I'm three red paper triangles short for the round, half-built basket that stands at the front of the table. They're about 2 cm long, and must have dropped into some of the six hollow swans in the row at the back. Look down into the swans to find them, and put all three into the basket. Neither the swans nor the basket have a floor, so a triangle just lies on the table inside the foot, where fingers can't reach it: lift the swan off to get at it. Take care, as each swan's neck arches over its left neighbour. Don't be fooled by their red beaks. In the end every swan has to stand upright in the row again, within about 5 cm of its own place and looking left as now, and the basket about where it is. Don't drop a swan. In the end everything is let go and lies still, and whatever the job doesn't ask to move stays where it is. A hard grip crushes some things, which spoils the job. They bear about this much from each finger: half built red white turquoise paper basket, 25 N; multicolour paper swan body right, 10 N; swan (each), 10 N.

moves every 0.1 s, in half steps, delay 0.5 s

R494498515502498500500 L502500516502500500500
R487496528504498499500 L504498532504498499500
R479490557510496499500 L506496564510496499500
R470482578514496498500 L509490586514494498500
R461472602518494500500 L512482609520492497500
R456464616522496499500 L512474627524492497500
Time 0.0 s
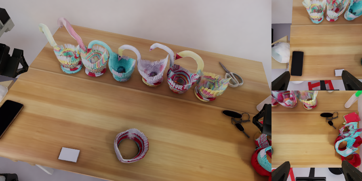C554 R597603296506590542599500486093 L430603330508589545598501479092

R454462627524496499500 L513472635526490497500
R452464627524496499500 L514474637524490497500
R452462627524496499500 L516472637524488497500
R450462627524496499500 L514470639526488497500
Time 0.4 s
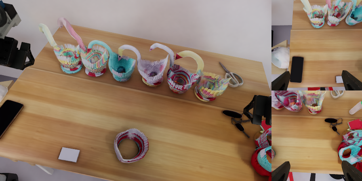C554 R593604305503589546600501491093 L431605341508588547598501481092

R450460629526496499500 L513470635526488497500
R450462629526494499500 L511470632526490497500
R452462625524494499500 L511470616524490497500
R451464623524494499500 L511472601522492497500
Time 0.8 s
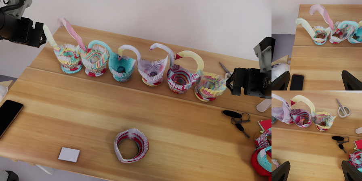C554 R585601326500583556600501498093 L434606364508582557599501484092

R457466606522494499500 L510472577518492498500
R461472590518496500500 L508472561516494498500
R472478566518498500500 L504474534512496498500
R483484539514500500500 L502478518508498499500
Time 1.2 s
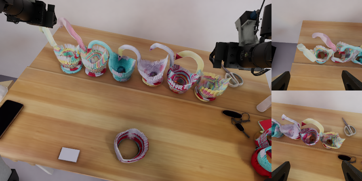C554 R576597349497575566600500504093 L436606387506575565599501489092

R492488513508502499500 L503478508506498499500
R497480504508502499500 L503478506508498499500
R497484504506502499500 L503484506506500499500
R497486504506502499500 L502488504
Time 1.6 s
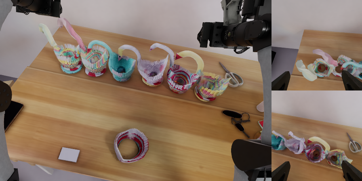C554 R569594367494568573600499509093 L437605400505571570600501492092

R497488504 L502490502
R497492504 L502490502
R499498504 L502490502
L502492502
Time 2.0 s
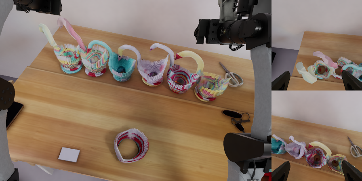C554 R568594370494566575600499510093 L437604401505570571600501493092

hold
hold
hold
hold
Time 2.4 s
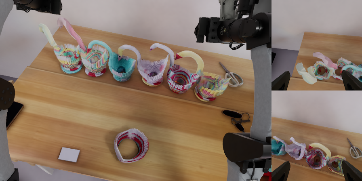C554 R568593370494564576600498509093 L438603402505569572600501493092

hold
hold
hold
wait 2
R509512495504506501493
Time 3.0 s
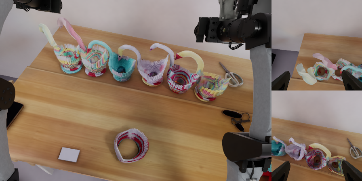C554 R568593370495564576600498509093 L438602402505568573600501493092

R511514493504506501493
R523530463500512502500
R544528450514522502484
R563546438520532501484
R581576425519540504475
R597598423519546504482
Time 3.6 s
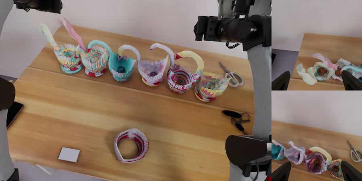C554 R568596373495563578600498508088 L438602402505569573600501493092

R609616423517548504474
R609620423515548504482
R608618428513544504489
R606614430513542504500
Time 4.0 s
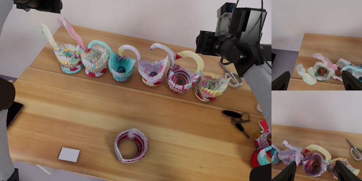C554 R571604370501554584600499499066 L438602402505569573600501493092

R598602443511536505500
R589594454508530503500
R570586477502522504500
R555590489494518503500
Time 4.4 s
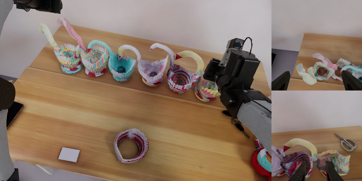C554 R584623362520541589597503477035 L438603402505569573600501493092

R535562489492512503500
R522538485494508503500
R516520482496506501500
R514520482496504501500
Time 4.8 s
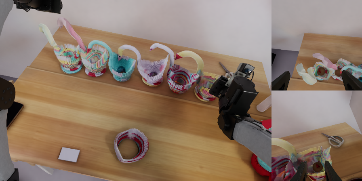C554 R598636357534530589592509461033 L438603402505569573600501493092

R514522482494504501500
R514524482492504501500
R510516487494504501500
R505510491
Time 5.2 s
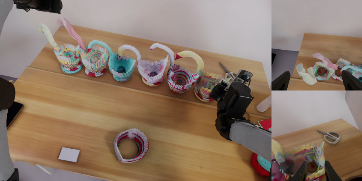C554 R602643358538531587590510457033 L438603402505569573600501493092

R503504494
R501502496
hold
R500496500
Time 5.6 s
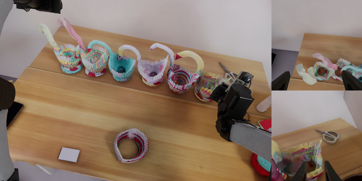C554 R603645357539532586589509456033 L438603402505569573600501493092

R500496500
R500494500
R500494500
R500494500
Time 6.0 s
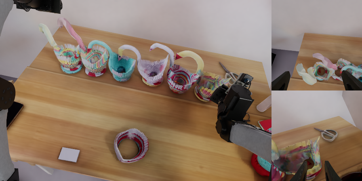C554 R603646356540533585589509455033 L438603402505569573600501493092

R500494500
R500494500
R500494500
R508492515
R516488532
R525484551
R527484567504500498500
R520506560
R513520551
R507532539
R502534534
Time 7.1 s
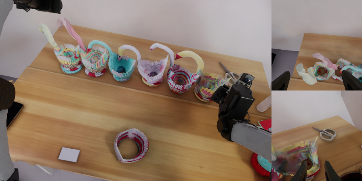C554 R605645357541534585588509454033 L438603402505569573600501493092

R499522526
R497510523
R497498521504494498500
R497498521504494498500
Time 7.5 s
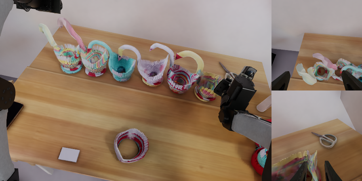C554 R609646364543533584587509452033 L438603402505569573600501493092

R497500521502494498495
R496504515500496500495
R497502510500496500495
R499500506500498500495
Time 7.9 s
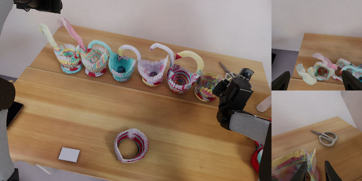C554 R610649365543534584587508452033 L438603402505569573600501493092

R498500502500498500495
R500502500500500500495
R500502500500500500495
R500502500500500500495
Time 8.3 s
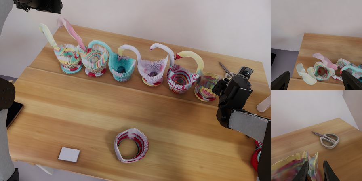C554 R610649367542533585588509453027 L438603402505569573600501493092

R500500500500500500495
R500500500500500500495
R500498500500500500495
R500500500500500500495
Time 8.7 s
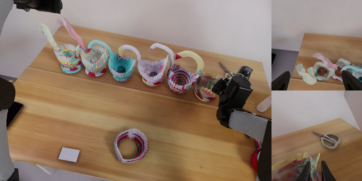C554 R610649368541533585588509454020 L438603402505569573600501493092

R500500500500502500495
R500500500500502500495
R500500500500502500495
R500500500500500500508
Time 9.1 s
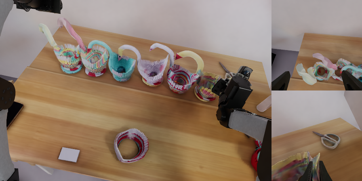C554 R610649368541533585588508454013 L438603402505569573600501493092

hold
R506486499502500502500
R516474496502498502500
R524460495502498504500
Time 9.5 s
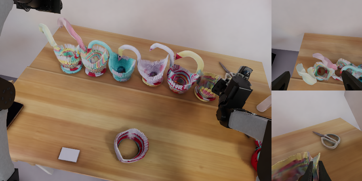C554 R610649368541533585588508454012 L438603402505569573600501493092

R527448492504496503500
R517448494506498501500
R509450495508498501500
R500450498510498499500
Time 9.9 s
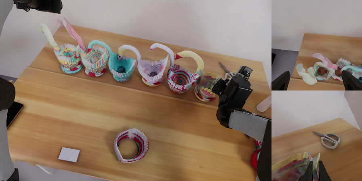C554 R610649368541533585588508454012 L438603402505569573600501493092

R500450498510498499500
R500450498510500499500
R500452498510500499500
R500456498510500499500
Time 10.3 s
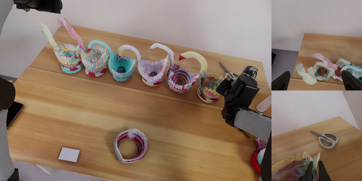C554 R614649367540536584588509454012 L438603402505569573600501493092

R500468498506500499500
R502486500
hold
hold
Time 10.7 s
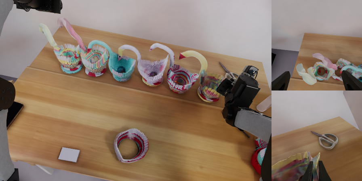C554 R613648367540536585589510455012 L438603402505569573600501493092

hold
hold
hold
hold
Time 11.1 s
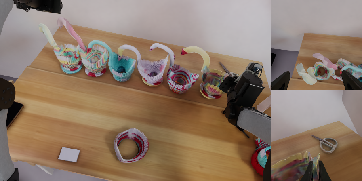C554 R614643367540532586589510455012 L438603402505569573600501493092

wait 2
R516504496500504500500
R533506492500508500500
R559508486500514500500
R574510482500518500500
R580516482500520500500
R580524482498522502500
R579530484496522502500
R580536482496522502500
R576542480494524503500
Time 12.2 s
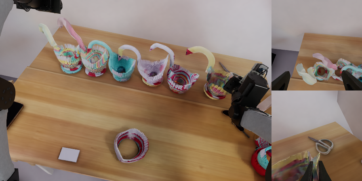C554 R620642365544532584587511451012 L438603402505569573600501493092

R572546481494524503500
R549550488494518503500
R531556490494512503500
R517560494496508502500
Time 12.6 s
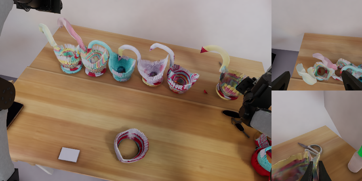C554 R632640363551530580582511444012 L438603402505569573600501493092

R509562495496506502500
R507560493495506505500
R505558489491506505500
R505552489493506505500
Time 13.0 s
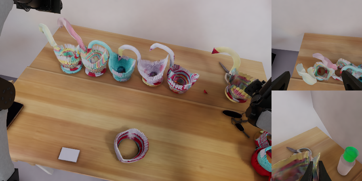C554 R642643361558530576577511437012 L438603402505569573600501493092

R505548489493506505500
R505550489493506505500
R505550489493506505500
R503544490493506505500
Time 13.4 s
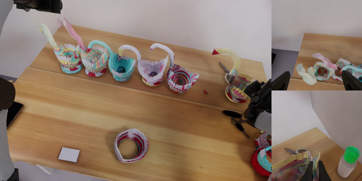C554 R643644362559529576576511437012 L438603402505569573600501493092

R503530490494504503500
R501516492
R499512492
R499512494
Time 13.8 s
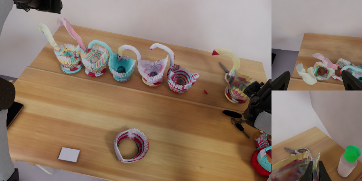C554 R643646362559530575576511436012 L438603402505569573600501493092

R499512494
R499512496
R499512496
R499512496
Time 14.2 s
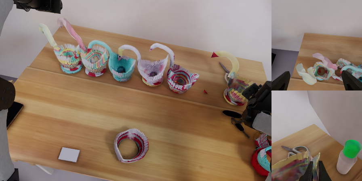C554 R643649361560531574575512435012 L438603402505569573600501493092

R499512496
R499510496
R499510496
R499510496
R499510496
R499510496
R499510496
R499510496
R498510498
R500508498
R500506498
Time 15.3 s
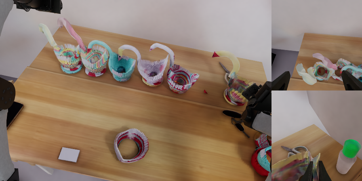C554 R644649361560531574575512434012 L438603402505569573600501493092

R500506500
R500504500
R500504500
R500504500
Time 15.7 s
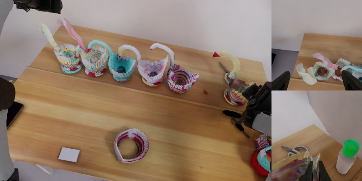C554 R644649361560531574575512434012 L438603402505569573600501493092

R500504500
R500504500
R500504500
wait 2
R500504500498500500521
R500504500498500500521
R501488506506500499510
R501476510510500497500
R501476510508500497500
R501478508508500499500
R501462508506500499500
R501448506506500499500
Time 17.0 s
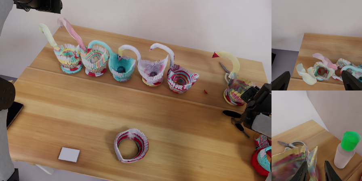C554 R643653359560536572574509434032 L438603402505569573600501493092

R501434506506500499500
R501418506508500497500
R501416508512500496500
R501416510515500494500
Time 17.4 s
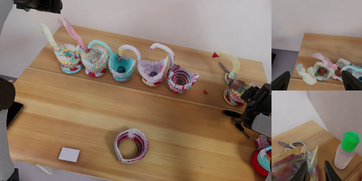C554 R643653359560535572574510434032 L438603402505569573600501493092

R490408497517500494500
R478402485517500494500
R463398466517500494500
R454406455515500494500
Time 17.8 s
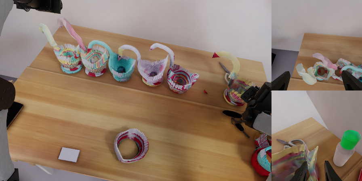C554 R643653359559540570574508433032 L438603402505569573600501493092

R431432463506488497500
R410452471498474498500
R384486495488458500500
R365510515482446500500
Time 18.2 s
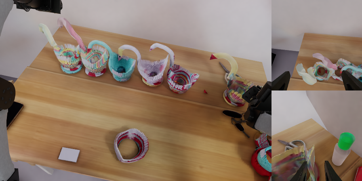C554 R642650356559539571574508433032 L438603402505569573600501493092

R351532533480442501506
R348542540482442500506
R357548547486448502500
R363570548484454502500
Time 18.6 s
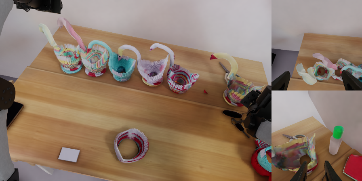C554 R633647348557542571577506436032 L438603402505569573600501493092

R398574555488466504500
R432556569494474503500
R470518578506484501500
R486488580514490500500
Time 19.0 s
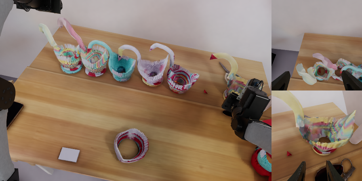C554 R613655350537553576590499457037 L438603402505569573600501493092

R486470562516490502500
R484464544514492502500
R482460533512492502500
R482458533512492502500
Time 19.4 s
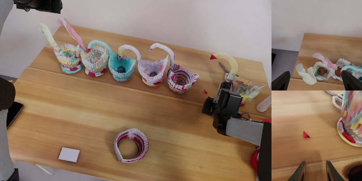C554 R601673354524564573596496472037 L438603402505569573600501493092

R482458533512492502500
R482460531512492502500
R483468522510494501500
R488478514506496501500
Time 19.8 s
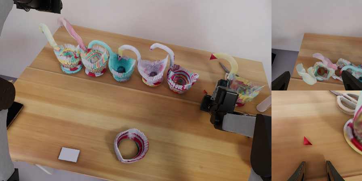C554 R601676359524563574596496473037 L438603402505569573600501493092

R493482509
R499484506
R500490502
R500490502
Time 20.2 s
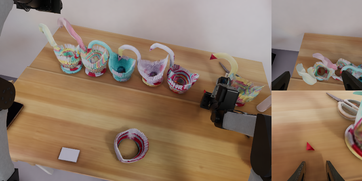C554 R600674362522561576597497474037 L438603402505569573600501493092

R500490502
R500490502
R500492500
R502492500
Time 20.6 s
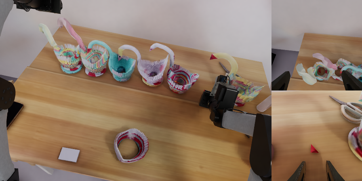C554 R599672363520560577597498476037 L438603402505569573600501493092

R502492500
R502492500
R502494500
R502496500
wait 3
R504508516
R506516530
R507528539
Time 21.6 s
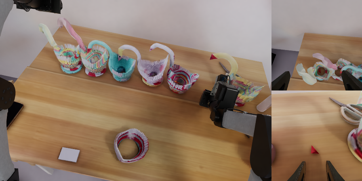C554 R599671364520560578597498476037 L438603402505569573600501493092

R506560531492500501500
R504584516488500502500
R503586506488500502500
R502568500490500501500
R502552498490500501500
R502542498492500501500
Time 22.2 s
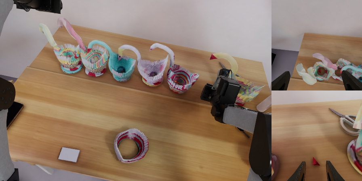C554 R600667370521555581597498476037 L438603402505569573600501493092

R502542498492500501500
R501546494492500501495
R501546494492500501495
R501540494492500501494
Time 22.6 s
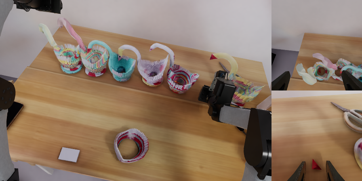C554 R600673371521557580597498476037 L438603402505569573600501493092

R501526496494500501494
R502510498498500500494
R502506498498500500494
R500506498498500500494
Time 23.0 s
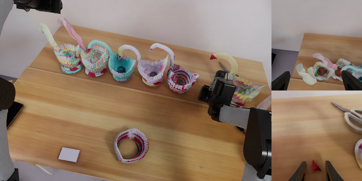C554 R600674372521557579597498476034 L438603402505569573600501493092

R500506498498500500494
R500506498498500500494
R500504498498500500494
R500504498498500500494
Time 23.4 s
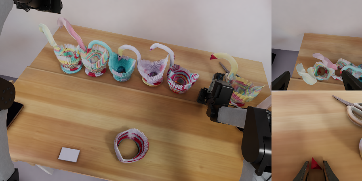C554 R600677371521559578597498476026 L438603402505569573600501493092

R500504498498500500494
R502504498498500500495
R500504498500500500495
R500504498500500500507
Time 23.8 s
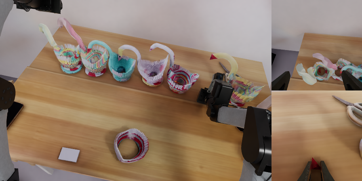C554 R600677371520559578597498476017 L438603402505569573600501493092

R499490496
R499474494
R499460492
R497444490
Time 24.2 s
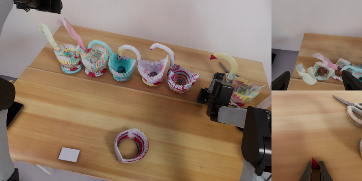C554 R600677371520559578597498476015 L438603402505569573600501493092

R499446494
R500448500508500497500
R501448504510500497500
R501448504510500497500
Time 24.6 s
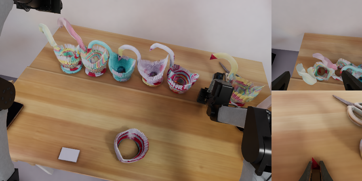C554 R600677371520560577597498476015 L438603402505569573600501493092

R501448504510500499500
R501448504510500499500
R501454504510500499500
R500472500
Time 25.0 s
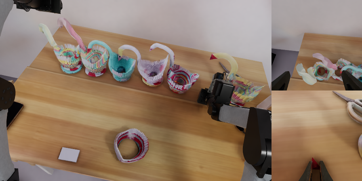C554 R600677369520563575597498476015 L438603402505569573600501493092

R500494498
R499506496
R499508496
R500506498
hold
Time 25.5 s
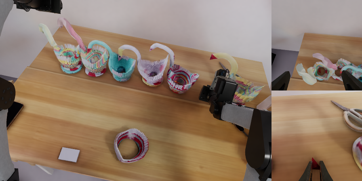C554 R600671371520559578597498476015 L438603402505569573600501493092

hold
hold
R486496486494500501500
R470492470490500501500
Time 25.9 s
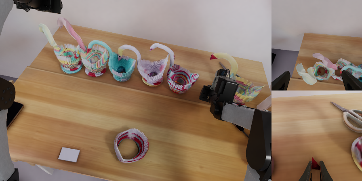C554 R600671370520560578597498476015 L438603402505569573600501493092

R440480443482500504500
R418462430481502507500
R400450416479504507500
R396448409479506507500
R391454403475508507500
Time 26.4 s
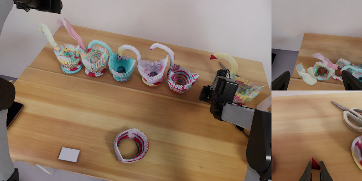C554 R599671368520561576597498477015 L438603402505569573600501493092

R393458403475512509500
R391460405475514509500
R390458411477514509500
R385450422479514509500
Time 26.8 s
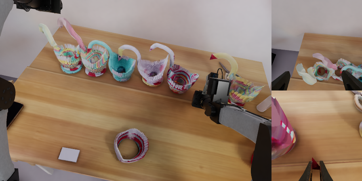C554 R584666354515574566598497481015 L438603402505569573600501493092

R378440433483516510500
R373440438485516512500
R371446436484516514500
R367458436480516515500
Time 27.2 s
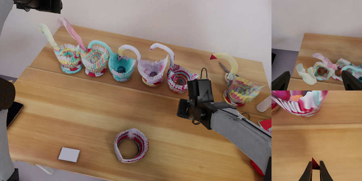C554 R563661334511587548598497483015 L438603402505569573600501493092

R360474433476516515500
R363500437472516514500
R369514440471514512500
R411546463479514511500
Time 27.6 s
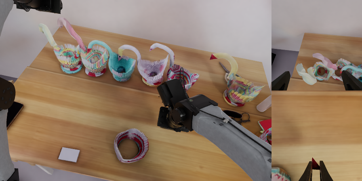C554 R542653317509595531599496484015 L438603402505569573600501493092

R449574482487512508500
R481594492492510503500
R500610488489508495500
R508604487489506491500
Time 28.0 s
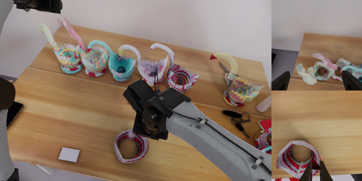C554 R521647305505598517598498482015 L438603402505569573600501493092

R509592489489504491500
R507562491491504493500
R507542493493502495500
R505528493493502495500
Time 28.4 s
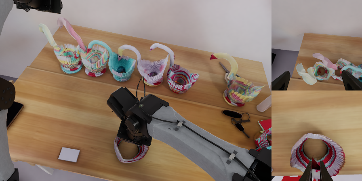C554 R511655303499599515598504479015 L438603402505569573600501493092

R505524493493502495500
R505522493493502495500
R505522493493502495500
R505518495495502495500
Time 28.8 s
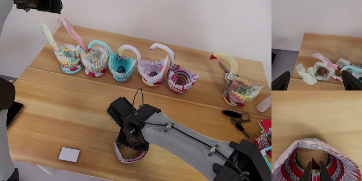C554 R511666302500599513597502478015 L438603402505569573600501493092

R503512496
R502504498
hold
hold
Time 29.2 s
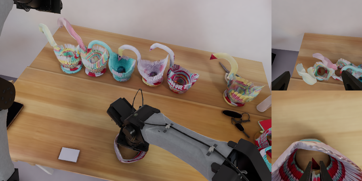C554 R511667302501599512597502478015 L438603402505569573600501493092

hold
R500500502500500500514
R500500502500500500512
R500498502500500500505
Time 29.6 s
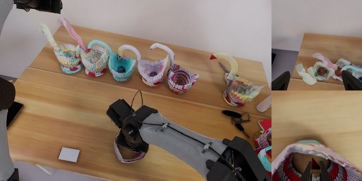C554 R512669302502599511597500477015 L438603402505569573600501493092

hold
hold
hold
R498476502
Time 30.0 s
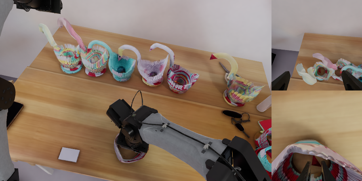C554 R512669302502599510597500476024 L438603402505569573600501493092

R498454502
R493418509
R488390514507500507500
R502376530515500508500
R518370542524502511500
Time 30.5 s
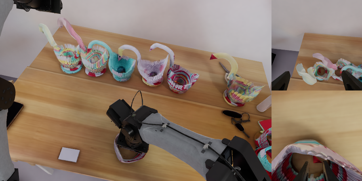C554 R512669301503600509597499476027 L438603402505569573600501493092

R560386573535502508500
R598406600543504505500
R626428615546504498500
R637448611543502492500
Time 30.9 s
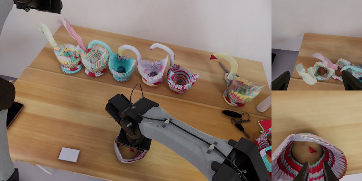C554 R513660300507600505597494477027 L438603402505569573600501493092

R640464603539500487505
R640468599536498485505
R639470597536496485500
R637468595537496487500
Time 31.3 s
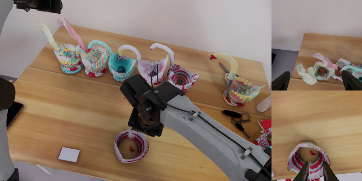C554 R521646312502598520596504472026 L438603402505569573600501493092

R633472594535496487500
R627478593533496488500
R605492583525496489500
R588518573517494490500
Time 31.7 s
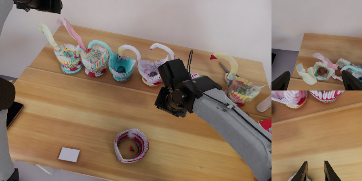C554 R543643333504591541594510468031 L438603402505569573600501493092

R558530561511492495500
R541522553510492497500
R518508530506492497500
R504496518506494499500
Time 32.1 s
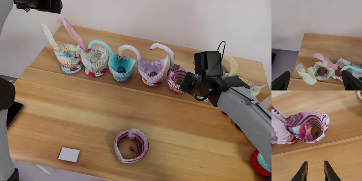C554 R565639352510578561593514466031 L438603402505569573600501493092

R500482514508494499500
R500480512508496499500
R499482510506496499500
R499482508506496501500
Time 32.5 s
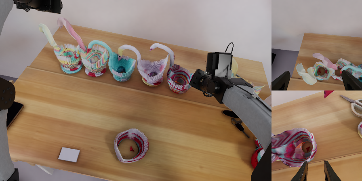C554 R576645361513575565593513466031 L438603402505569573600501493092

R501484508
R501486506
R502486504
R501488504
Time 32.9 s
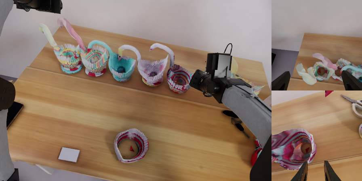C554 R577646362513574566594512468031 L438603402505569573600501493092

R500488502
R502492500
R502494500
R502494500
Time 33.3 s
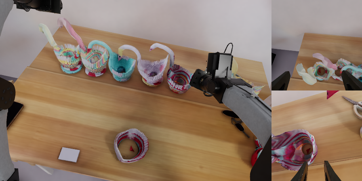C554 R577645363511573567594513469031 L438603402505569573600501493092

R500494500
R500494500
R500494500
R500494500
R500494500
R500494500
R500496500
hold
R500496498
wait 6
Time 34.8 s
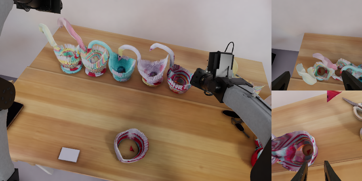C554 R577644363511573568594514470031 L438603402505569573600501493092

R502510514
R504518530
R506528544
R508552549494500499500
R507576535488500500500
R503580524488500500500
R502574518492500499500
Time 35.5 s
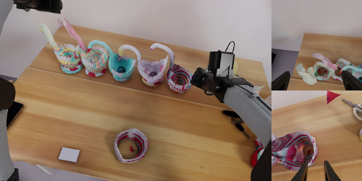C554 R577643364511572569594514470031 L438603402505569573600501493092

R502568516494500499500
R503562508492500499500
R502562500488500500500
R501558496488500500500
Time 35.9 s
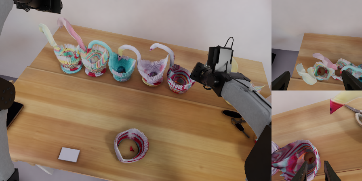C554 R578644370512570570594515469031 L438603402505569573600501493092

R501556496488500500500
R501556496488500500495
R503556496488500500495
R501548496490500499495
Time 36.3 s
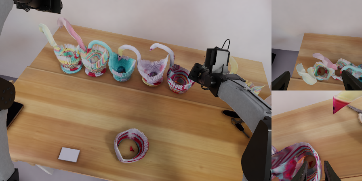C554 R578647373512569571594515470031 L438603402505569573600501493092

R501530496494500499495
R501514496496498499495
R499508496498498500495
R501508496498500500495
R499508496498500500495
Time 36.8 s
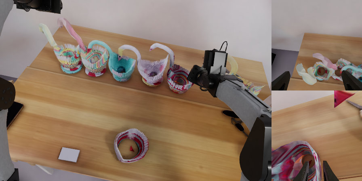C554 R578651373512571569594514469026 L438603402505569573600501493092

R500504498498500500495
R500502498498500500495
R500502500500500500495
R500502500500500500495
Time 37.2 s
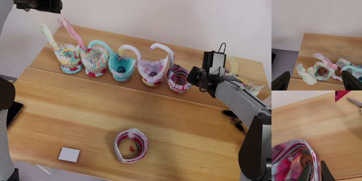C554 R578653373512572568594513469019 L438603402505569573600501493092

R500502500500500500495
R500502500500500500495
R500502500500500500495
R500502500500500500508
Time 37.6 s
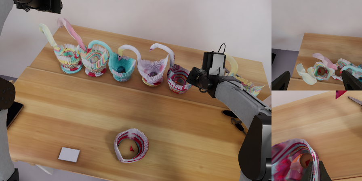C554 R578653373511572568594514470012 L438603402505569573600501493092

hold
hold
R508486497
R514472496500500502500
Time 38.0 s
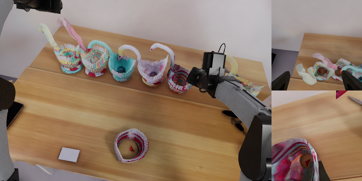C554 R578653373511572568594514470010 L438603402505569573600501493092

R520456495
R526440495500500502500
R520440497
R513442504508500499500
R505442507510500499500
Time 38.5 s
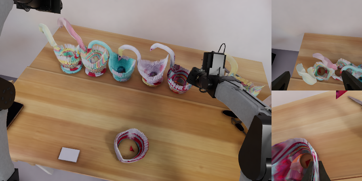C554 R578653373511572568594514470010 L438603402505569573600501493092

R503442508510500499500
R503442508512500498500
R503442508512500498500
R503442510512500498500
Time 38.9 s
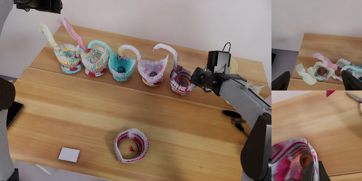C554 R581653371510576564594514469010 L438603402505569573600501493092

R503444510512502500500
R501450510512502500500
R499468506508502501500
R501490504
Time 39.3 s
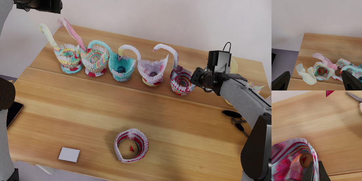C554 R581653371510576564594514469010 L438603402505569573600501493092

R500506502
R500508500
R500508500
R500508500
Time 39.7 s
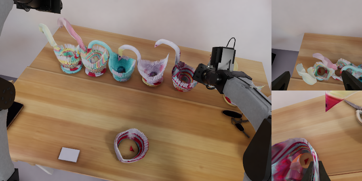C554 R581647372510573567594515470010 L438603402505569573600501493092

R500508500
R500508500
R500508500
R500508500
R500508500
R500508500
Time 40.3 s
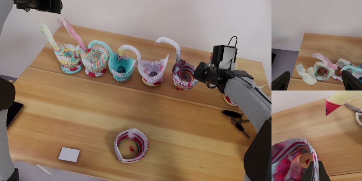C554 R581645372510573568594515470010 L438603402505569573600501493092

R520508497498500498500
R540508495496500497500
R565508492494500497500
R581506488494498497500
R581508488494494497500
R575508488494490497500
R555516491494488499500
R541526493496488501500
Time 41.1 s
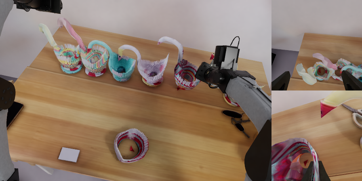C554 R585645372512573568593515467010 L438603402505569573600501493092

R520538495496488502500
R504550498494488503500
R491568491490488503500
R486582488489490505500
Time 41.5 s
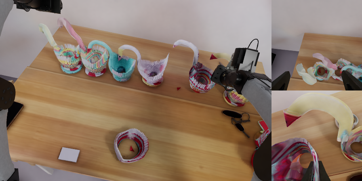C554 R601645369516574566592512464010 L438603402505569573600501493092

R488576487487492506500
R488562487487492506500
R489548489489492505500
R489544489491492505500
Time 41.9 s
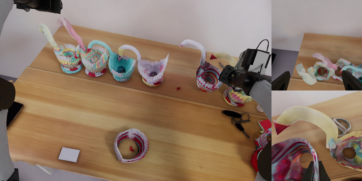C554 R607644370517571568593512465010 L438603402505569573600501493092

R491544489491492505500
R491544489490492503500
R493538491490494503500
R495526493494496503500
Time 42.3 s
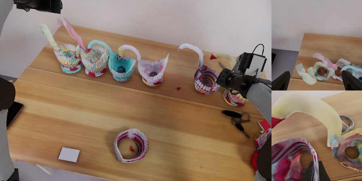C554 R607649369516572568593511466010 L438603402505569573600501493092

R498510496
R498506496
R498506496
R498506496
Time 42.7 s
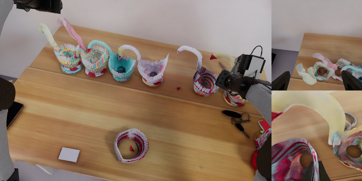C554 R606652369514574566594512467010 L438603402505569573600501493092

R498504496
R498504496
R498504496
R498504496
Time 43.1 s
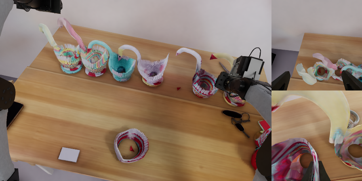C554 R606653368512574566594512468010 L438603402505569573600501493092

R498504496
R498504496
R498504496
R498504496
R498504496
R500504498
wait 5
R500502498498500500522
R500502498498500500522
R501492508504500498512
R504484514506500497500
R504484512506500497500
R505484511506502497500
R504470512
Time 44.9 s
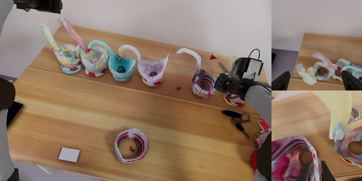C554 R605655366512576564594512468026 L438603402505569573600501493092

R503456510
R505442509
R505432509506500499500
R503442508506500499500
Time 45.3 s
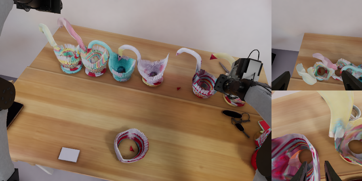C554 R605655366512576563594512468032 L438603402505569573600501493092

R501452508508500499500
R499452490508500497500
R494444470508502497500
R485436447508502497500
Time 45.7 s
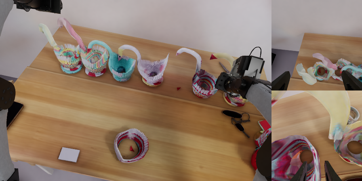C554 R605653367511577563594512468032 L438603402505569573600501493092

R477428434510504497500
R446446438513508492500
R413472449516514486500
R381512465516520482500
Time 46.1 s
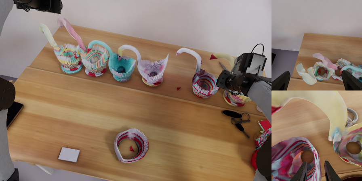C554 R605651366511577562594512468032 L438603402505569573600501493092

R376538478516528482500
R390554492516536480506
R404560502517542478506
R415578513517546476500
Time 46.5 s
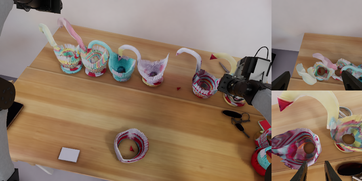C554 R600645358514574566594511468032 L438603402505569573600501493092

R423592516515546474500
R464572533517542478500
R497538555522536483500
R529508557521528489500
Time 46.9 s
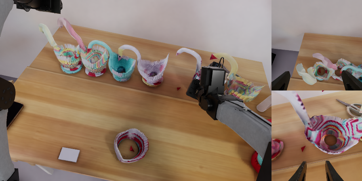C554 R574651358522565572594505466036 L438603402505569573600501493092

R543498551515522494500
R538490531512516496500
R529486520510512497500
R515484510508508497500
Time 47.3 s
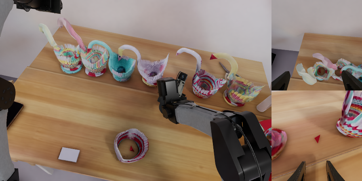C554 R557671362539560570589495454038 L438603402505569573600501493092

R509484509506506497500
R509486507506506497500
R511486507506506497500
R509488507504506498500
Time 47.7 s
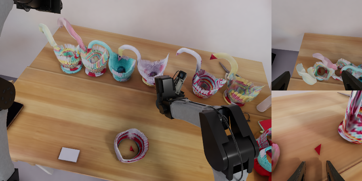C554 R561675369546555570585495447038 L438603402505569573600501493092

R506492503
R506498501
R506502497
R504504498
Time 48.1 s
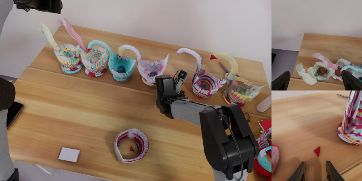C554 R561674370547553570584496447038 L438603402505569573600501493092

hold
hold
hold
R508508513
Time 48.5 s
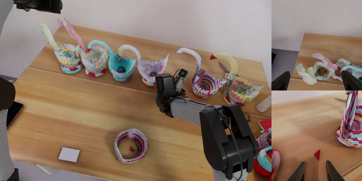C554 R562672371549551570583496445038 L438603402505569573600501493092

R517514524
R522522529
R520522530
R507522525500494502500
R497524521500492502500
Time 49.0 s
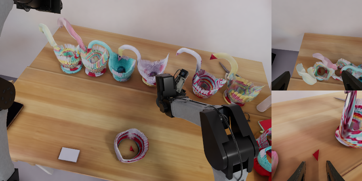C554 R562673371550552570583495445038 L438603402505569573600501493092

R492516513500492502500
R489508509498492502500
R491508505496492502500
R491508505498492502500
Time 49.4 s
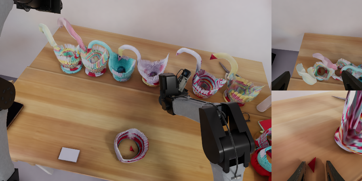C554 R567676374552551568581495442038 L438603402505569573600501493092

R490508503498492502495
R490510503496494502495
R492508501496494501494
R494508501498496500494
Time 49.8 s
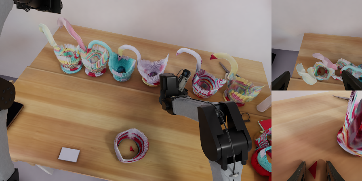C554 R568678376552551569581496442038 L438603402505569573600501493092

R496508499498496500494
R498508498498498500494
R499508496498500500494
R501508496498500498494
R501508494498502498494
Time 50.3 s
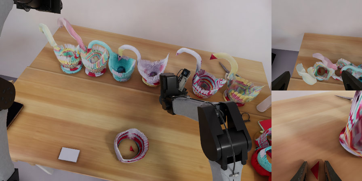C554 R567678377550551570583496444030 L438603402505569573600501493092

R501508494498502498494
R503506496498502498494
R503506494498502498494
R501506494498502498495
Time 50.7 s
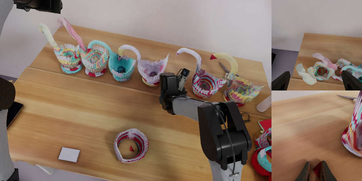C554 R566678377548551571583497445021 L438603402505569573600501493092

R503506496498502498495
R501506496498502498495
R501506496498502498495
R501490494498500500507
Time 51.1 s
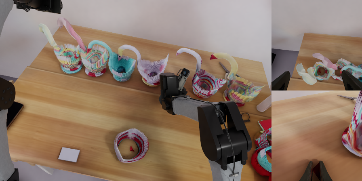C554 R566678377548551571584497445013 L438603402505569573600501493092

R499474494
R497458494
R495444495
R494446501506500503500
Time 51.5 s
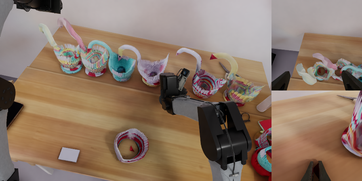C554 R566678377549551571583497445011 L438603402505569573600501493092

R493446507510500503500
R493450509511500505500
R495450509511500505500
R495448509511500505500
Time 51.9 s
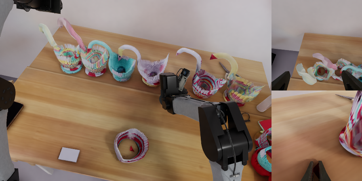C554 R567678375550553568583493445011 L438603402505569573600501493092

R495448509511500505500
R495450511513500504500
R496452513513500504500
R495460511510500503500
R497476508508500503500
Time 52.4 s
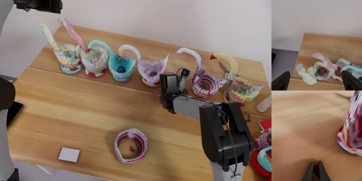C554 R567678374550555567583491445011 L438603402505569573600501493092

R497490504
hold
hold
hold
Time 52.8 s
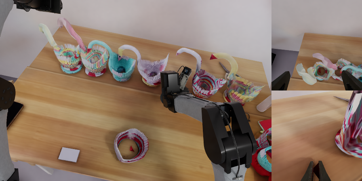C554 R567674375550554568583493444011 L438603402505569573600501493092

R486496484493498505500
R474492467485496508500
R448478440476494517500
R428472423473494524500
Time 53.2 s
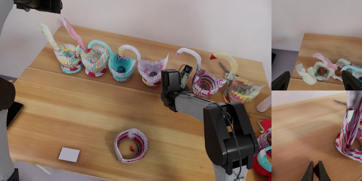C554 R567672376550552569583496444011 L438603402505569573600501493092

R409466405468494532500
R400466394466494537500
R393462393467496541500
R388456397469498542500
R386452400471500540500
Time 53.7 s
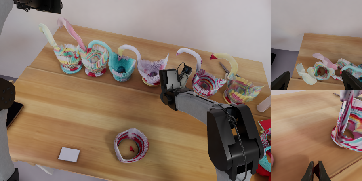C554 R563669367548562562583490446011 L438603402505569573600501493092

R386456398471500540500
R386462394471500538500
R385464388470502536500
R383468386472502532500
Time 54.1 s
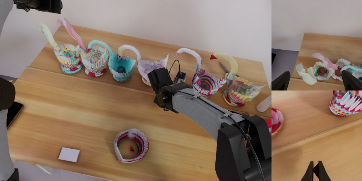C554 R549662345537582545587487452011 L438603402505569573600501493092

R382470384472502532500
R394490395475504527500
R407506403477504525500
R440540437484506516500
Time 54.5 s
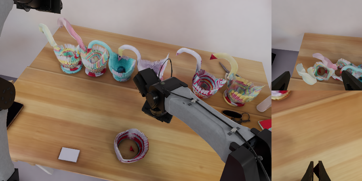C554 R533653326523593528589491456011 L438603402505569573600501493092

R471570463487506508500
R495594478488504502500
R506604483488502498500
R510598485487502496500
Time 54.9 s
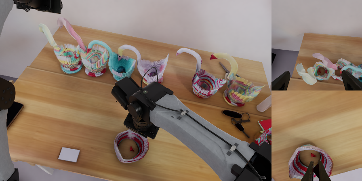C554 R516648308510598516591498458011 L438603402505569573600501493092

R510592485487502492500
R512574484487500492500
R512556484487500492500
R510542487489500491500
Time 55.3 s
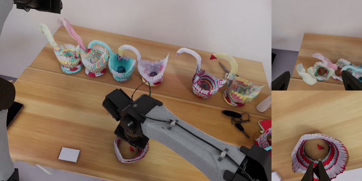C554 R509656303502599514590504457011 L438603402505569573600501493092

R509538489489500493500
R509536489489500493500
R509536489489500493500
R507532489491500493500
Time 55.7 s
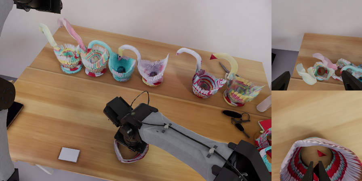C554 R509664303502599514590504457011 L438603402505569573600501493092

R505520491493500495500
R503508496
hold
hold
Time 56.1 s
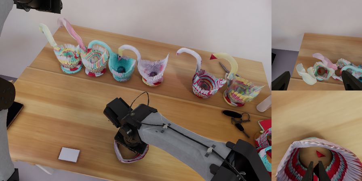C554 R510666302503599513590503456011 L438603402505569573600501493092

hold
R500500500500500500516
R500500500500500500516
R500500500500500500509
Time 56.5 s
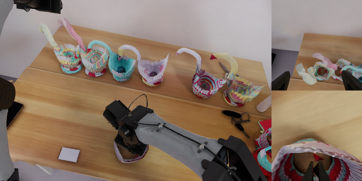C554 R510669301505599510590500456011 L438603402505569573600501493092

hold
hold
hold
R500480500
R500460500
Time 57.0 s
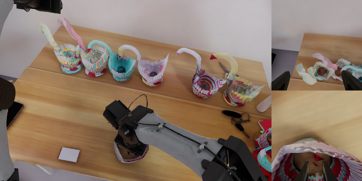C554 R510669301505599510590500456026 L438603402505569573600501493092

R495424505
R484392516507500507500
R490372530515500510500
R501366536520498512500
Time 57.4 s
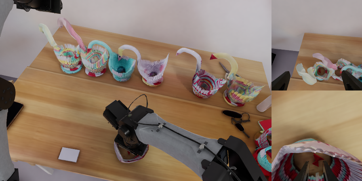C554 R510669301505599509590499456026 L438603402505569573600501493092

R548380556530498510500
R591400579537496507500
R631420590540496499500
R646440586537492491500
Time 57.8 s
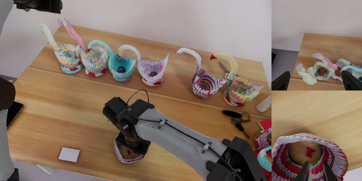C554 R512661299511599504590492457026 L438603402505569573600501493092

R647454580535488487500
R647458578534486486500
R649458576534486484505
R649458574532486484505
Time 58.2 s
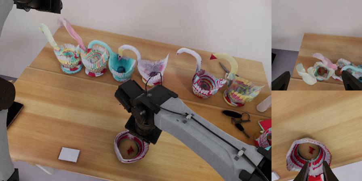C554 R520647307505599514589502454026 L438603402505569573600501493092

R646460570530486484500
R642464569530486484500
R636468569528484484500
R632470568526482487500
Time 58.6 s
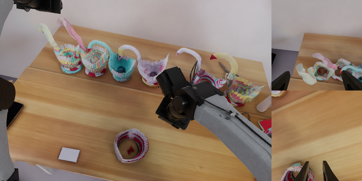C554 R543644321507595530588509454027 L438603402505569573600501493092

R626476571527482489500
R620494573523484489500
R599510568517484490500
R583510566515484492500
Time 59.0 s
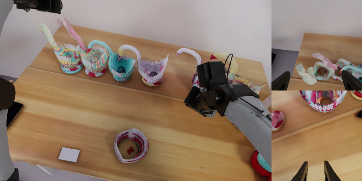C554 R569642335512588546589511455030 L438603402505569573600501493092

R557496563515484494500
R542486561517488494500
R522476546516490496500
R510472529512492496500
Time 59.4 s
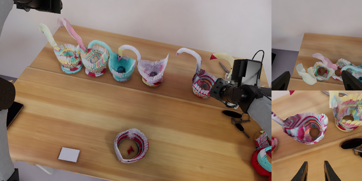C554 R592642347516579559590513458030 L438603402505569573600501493092

R507466521512494496500
R507462521512496496500
R507464519512496496500
R506464517510496497500
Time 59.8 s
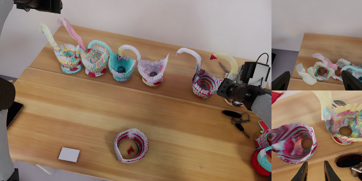C554 R602648354515576563592513462030 L438603402505569573600501493092

R506472513508498497500
R503480508506498497500
R502490504
R502492502
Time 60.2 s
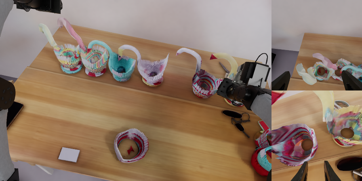C554 R602648355514576564592513464030 L438603402505569573600501493092

R502494500
R500494500
R500496500
R500496500
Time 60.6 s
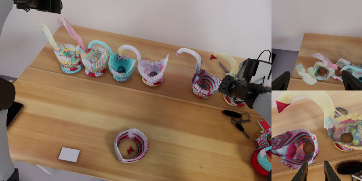C554 R603645357514573567593513466030 L438603402505569573600501493092

R500496500
R500496500
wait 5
R504502516
R508510531
R512524545500498500500
R512550547494496503500
R508566533490496503500
R507566521492498503500
R502560514494498501500
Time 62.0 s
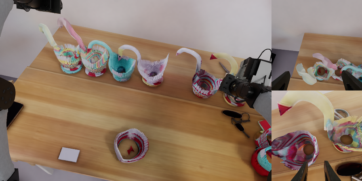C554 R604643359514572568593514466030 L438603402505569573600501493092

R501560510494498501500
R500556502490498501500
R499552496490500503500
R499546494490500503500
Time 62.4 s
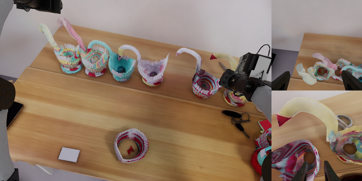C554 R606645366514571569593514467030 L438603402505569573600501493092

R499542494490500503500
R499542494490500503495
R499542494490500503495
R499536494492500501495
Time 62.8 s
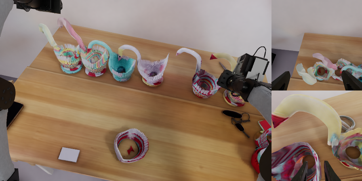C554 R606648368514570570594514468030 L438603402505569573600501493092

R497524494494500501495
R497514494496500501495
R497512494496500501495
R497510494498500500495
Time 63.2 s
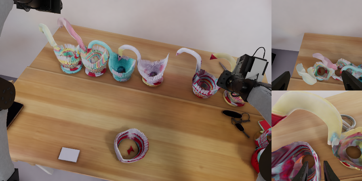C554 R606650368513571570594514468027 L438603402505569573600501493092

R498510496498500500495
R499508496498500500495
R500504498500500500495
R500502498500500500495
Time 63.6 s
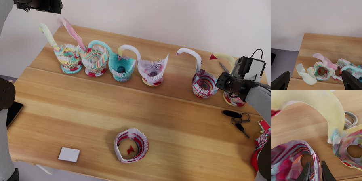C554 R606652368513572568594514468020 L438603402505569573600501493092

R500502500500500500495
R500500500500500500495
R500500500500500500495
R500500500500500500495
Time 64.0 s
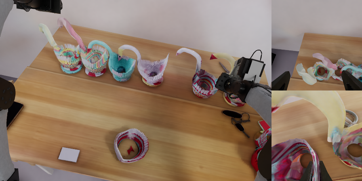C554 R606653368513572568594514468013 L438603402505569573600501493092

R500500500500500500508
hold
R500488500
R500474500
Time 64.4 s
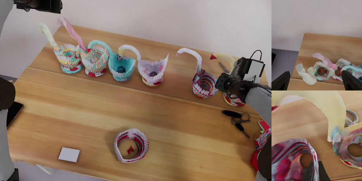C554 R606653368513572568594514468010 L438603402505569573600501493092

R500460500500500502500
R500448502
R501450506
R501450510508500501500
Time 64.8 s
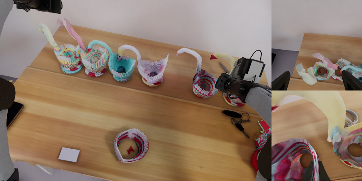C554 R606653368513572568594514468010 L438603402505569573600501493092

R502450512510500501500
R502450512510500501500
R502452512510500501500
R502450512510500501500
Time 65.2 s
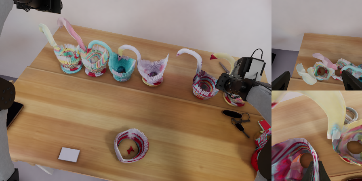C554 R606653366512575565593514467010 L438603402505569573600501493092

R504452514512500500500
R504456512512500500500
R503466508508502499500
R501470506508502499500
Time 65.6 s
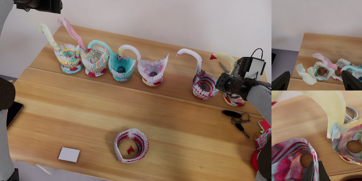C554 R606653366512576564593514467010 L438603402505569573600501493092

R501474504506500499500
R500482502
R500492502
hold
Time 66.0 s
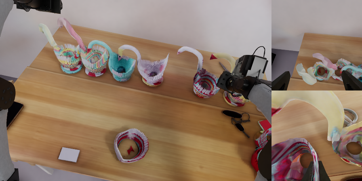C554 R606651367511575565593515468010 L438603402505569573600500493092

R498504498
R500504498
R500504498
R498504498
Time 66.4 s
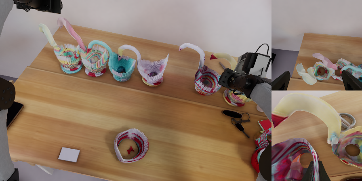C554 R606647368511573568593515468010 L438603402505569573600500493092

R500504498
R500504498
R500504498
R500504498
R500504498
R481498507
R461494513496498497500
R440490520
R419486531497498494500
R413500527
R418514523498504496500
R432536517496508497500
R443552511494508497500
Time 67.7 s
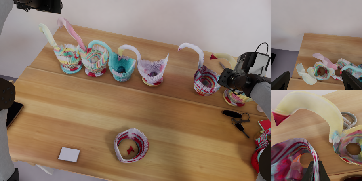C554 R604646368510574567594515469010 L438603402505569573600500493092

R465564511494510497500
R483578506492510497500
R496592499488508498500
R501602492485508496500
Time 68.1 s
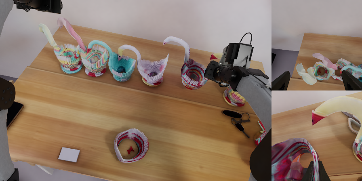C554 R588642371508573568595515473010 L438603402505569573600500493092

R501594490483506496500
R499582490483504496500
R499570490485504496500
R499566490487504496500
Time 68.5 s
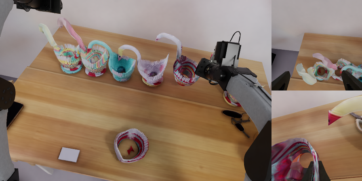C554 R582641374509570571595516473010 L438603402505569573600500493092

R499566490487504496500
R499564490485504496500
R497556492488504498500
R497536494492502499500
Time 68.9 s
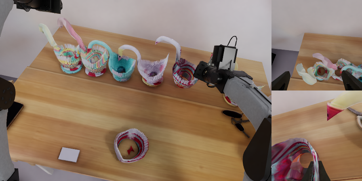C554 R582645374509570570594516471010 L438603402505569573600500493092

R499516496
hold
hold
R502502500500500500523
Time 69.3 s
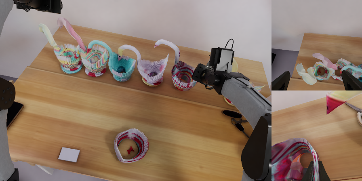C554 R582650374511573568594514470010 L438603402505569573600500493092

R502502500500500500523
R500502500500500500511
hold
hold
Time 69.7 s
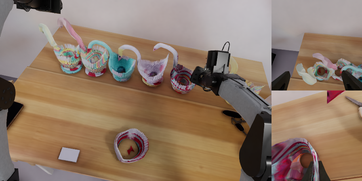C554 R581653373511574566594513469010 L438603402505569573600500493092

hold
R500486500
R500470498
R500456500
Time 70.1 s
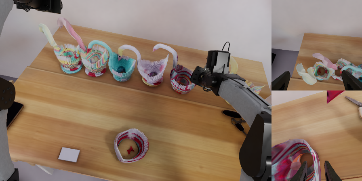C554 R581653373511574566594513469032 L438603402505569573600500493092

R501432508
R500428516510500499500
R500436516512500498500
R497438494510500499500
R492432473510500499500
R495422448512502498500
R501412431516504496500
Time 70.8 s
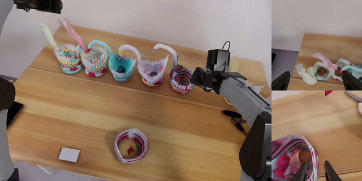C554 R581653371511577562594512468032 L438603402505569573600500493092

R549420429525514491500
R594436431532524484500
R636462430533532478500
R668478430531540474500
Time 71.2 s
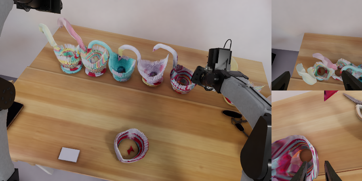C554 R581651369512577562594511468032 L438603402505569573600500493092

R675488435529540472500
R670488442529538472500
R652490456525534475500
R635496469521530475500
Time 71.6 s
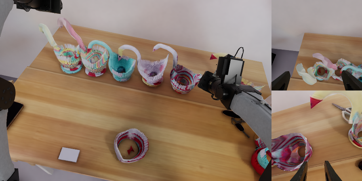C554 R587643359520567572592512463032 L438603402505569573600500493092

R603510489514524480500
R580534496504518487500
R546528498497510492500
R526510497497506494500
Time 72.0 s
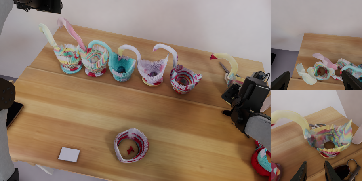C554 R615644352545547576583511445032 L438603402505569573600500493092

R514490498499504494500
R512488498
R510490499
R510490501
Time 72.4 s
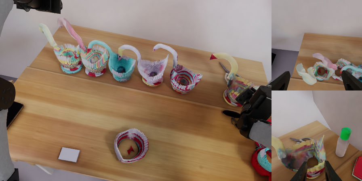C554 R631646352558534574576511436032 L438603402505569573600500493092

R508490501
R508490501
R506490501
R504490503
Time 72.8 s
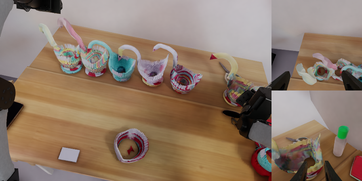C554 R633647351560534573575509434032 L438603402505569573600500493092

R502490504
R502490504
R502492504
R500496502
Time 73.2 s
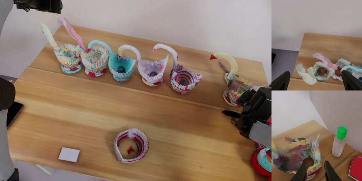C554 R633647351560534572575508434032 L438603402505569573600500493092

hold
hold
hold
R512498515
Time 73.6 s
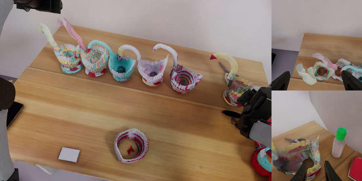C554 R634647351561533572575508434032 L438603402505569573600500493092

R524498527500496502500
R535500538
R536510542496494502500
R525520541496492502500
R514528534496490502500
R507540525496490502500
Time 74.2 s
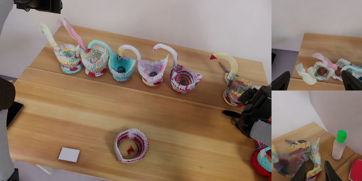C554 R635645353561532572574508434032 L438603402505569573600500493092

R503546520496492502500
R498534514498492502500
R493520509498494502500
R493506507500494502500
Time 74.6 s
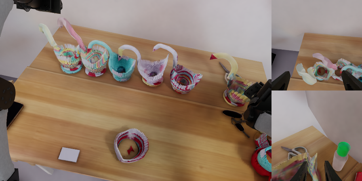C554 R643644359562531572573508433032 L438603402505569573600500493092

R493504507500494502500
R493504507500494502495
R493504507500494502495
R495504505500496502495
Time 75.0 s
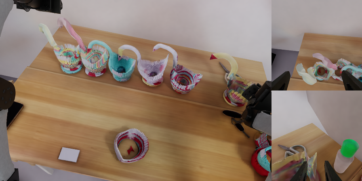C554 R644650360561533572574508433032 L438603402505569573600500493092

R497504504500496500495
R498504502500498500495
R498504500498498500495
R500504500498500500495
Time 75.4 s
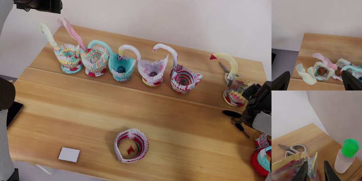C554 R644650361561533573575508434029 L438603402505569573600500493092

R500502500498500500495
R502502498498500500495
R500504498498500500495
R500504498498500500495
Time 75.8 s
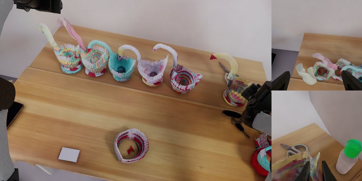C554 R643650361559532574576509436022 L438603402505569573600500493092

R500504498500500500495
R500504498500502500495
R500504498500502500495
R500504498500502500508
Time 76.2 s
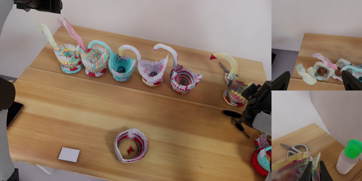C554 R643650361559533574576508436014 L438603402505569573600500493092

hold
R498490500500500502500
R498476500502498504500
R498464500
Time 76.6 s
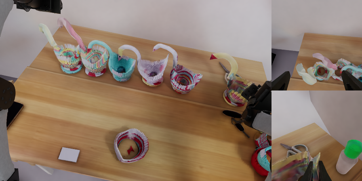C554 R643650361559533574576508436012 L438603402505569573600500493092

R500452498504496503500
R499452496506498503500
R500452498508498501500
R498454500510498499500
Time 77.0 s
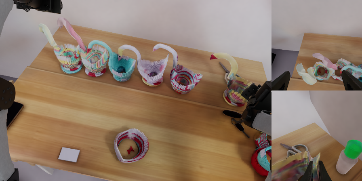C554 R643650362559533574576508436012 L438603402505569573600500493092

R498452500510498499500
R498454500510498499500
R498454500510498499500
R498456500508500499500
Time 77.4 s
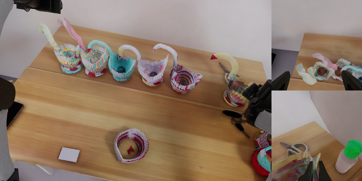C554 R644650361558536573577508436013 L438603402505569573600500493092

R500460500508500499500
R500470500508500499500
R502484502
R502494502
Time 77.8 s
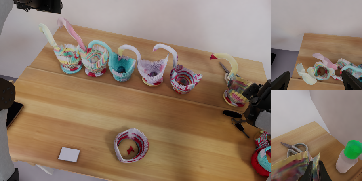C554 R643649361557536574577508437013 L438603402505569573600500493092

hold
hold
hold
hold
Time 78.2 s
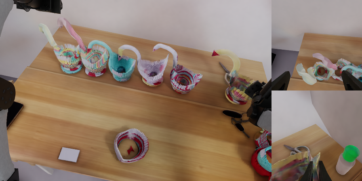C554 R643645361557534575577510437013 L438603402505569573600500493092

hold
hold
R481502507500496500500
R461504511500492500500
R434508517498486500500
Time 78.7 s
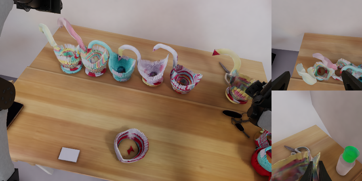C554 R643644361557533575577510437013 L438603402505569573600500493092

R410512520496480501500
R394518520496476501500
R393526516494474501500
R401532513492476501500
R405532510492478501500
R424536506492482501500
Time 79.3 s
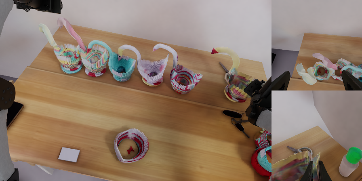C554 R640643363555531578579511440013 L438603402505569573600500493092

R441542499492486499500
R465550494492492499500
R477562491490494499500
R481564490488496500500
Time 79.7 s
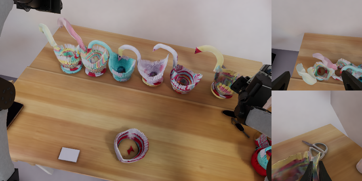C554 R625643367545530584586512450013 L438603402505569573600500493092

R481566490486496502500
R483568490484496502500
R483568490484496502500
R483568490484496500500
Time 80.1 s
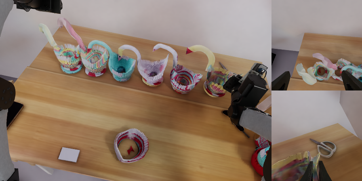C554 R619643369540528587588513455013 L438603402505569573600500493092

R483568490484496500500
R485560494486498502500
R490538497490498501500
R496516499
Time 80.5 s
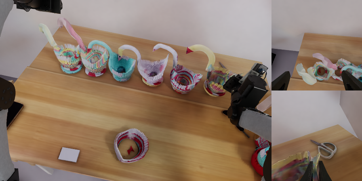C554 R619643369540527588589513455013 L438603402505569573600500493092

R500506498
R500506498
R500506498
R500504498
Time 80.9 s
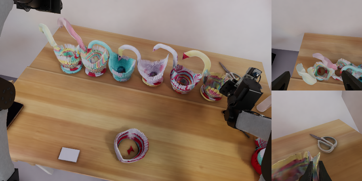C554 R617650368539532587589512456013 L438603402505569573600500493092

R500504498
R500504498
R500504498
R500504498
R500504498
R500504498
R500504498498500500520
R500504498498500500520
R500496500502500498510
R500492502
R500492502
R500492502
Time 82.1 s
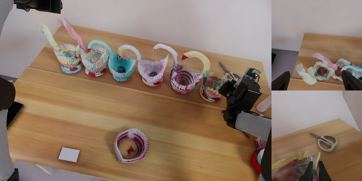C554 R617651368539533586589511456017 L438603402505569573600500493092

R500480502 L509516491506504501495
R502464502 L518532482512510502495
R500448502 L528552452515518506495
R503424506508500499500 L538546437519524508495
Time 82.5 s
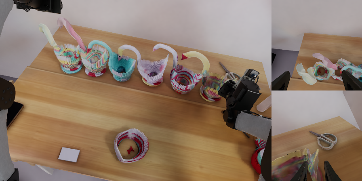C554 R616652367538534586589510456031 L438603402505569573600500493092

R503420510512500498500 L547548427521530509495
R504422514514500496500 L549558427521530509495
R497424494514502496500 L547570429515528508495
R487422474512502498500 L546578432513526508495
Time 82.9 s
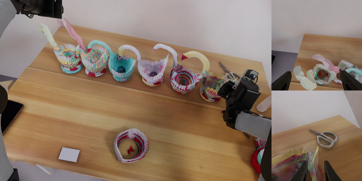C554 R616653366538536585589510456031 L438609403505565576600501492087

R478418450512500498500 L544582438511524509495
R475428435510502499500 L543586442511522507495
R477442416508502499508 L537588461509520507495
R479450402506504499508 L531594478507516505495
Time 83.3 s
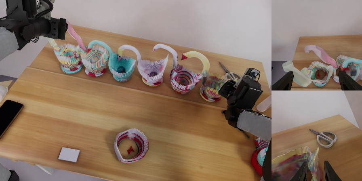C554 R616651366538538584589509456032 L443620393512554584598506482080

R482450391504504499511 L524578501502512504495
R484448389506504499507 L518584514495510505495
R488452409508504499507 L513564508492508503495
R495462426506504499500 L510538501494508503495
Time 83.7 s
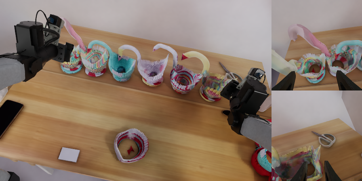C554 R612642358537535586590510458034 L448635385519547586596511474072

R501478458 L510518497496506502495
R503486479 L508514497498506502495
R507488491 L508514497498506502495
R507490493 L508516497498506502495
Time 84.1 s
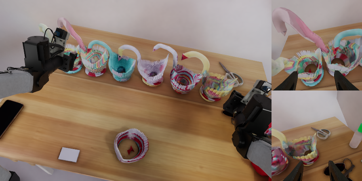C554 R607637340537534586590510458047 L450645386521544588595513471065

R507490493 L507516495498504502495
R507490493 L505514495496504501495
R505490493 L503510496498502500495
R505492495 L504506498498502500495
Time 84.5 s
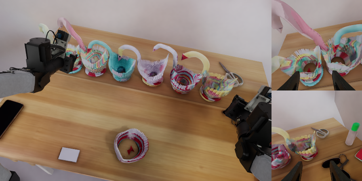C554 R606634334537533587590510458050 L450646386522544587594513470058

R506496497 L500506498498500500495
R506500497 L500502500500500500495
R506500497 L500502500500500500495
R504500498 L500502500500500500495
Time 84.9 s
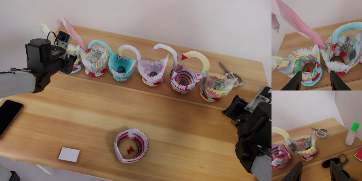C554 R605634334537533587590510458050 L451648386523545586594514468050

L500500500500500500495
L500498500500500500495
L500498500500500500495
L500498500500500500495
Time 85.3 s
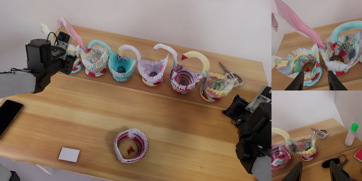C554 R606633334537533587590510458050 L451648386524545586593514467043

L500498500500500500495
L500498500500500500495
L500498500500500500495
L500498500500500500495
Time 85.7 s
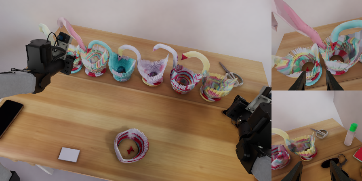C554 R606633333538533587590510457050 L451648385524545586593514467035

L500498500500500500495
L500498500500500500495
L500498500500500500495
hold
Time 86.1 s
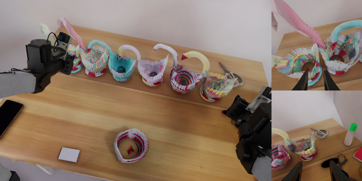C554 R606633333538533587590510457050 L451648385524545586593514467028

hold
hold
hold
L504500516498502500500
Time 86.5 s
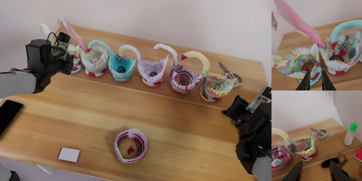C554 R606633333538533587590510457050 L451649385524545586593514467021

L510506529496506501500
L514504543498508500500
L514496547502508500500
L510492543504506499500
L507492539
L507496535
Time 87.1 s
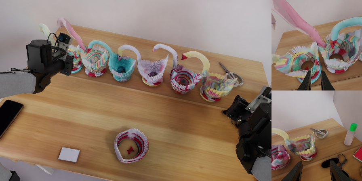C554 R606633333538533587590510457050 L451650385524548585593513466019

L507498535
L507498535
L507500535
L506496528
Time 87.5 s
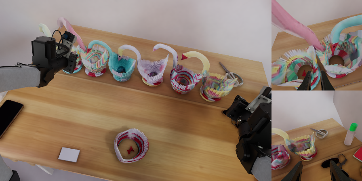C554 R606633333538533587590510457050 L453652390527550583592512462019

L505494520
L504492516
L504492514
L504492514504500499495
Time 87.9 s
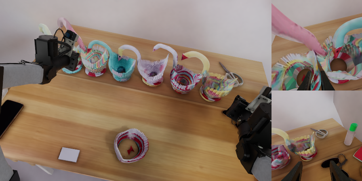C554 R606633333538533587590510457050 L454654394527550582592512462019

L504492514504500499495
L504492512504500499495
L503492508502500500495
L502494504502500500495
L500496502502500500495
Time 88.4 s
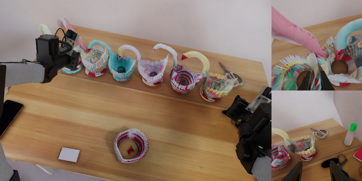C554 R606633333538533587590510457050 L454655395527549582592512462018

L498498502500500500495
L498498500500500500495
L498498500500500500495
L498498500500500500508
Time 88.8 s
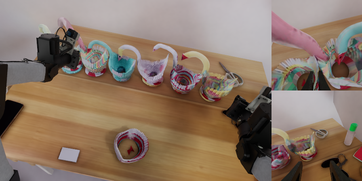C554 R606633333538533587590510457050 L455654397528548583592513462010

hold
hold
L490492501
L480486503
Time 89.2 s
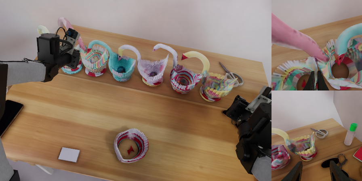C554 R606633333538533587590510457050 L455654397528548583592513462007

L474480501
L468472502
L460466503
L454462502
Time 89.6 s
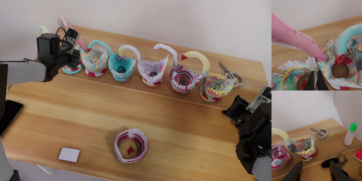C554 R606633333538533587590510457050 L455654397528548583592513462008

L462462501506496501500
L472464500506496501500
L480462501506496501500
L482462500508496501500
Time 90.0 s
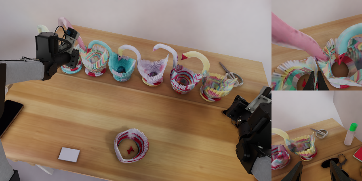C554 R606633333538533587590510457050 L454654397530550582591512460008

L480462501508496499500
L480464499508496499500
L484466498508496499500
L492472497
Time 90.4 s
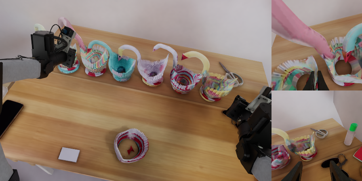C554 R606633333538533587590510457050 L451654397529551581591512460008

L499488496
L500504498
L500510498
L500510498
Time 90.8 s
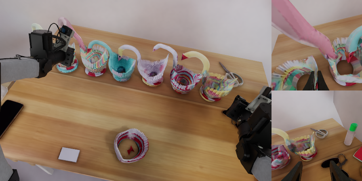C554 R606633333538533587590510457050 L449652398528550582591512461008

L499512496
L499512496
L500510498
L500506500
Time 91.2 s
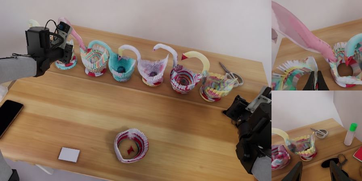C554 R606633333538533587590510457050 L449648398528547584591513462008

L500504500
L500504500
L500504500
L479508507499504504500
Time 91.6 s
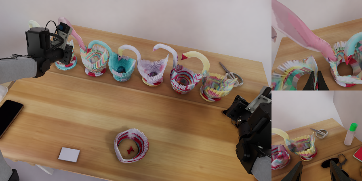C554 R606633333538533587590510457050 L449649397528547583591513462008

L459510511501510508500
L438512520501512508500
L433512527501512508500
L440510534501514506500
L444506535502514504500
L460508531504512501500
L473516526504512501500
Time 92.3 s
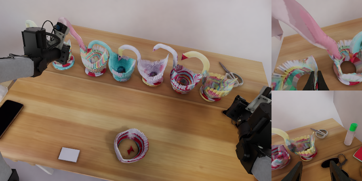C554 R606633333538533587590510457050 L444649398528548583591514462008

L494528519502512502500
L504532516502510502500
L506520515502508502500
L505514511502508500500
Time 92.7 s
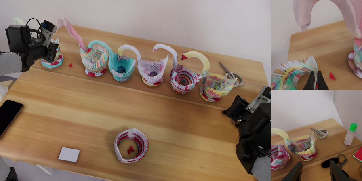C554 R606633333538533587590510457050 L431651401527549583591515461008

L505514509500506500500
L505514509500506500500
L505514507500506500500
L505514507500506500500
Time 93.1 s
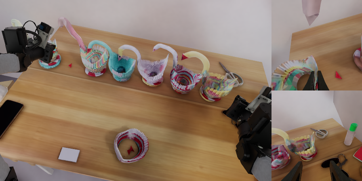C554 R606633333538533587590510457050 L428654402529548583590516460008

L503514508
L503514506
L502514502
L502514500
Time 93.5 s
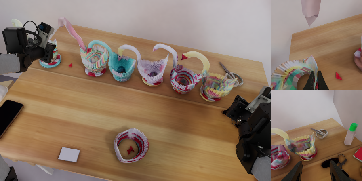C554 R606633333538533587590510457050 L428654403529547583590516459008

L502512498
L500512498
L500512498
L500512498
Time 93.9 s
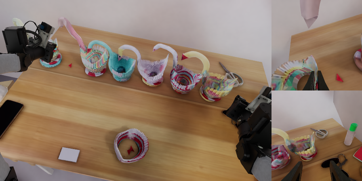C554 R606633333538533587590510457050 L429654404531546583589517457008

L501510496
L499510496
L499510496
L500510498
L500510498
L500510498
L500510498
L500510498
L500510498
L500510498496500501524
L500510498496500501524
L500500498498498500513
L498494500
L498494500
L498494500
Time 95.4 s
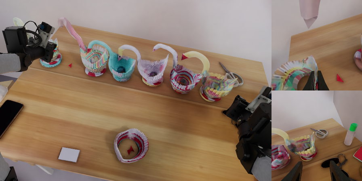C554 R606633333538533587590510457050 L429655404532546583589517457013

L500482498
L500470500
L500456500
L498444500
L498444502506498501500
L501446504510500501500
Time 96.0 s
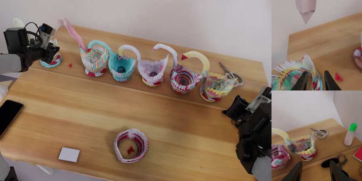C554 R606633333538533587590510457050 L429656404532547582588516456032

L492438487512500502500
L486430468512500502500
L476422443512500500500
L469414431514500500500
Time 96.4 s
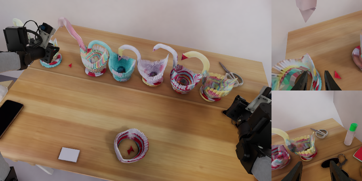C554 R606633333538533587590510457050 L429656403532551580589514456032

L499444428510490497500
L535478429507480495500
L568524445499464490506
L590554460490452483506
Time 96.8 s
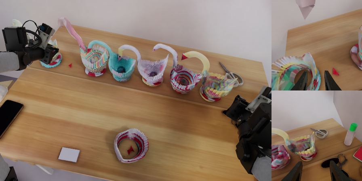C554 R606633333538533587590510457050 L428656400531553579589513456032

L569552501490448483500
L539550537492446483500
L510536559498458488500
L496500577511472493500
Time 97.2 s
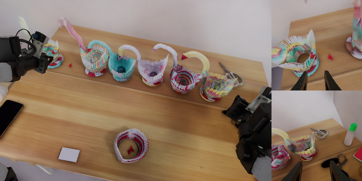C554 R606633333538533587590510457050 L428658387525556579592511463033

L496462565519484493500
L503458542518494496500
L508454527516498496500
L508454527516498496500
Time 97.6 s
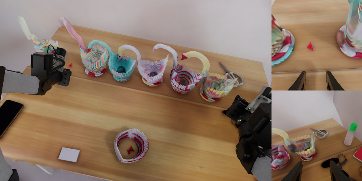C554 R606633333538533587590510457050 L443675383513566574598502480037

L510454527516500496500
L510454527516500496500
L509458523514500496500
L508468515510500497500
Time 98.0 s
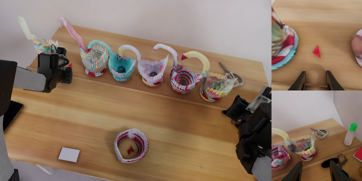C554 R606633333538533587590510457050 L441678389507566575599502489037

L507476507
L505480505
L503482506
L501482504
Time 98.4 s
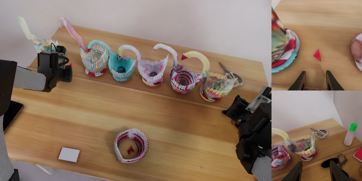C554 R606633333538533587590510457050 L442676391507564577600501491037

L500486502
L500486502
L500488502
L500488502
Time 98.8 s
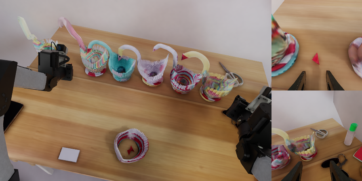C554 R606633333538533587590510457050 L443675392507562578600500491037

L500492500
L500496500
hold
hold
hold
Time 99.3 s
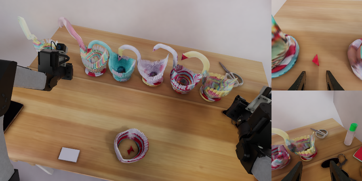C554 R606633333538533587590510457050 L443674393507561579600500491037

L500508516
L502516532
L501528540
L500560534490502503500
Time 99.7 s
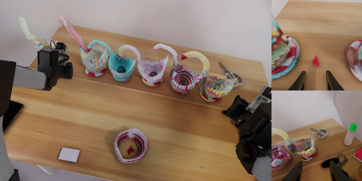C554 R606633333538533587590510457050 L443673393507561579600500491037

L498586514486502504500
L497588504486502502500
L496572499488500502500
L496556499490500503500
L496544497492500503500
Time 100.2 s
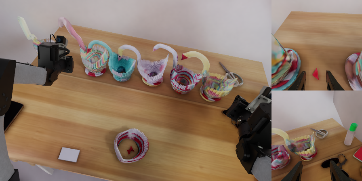C554 R606633333538533587590510457050 L443668400508556583600500491037

L496544497492500503500
L495546495490502501495
L495546495490502501495
L497540494492502503494
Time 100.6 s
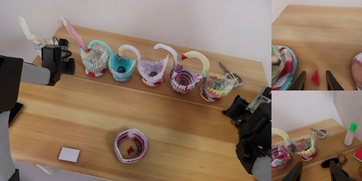C554 R606633333538533587590510457050 L444674401507558581600500491037

L498526496494500503494
L498510498498500502494
L498508498498500500494
L499508496498500500494
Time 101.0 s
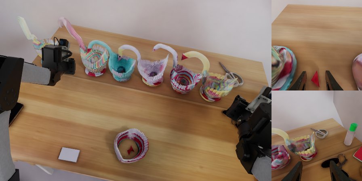C554 R606633333538533587590510457050 L444676402507559581600500491034

L499508496498500500494
L499508496498500500494
L499508496498500500494
L501508496498500500494
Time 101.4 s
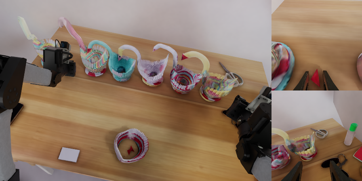C554 R606633333538533587590510457050 L443678401507560580600501490025

L501508496498500498494
L501508496498500498495
L499508496498500498495
L501508496498502498495
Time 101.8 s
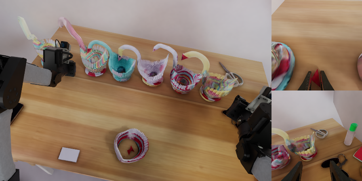C554 R606633333538533587590510457050 L443678402507560580600501490016

L501508496498502498495
L503492494498502498507
L503476492
L503462490
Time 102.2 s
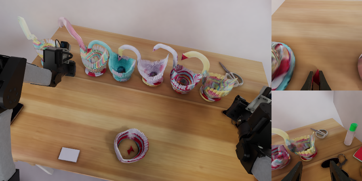C554 R606633333538533587590510457050 L443678402507560580600502491012

L503446492
L501446496
L500448502506500499500
L501448504508500499500
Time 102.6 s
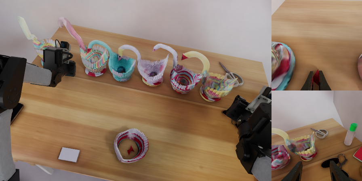C554 R606633333538533587590510457050 L443678402507560580600502491012

L501448504508500499500
L501448506510500499500
L501448506510500499500
L499450508510500499500
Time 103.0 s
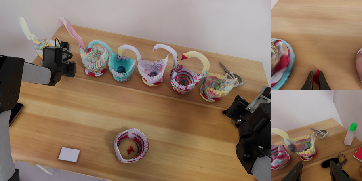C554 R606633333538533587590510457050 L443678399507564577599501490012

L499458506508498499500
L499474504506498499500
L498492502
hold
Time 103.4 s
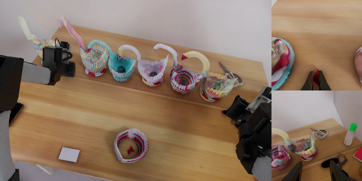C554 R606633333538533587590510457050 L443678399507564576599501490012

hold
L508498481498500500500
L517494460496500501500
L531484425492498501500
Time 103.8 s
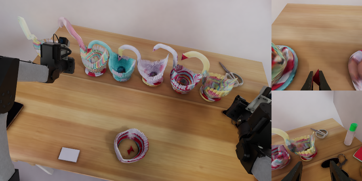C554 R606633333538533587590510457050 L444672400508561579599501489012

L550478401490498501500
L567472380486498502500
L572472370482496504500
L574472368480494505500
L576472371480492503500
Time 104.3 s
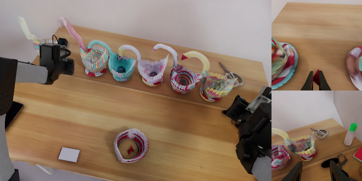C554 R606633333538533587590510457050 L444671396508562578599500489012

L577474375478490503500
L577476377478488503500
L579474381476486503500
L585466390478486501500
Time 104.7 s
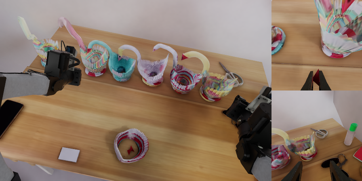C554 R606633333538533587590510457050 L457665375509570571599501486012

L597452405482484498500
L605446408481484496500
L611454407477484495500
L613472405471484498500
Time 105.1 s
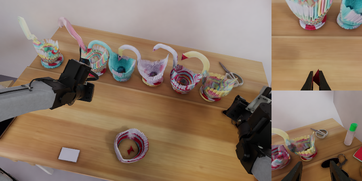C554 R606633333538533587590510457050 L471660349507582557599503483012

L616492400466484500500
L621500394462484499500
L616514400459486497500
L609530405459486497500
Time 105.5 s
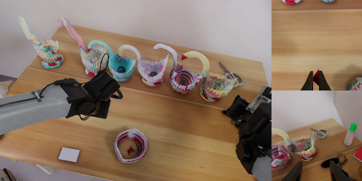C554 R606633333538533587590510457050 L487653327503590543598505483012

L573564438470488500500
L542590462480492501500
L514606484488494504500
L495620489491496511500
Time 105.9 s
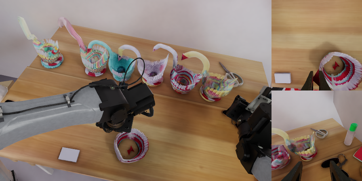C554 R606633333538533587590510457050 L504647310499597525599505484011

L486618488492498515500
L484606488492498515500
L485576490494498513500
L487552492493500511500
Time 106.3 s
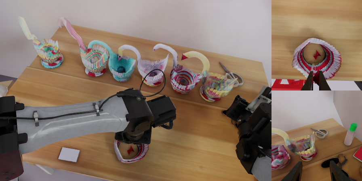C554 R606633333538533587590510457050 L517652301504599513599498488011

L489540491495500511500
L489538493495500511500
L489538493495500511500
L489536493495500511500
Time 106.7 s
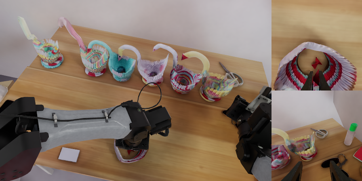C554 R606633333538533587590510457050 L517664300503599512599499489011

L491532495497500508500
L494518497
L498506498
hold
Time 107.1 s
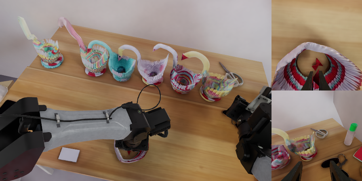C554 R606633333538533587590510457050 L517666300502599511599499489011

hold
L500500500500500500515
L500500498500500500515
L500500500500500500508
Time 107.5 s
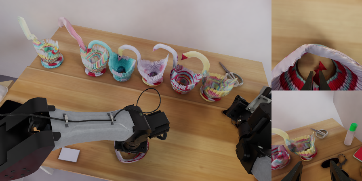C554 R606633333538533587590510457050 L516670300498600509599503490011

hold
hold
hold
L500480500
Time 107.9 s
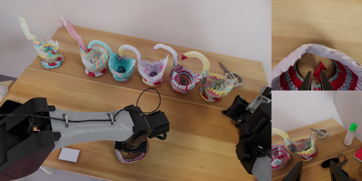C554 R606633333538533587590510457050 L516670300498600509599503490021

L500458500
L504422501
L519386508503500492500
L513372525510502487500
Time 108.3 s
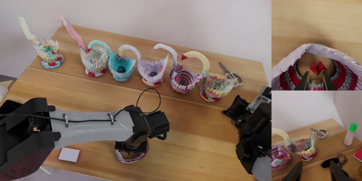C554 R606633333538533587590510457050 L516670299498600509599503490025

L499368536514504482500
L454388568524506483500
L420406603534510484500
L383430624539512489500
L367450624540516497500
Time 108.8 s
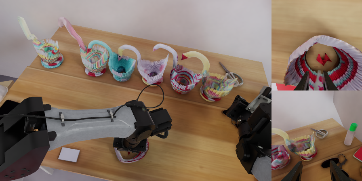C554 R606633333538533587590510457050 L513663298492599507599509489025

L366462618540518501500
L366462616541520503500
L367464614541522505505
L367464612541524507505
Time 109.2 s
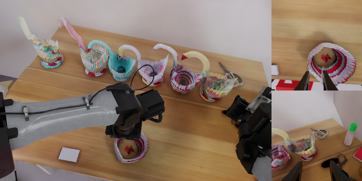C554 R606633333538533587590510457050 L507650307500599516599502489025

L369468608541524509500
L372472603539526509500
L378474600537528507500
L383476598537530505500
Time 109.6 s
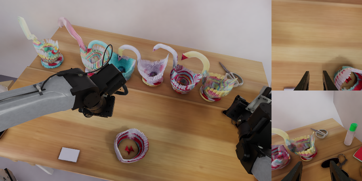C554 R606633333538533587590510457050 L487648328506594535599498486027

L390478599537530505500
L396484598537532503500
L404498601533532504500
L410510598531532504500
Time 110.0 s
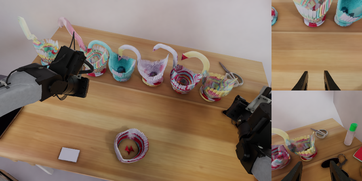C554 R606633333538533587590510457050 L465647349508583555598502483030

L429506594531530502500
L443488594534528502500
L467470585532524500500
L477466574528520500500
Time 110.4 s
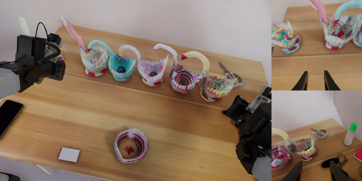C554 R606633333538533587590510457050 L443645369512567573597506478030

L490464548520514501500
L492464529514510502500
L492460519512506502500
L490458519512504502500
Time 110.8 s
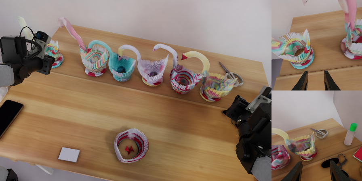C554 R606633333538533587590510457050 L430652384519557580595509470030

L488460518512504502500
L488460518512504502500
L490468513510502501500
L495482507506502501500
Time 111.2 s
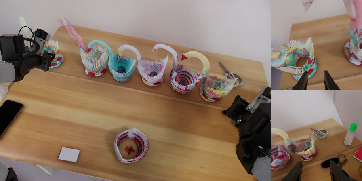C554 R606633333538533587590510457050 L429653390524553581593510465030

L498490502
L498494502
L498494502
hold
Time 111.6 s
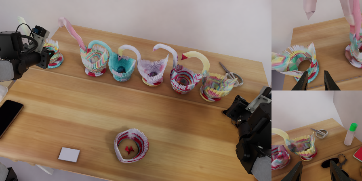C554 R606633333538533587590510457050 L428650392525550583593512465030

hold
hold
L500508512500502500500
L501518526500504500500
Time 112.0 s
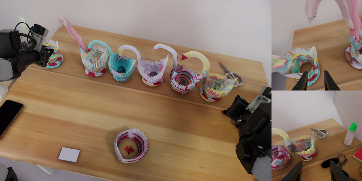C554 R606633333538533587590510457050 L428649392526549583592513464030

L504528532
L508536529496504499500
L511532527
L514524528
L518522528
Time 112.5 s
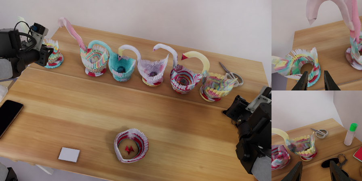C554 R606633333538533587590510457050 L428648394526548584592513464030

L522524527
L518520516
L519516508
L516512502
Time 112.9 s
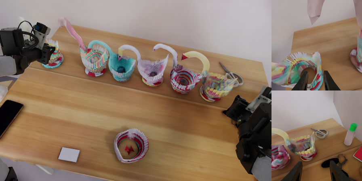C554 R606633333538533587590510457050 L427652399527548583592513463030

L516512502
L516514502498502500495
L516514502498502500495
L514512500496500501495
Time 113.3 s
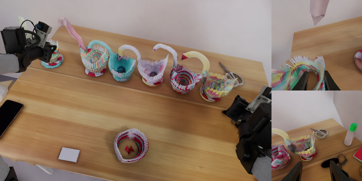C554 R606633333538533587590510457050 L427653403527548584592513463030

L506508499498500500495
L500502500498498500495
L498502500498498500495
L498502500500498500495
L500504498498500498495
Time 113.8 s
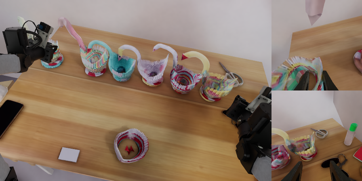C554 R606633333538533587590510457050 L429654403528548583591513462025

L500504498498500498495
L500504498498500498495
L500502498500500500495
L500502498500500500495
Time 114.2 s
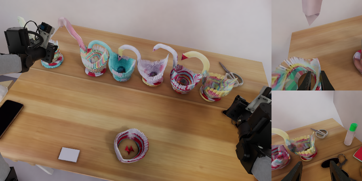C554 R606633333538533587590510457050 L429655403528548583591513462018

L500504498500500500495
L500504498500500500495
L500504498498500500495
L500504498498500500495
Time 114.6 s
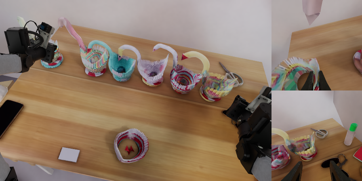C554 R606633333538533587590510457050 L429655403528548583592513462010

L500504498500500500508
hold
L502492498500502502500
L504482498501502504500
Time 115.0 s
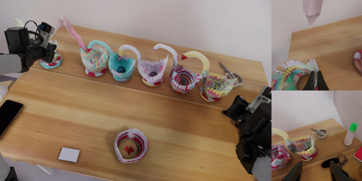C554 R606633333538533587590510457050 L429654403528548583592513462008

L506470497501504506500
L508460497503504510500
L508460497505504509500
L506460497507504507500
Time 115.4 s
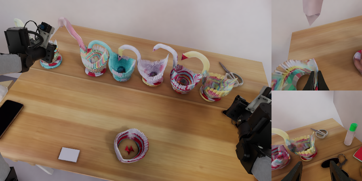C554 R606633333538533587590510457050 L429654403528548583592513462008

L504460499507502505500
L504460499507502505500
L504460499507502505500
L504460499509502505500
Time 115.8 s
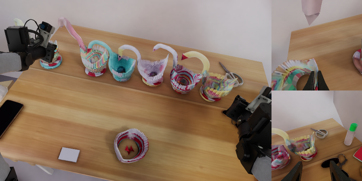C554 R606633333538533587590510457050 L429654403528550582591513461008

L502462502509502505500
L502462504508502503500
L501466504508500503500
L499472504508500501500
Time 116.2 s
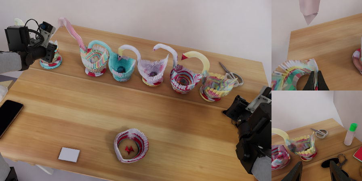C554 R606633333538533587590510457050 L430654403528551581591514461008

L499484504
L499492504
L500496502
L500496502
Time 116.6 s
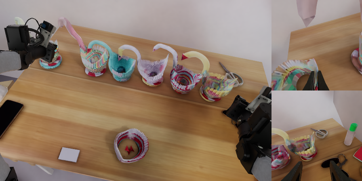C554 R606633333538533587590510457050 L430653402528551581590515460008

hold
hold
hold
hold
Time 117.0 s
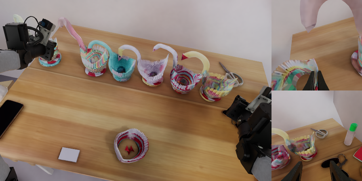C554 R606633333538533587590510457050 L430650402527549582590516460008

L518500498
L536504495
L555508491499498496500
L566516483497498494500
L563528476493496493500
L561540472489494493500
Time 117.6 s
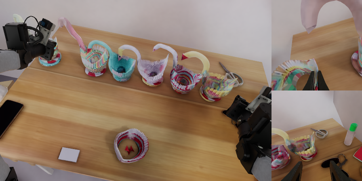C554 R606633333538533587590510457050 L430650403527549583590517460008

L545548474489492493500
L533550476489492495500
L512556480490490497500
L500564482488492498500
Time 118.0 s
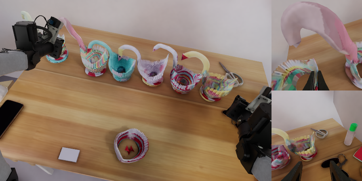C554 R606633333538533587590510457050 L440647404530544585589519459008

L494562483488492498500
L494562483486494498500
L494562483484496500500
L496560484484496500500
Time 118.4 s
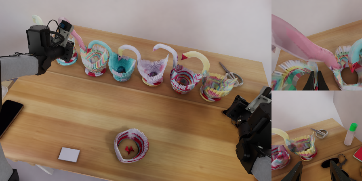C554 R606633333538533587590510457050 L450648402531543585589517459008

L496560484486496500500
L496560484486498500500
L498554486486498500500
L499540492490498499500
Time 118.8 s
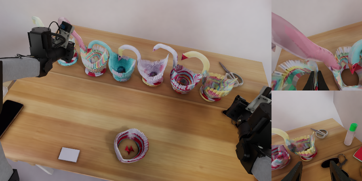C554 R606633333538533587590510457050 L450648402529541586590517461008

L499532496492498499500
L499526496494500501500
L500516498
L500506498
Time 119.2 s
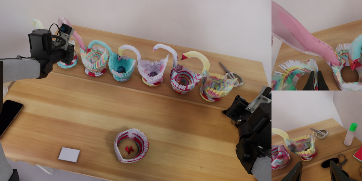C554 R606633333538533587590510457050 L449651401528544585591516461008

L500506498
L500506498
L500506498
L500506498
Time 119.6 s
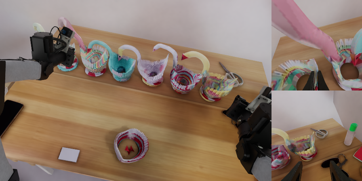C554 R606633333538533587590510457050 L449654400528546584591515462008

L500506498
L500506498
L500506498
L500506498
L500506498
L500506498498500500519
L500506498498500500519
L500502500500500500510
L500494502
L500494502
L500494502
L500482502
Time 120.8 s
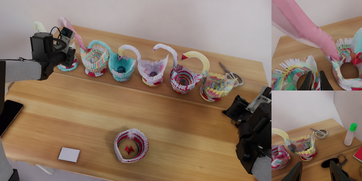C554 R606633333538533587590510457050 L449655400528547584591515462021

L500470502
L500458502
L500446502
L501446504
L501446508508500499500
L495438495510500499500
L491432479510500499500
L485426460510500499500
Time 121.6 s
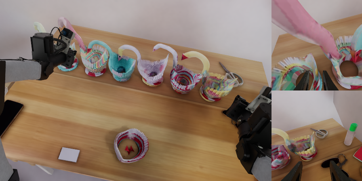C554 R606633333538533587590510457050 L449656399528549583591514461026

L481422446510500499500
L480422438512502498505
L475424433512500498505
L471428417512500498511
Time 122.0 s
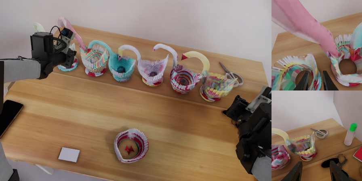C554 R606633333538533587590510457050 L449655397528551582591513461026

L469432403510500499509
L472434405510500499511
L475436414512500498507
L481446434512502498507
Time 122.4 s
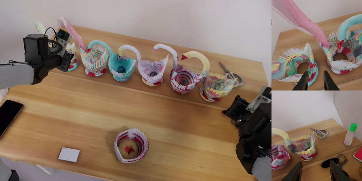C554 R606633333538533587590510457050 L448651388528551581591514460030

L483454446510502499500
L488464469508502499500
L492466485508500499500
L493470495508500499500
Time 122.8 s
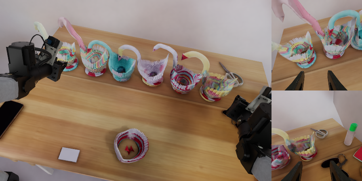C554 R606633333538533587590510457050 L444645372528551582591514461044

L493472495508500499500
L493470495508500499500
L494470497508500499500
L494474499506500499500
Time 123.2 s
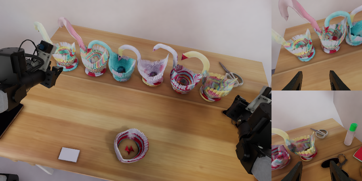C554 R606633333538533587590510457050 L442642364528549582591514460049

L496486499
L498492500
L498492502
L500494502
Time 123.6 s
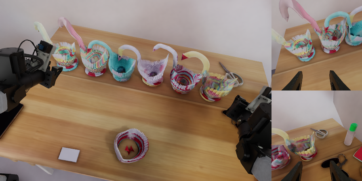C554 R606633333538533587590510457050 L442641364528549583591514460049

L500494502
L500494502
L500494502
L500494502
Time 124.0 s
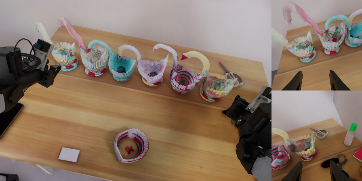C554 R606633333538533587590510457050 L441640363529547583591515461049

L500494502
L501494504
L501496504
L501496504
L501496504
L501496504
L501496504
L500496502
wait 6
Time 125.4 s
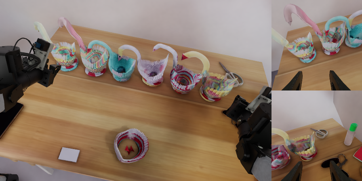C554 R606633333538533587590510457050 L441639364529547584591515461049

hold
hold
hold
hold
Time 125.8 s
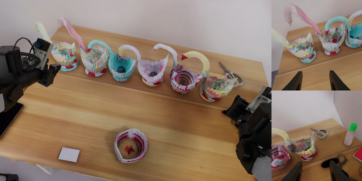C554 R606633333538533587590510457050 L441639364529547584591515461049

done
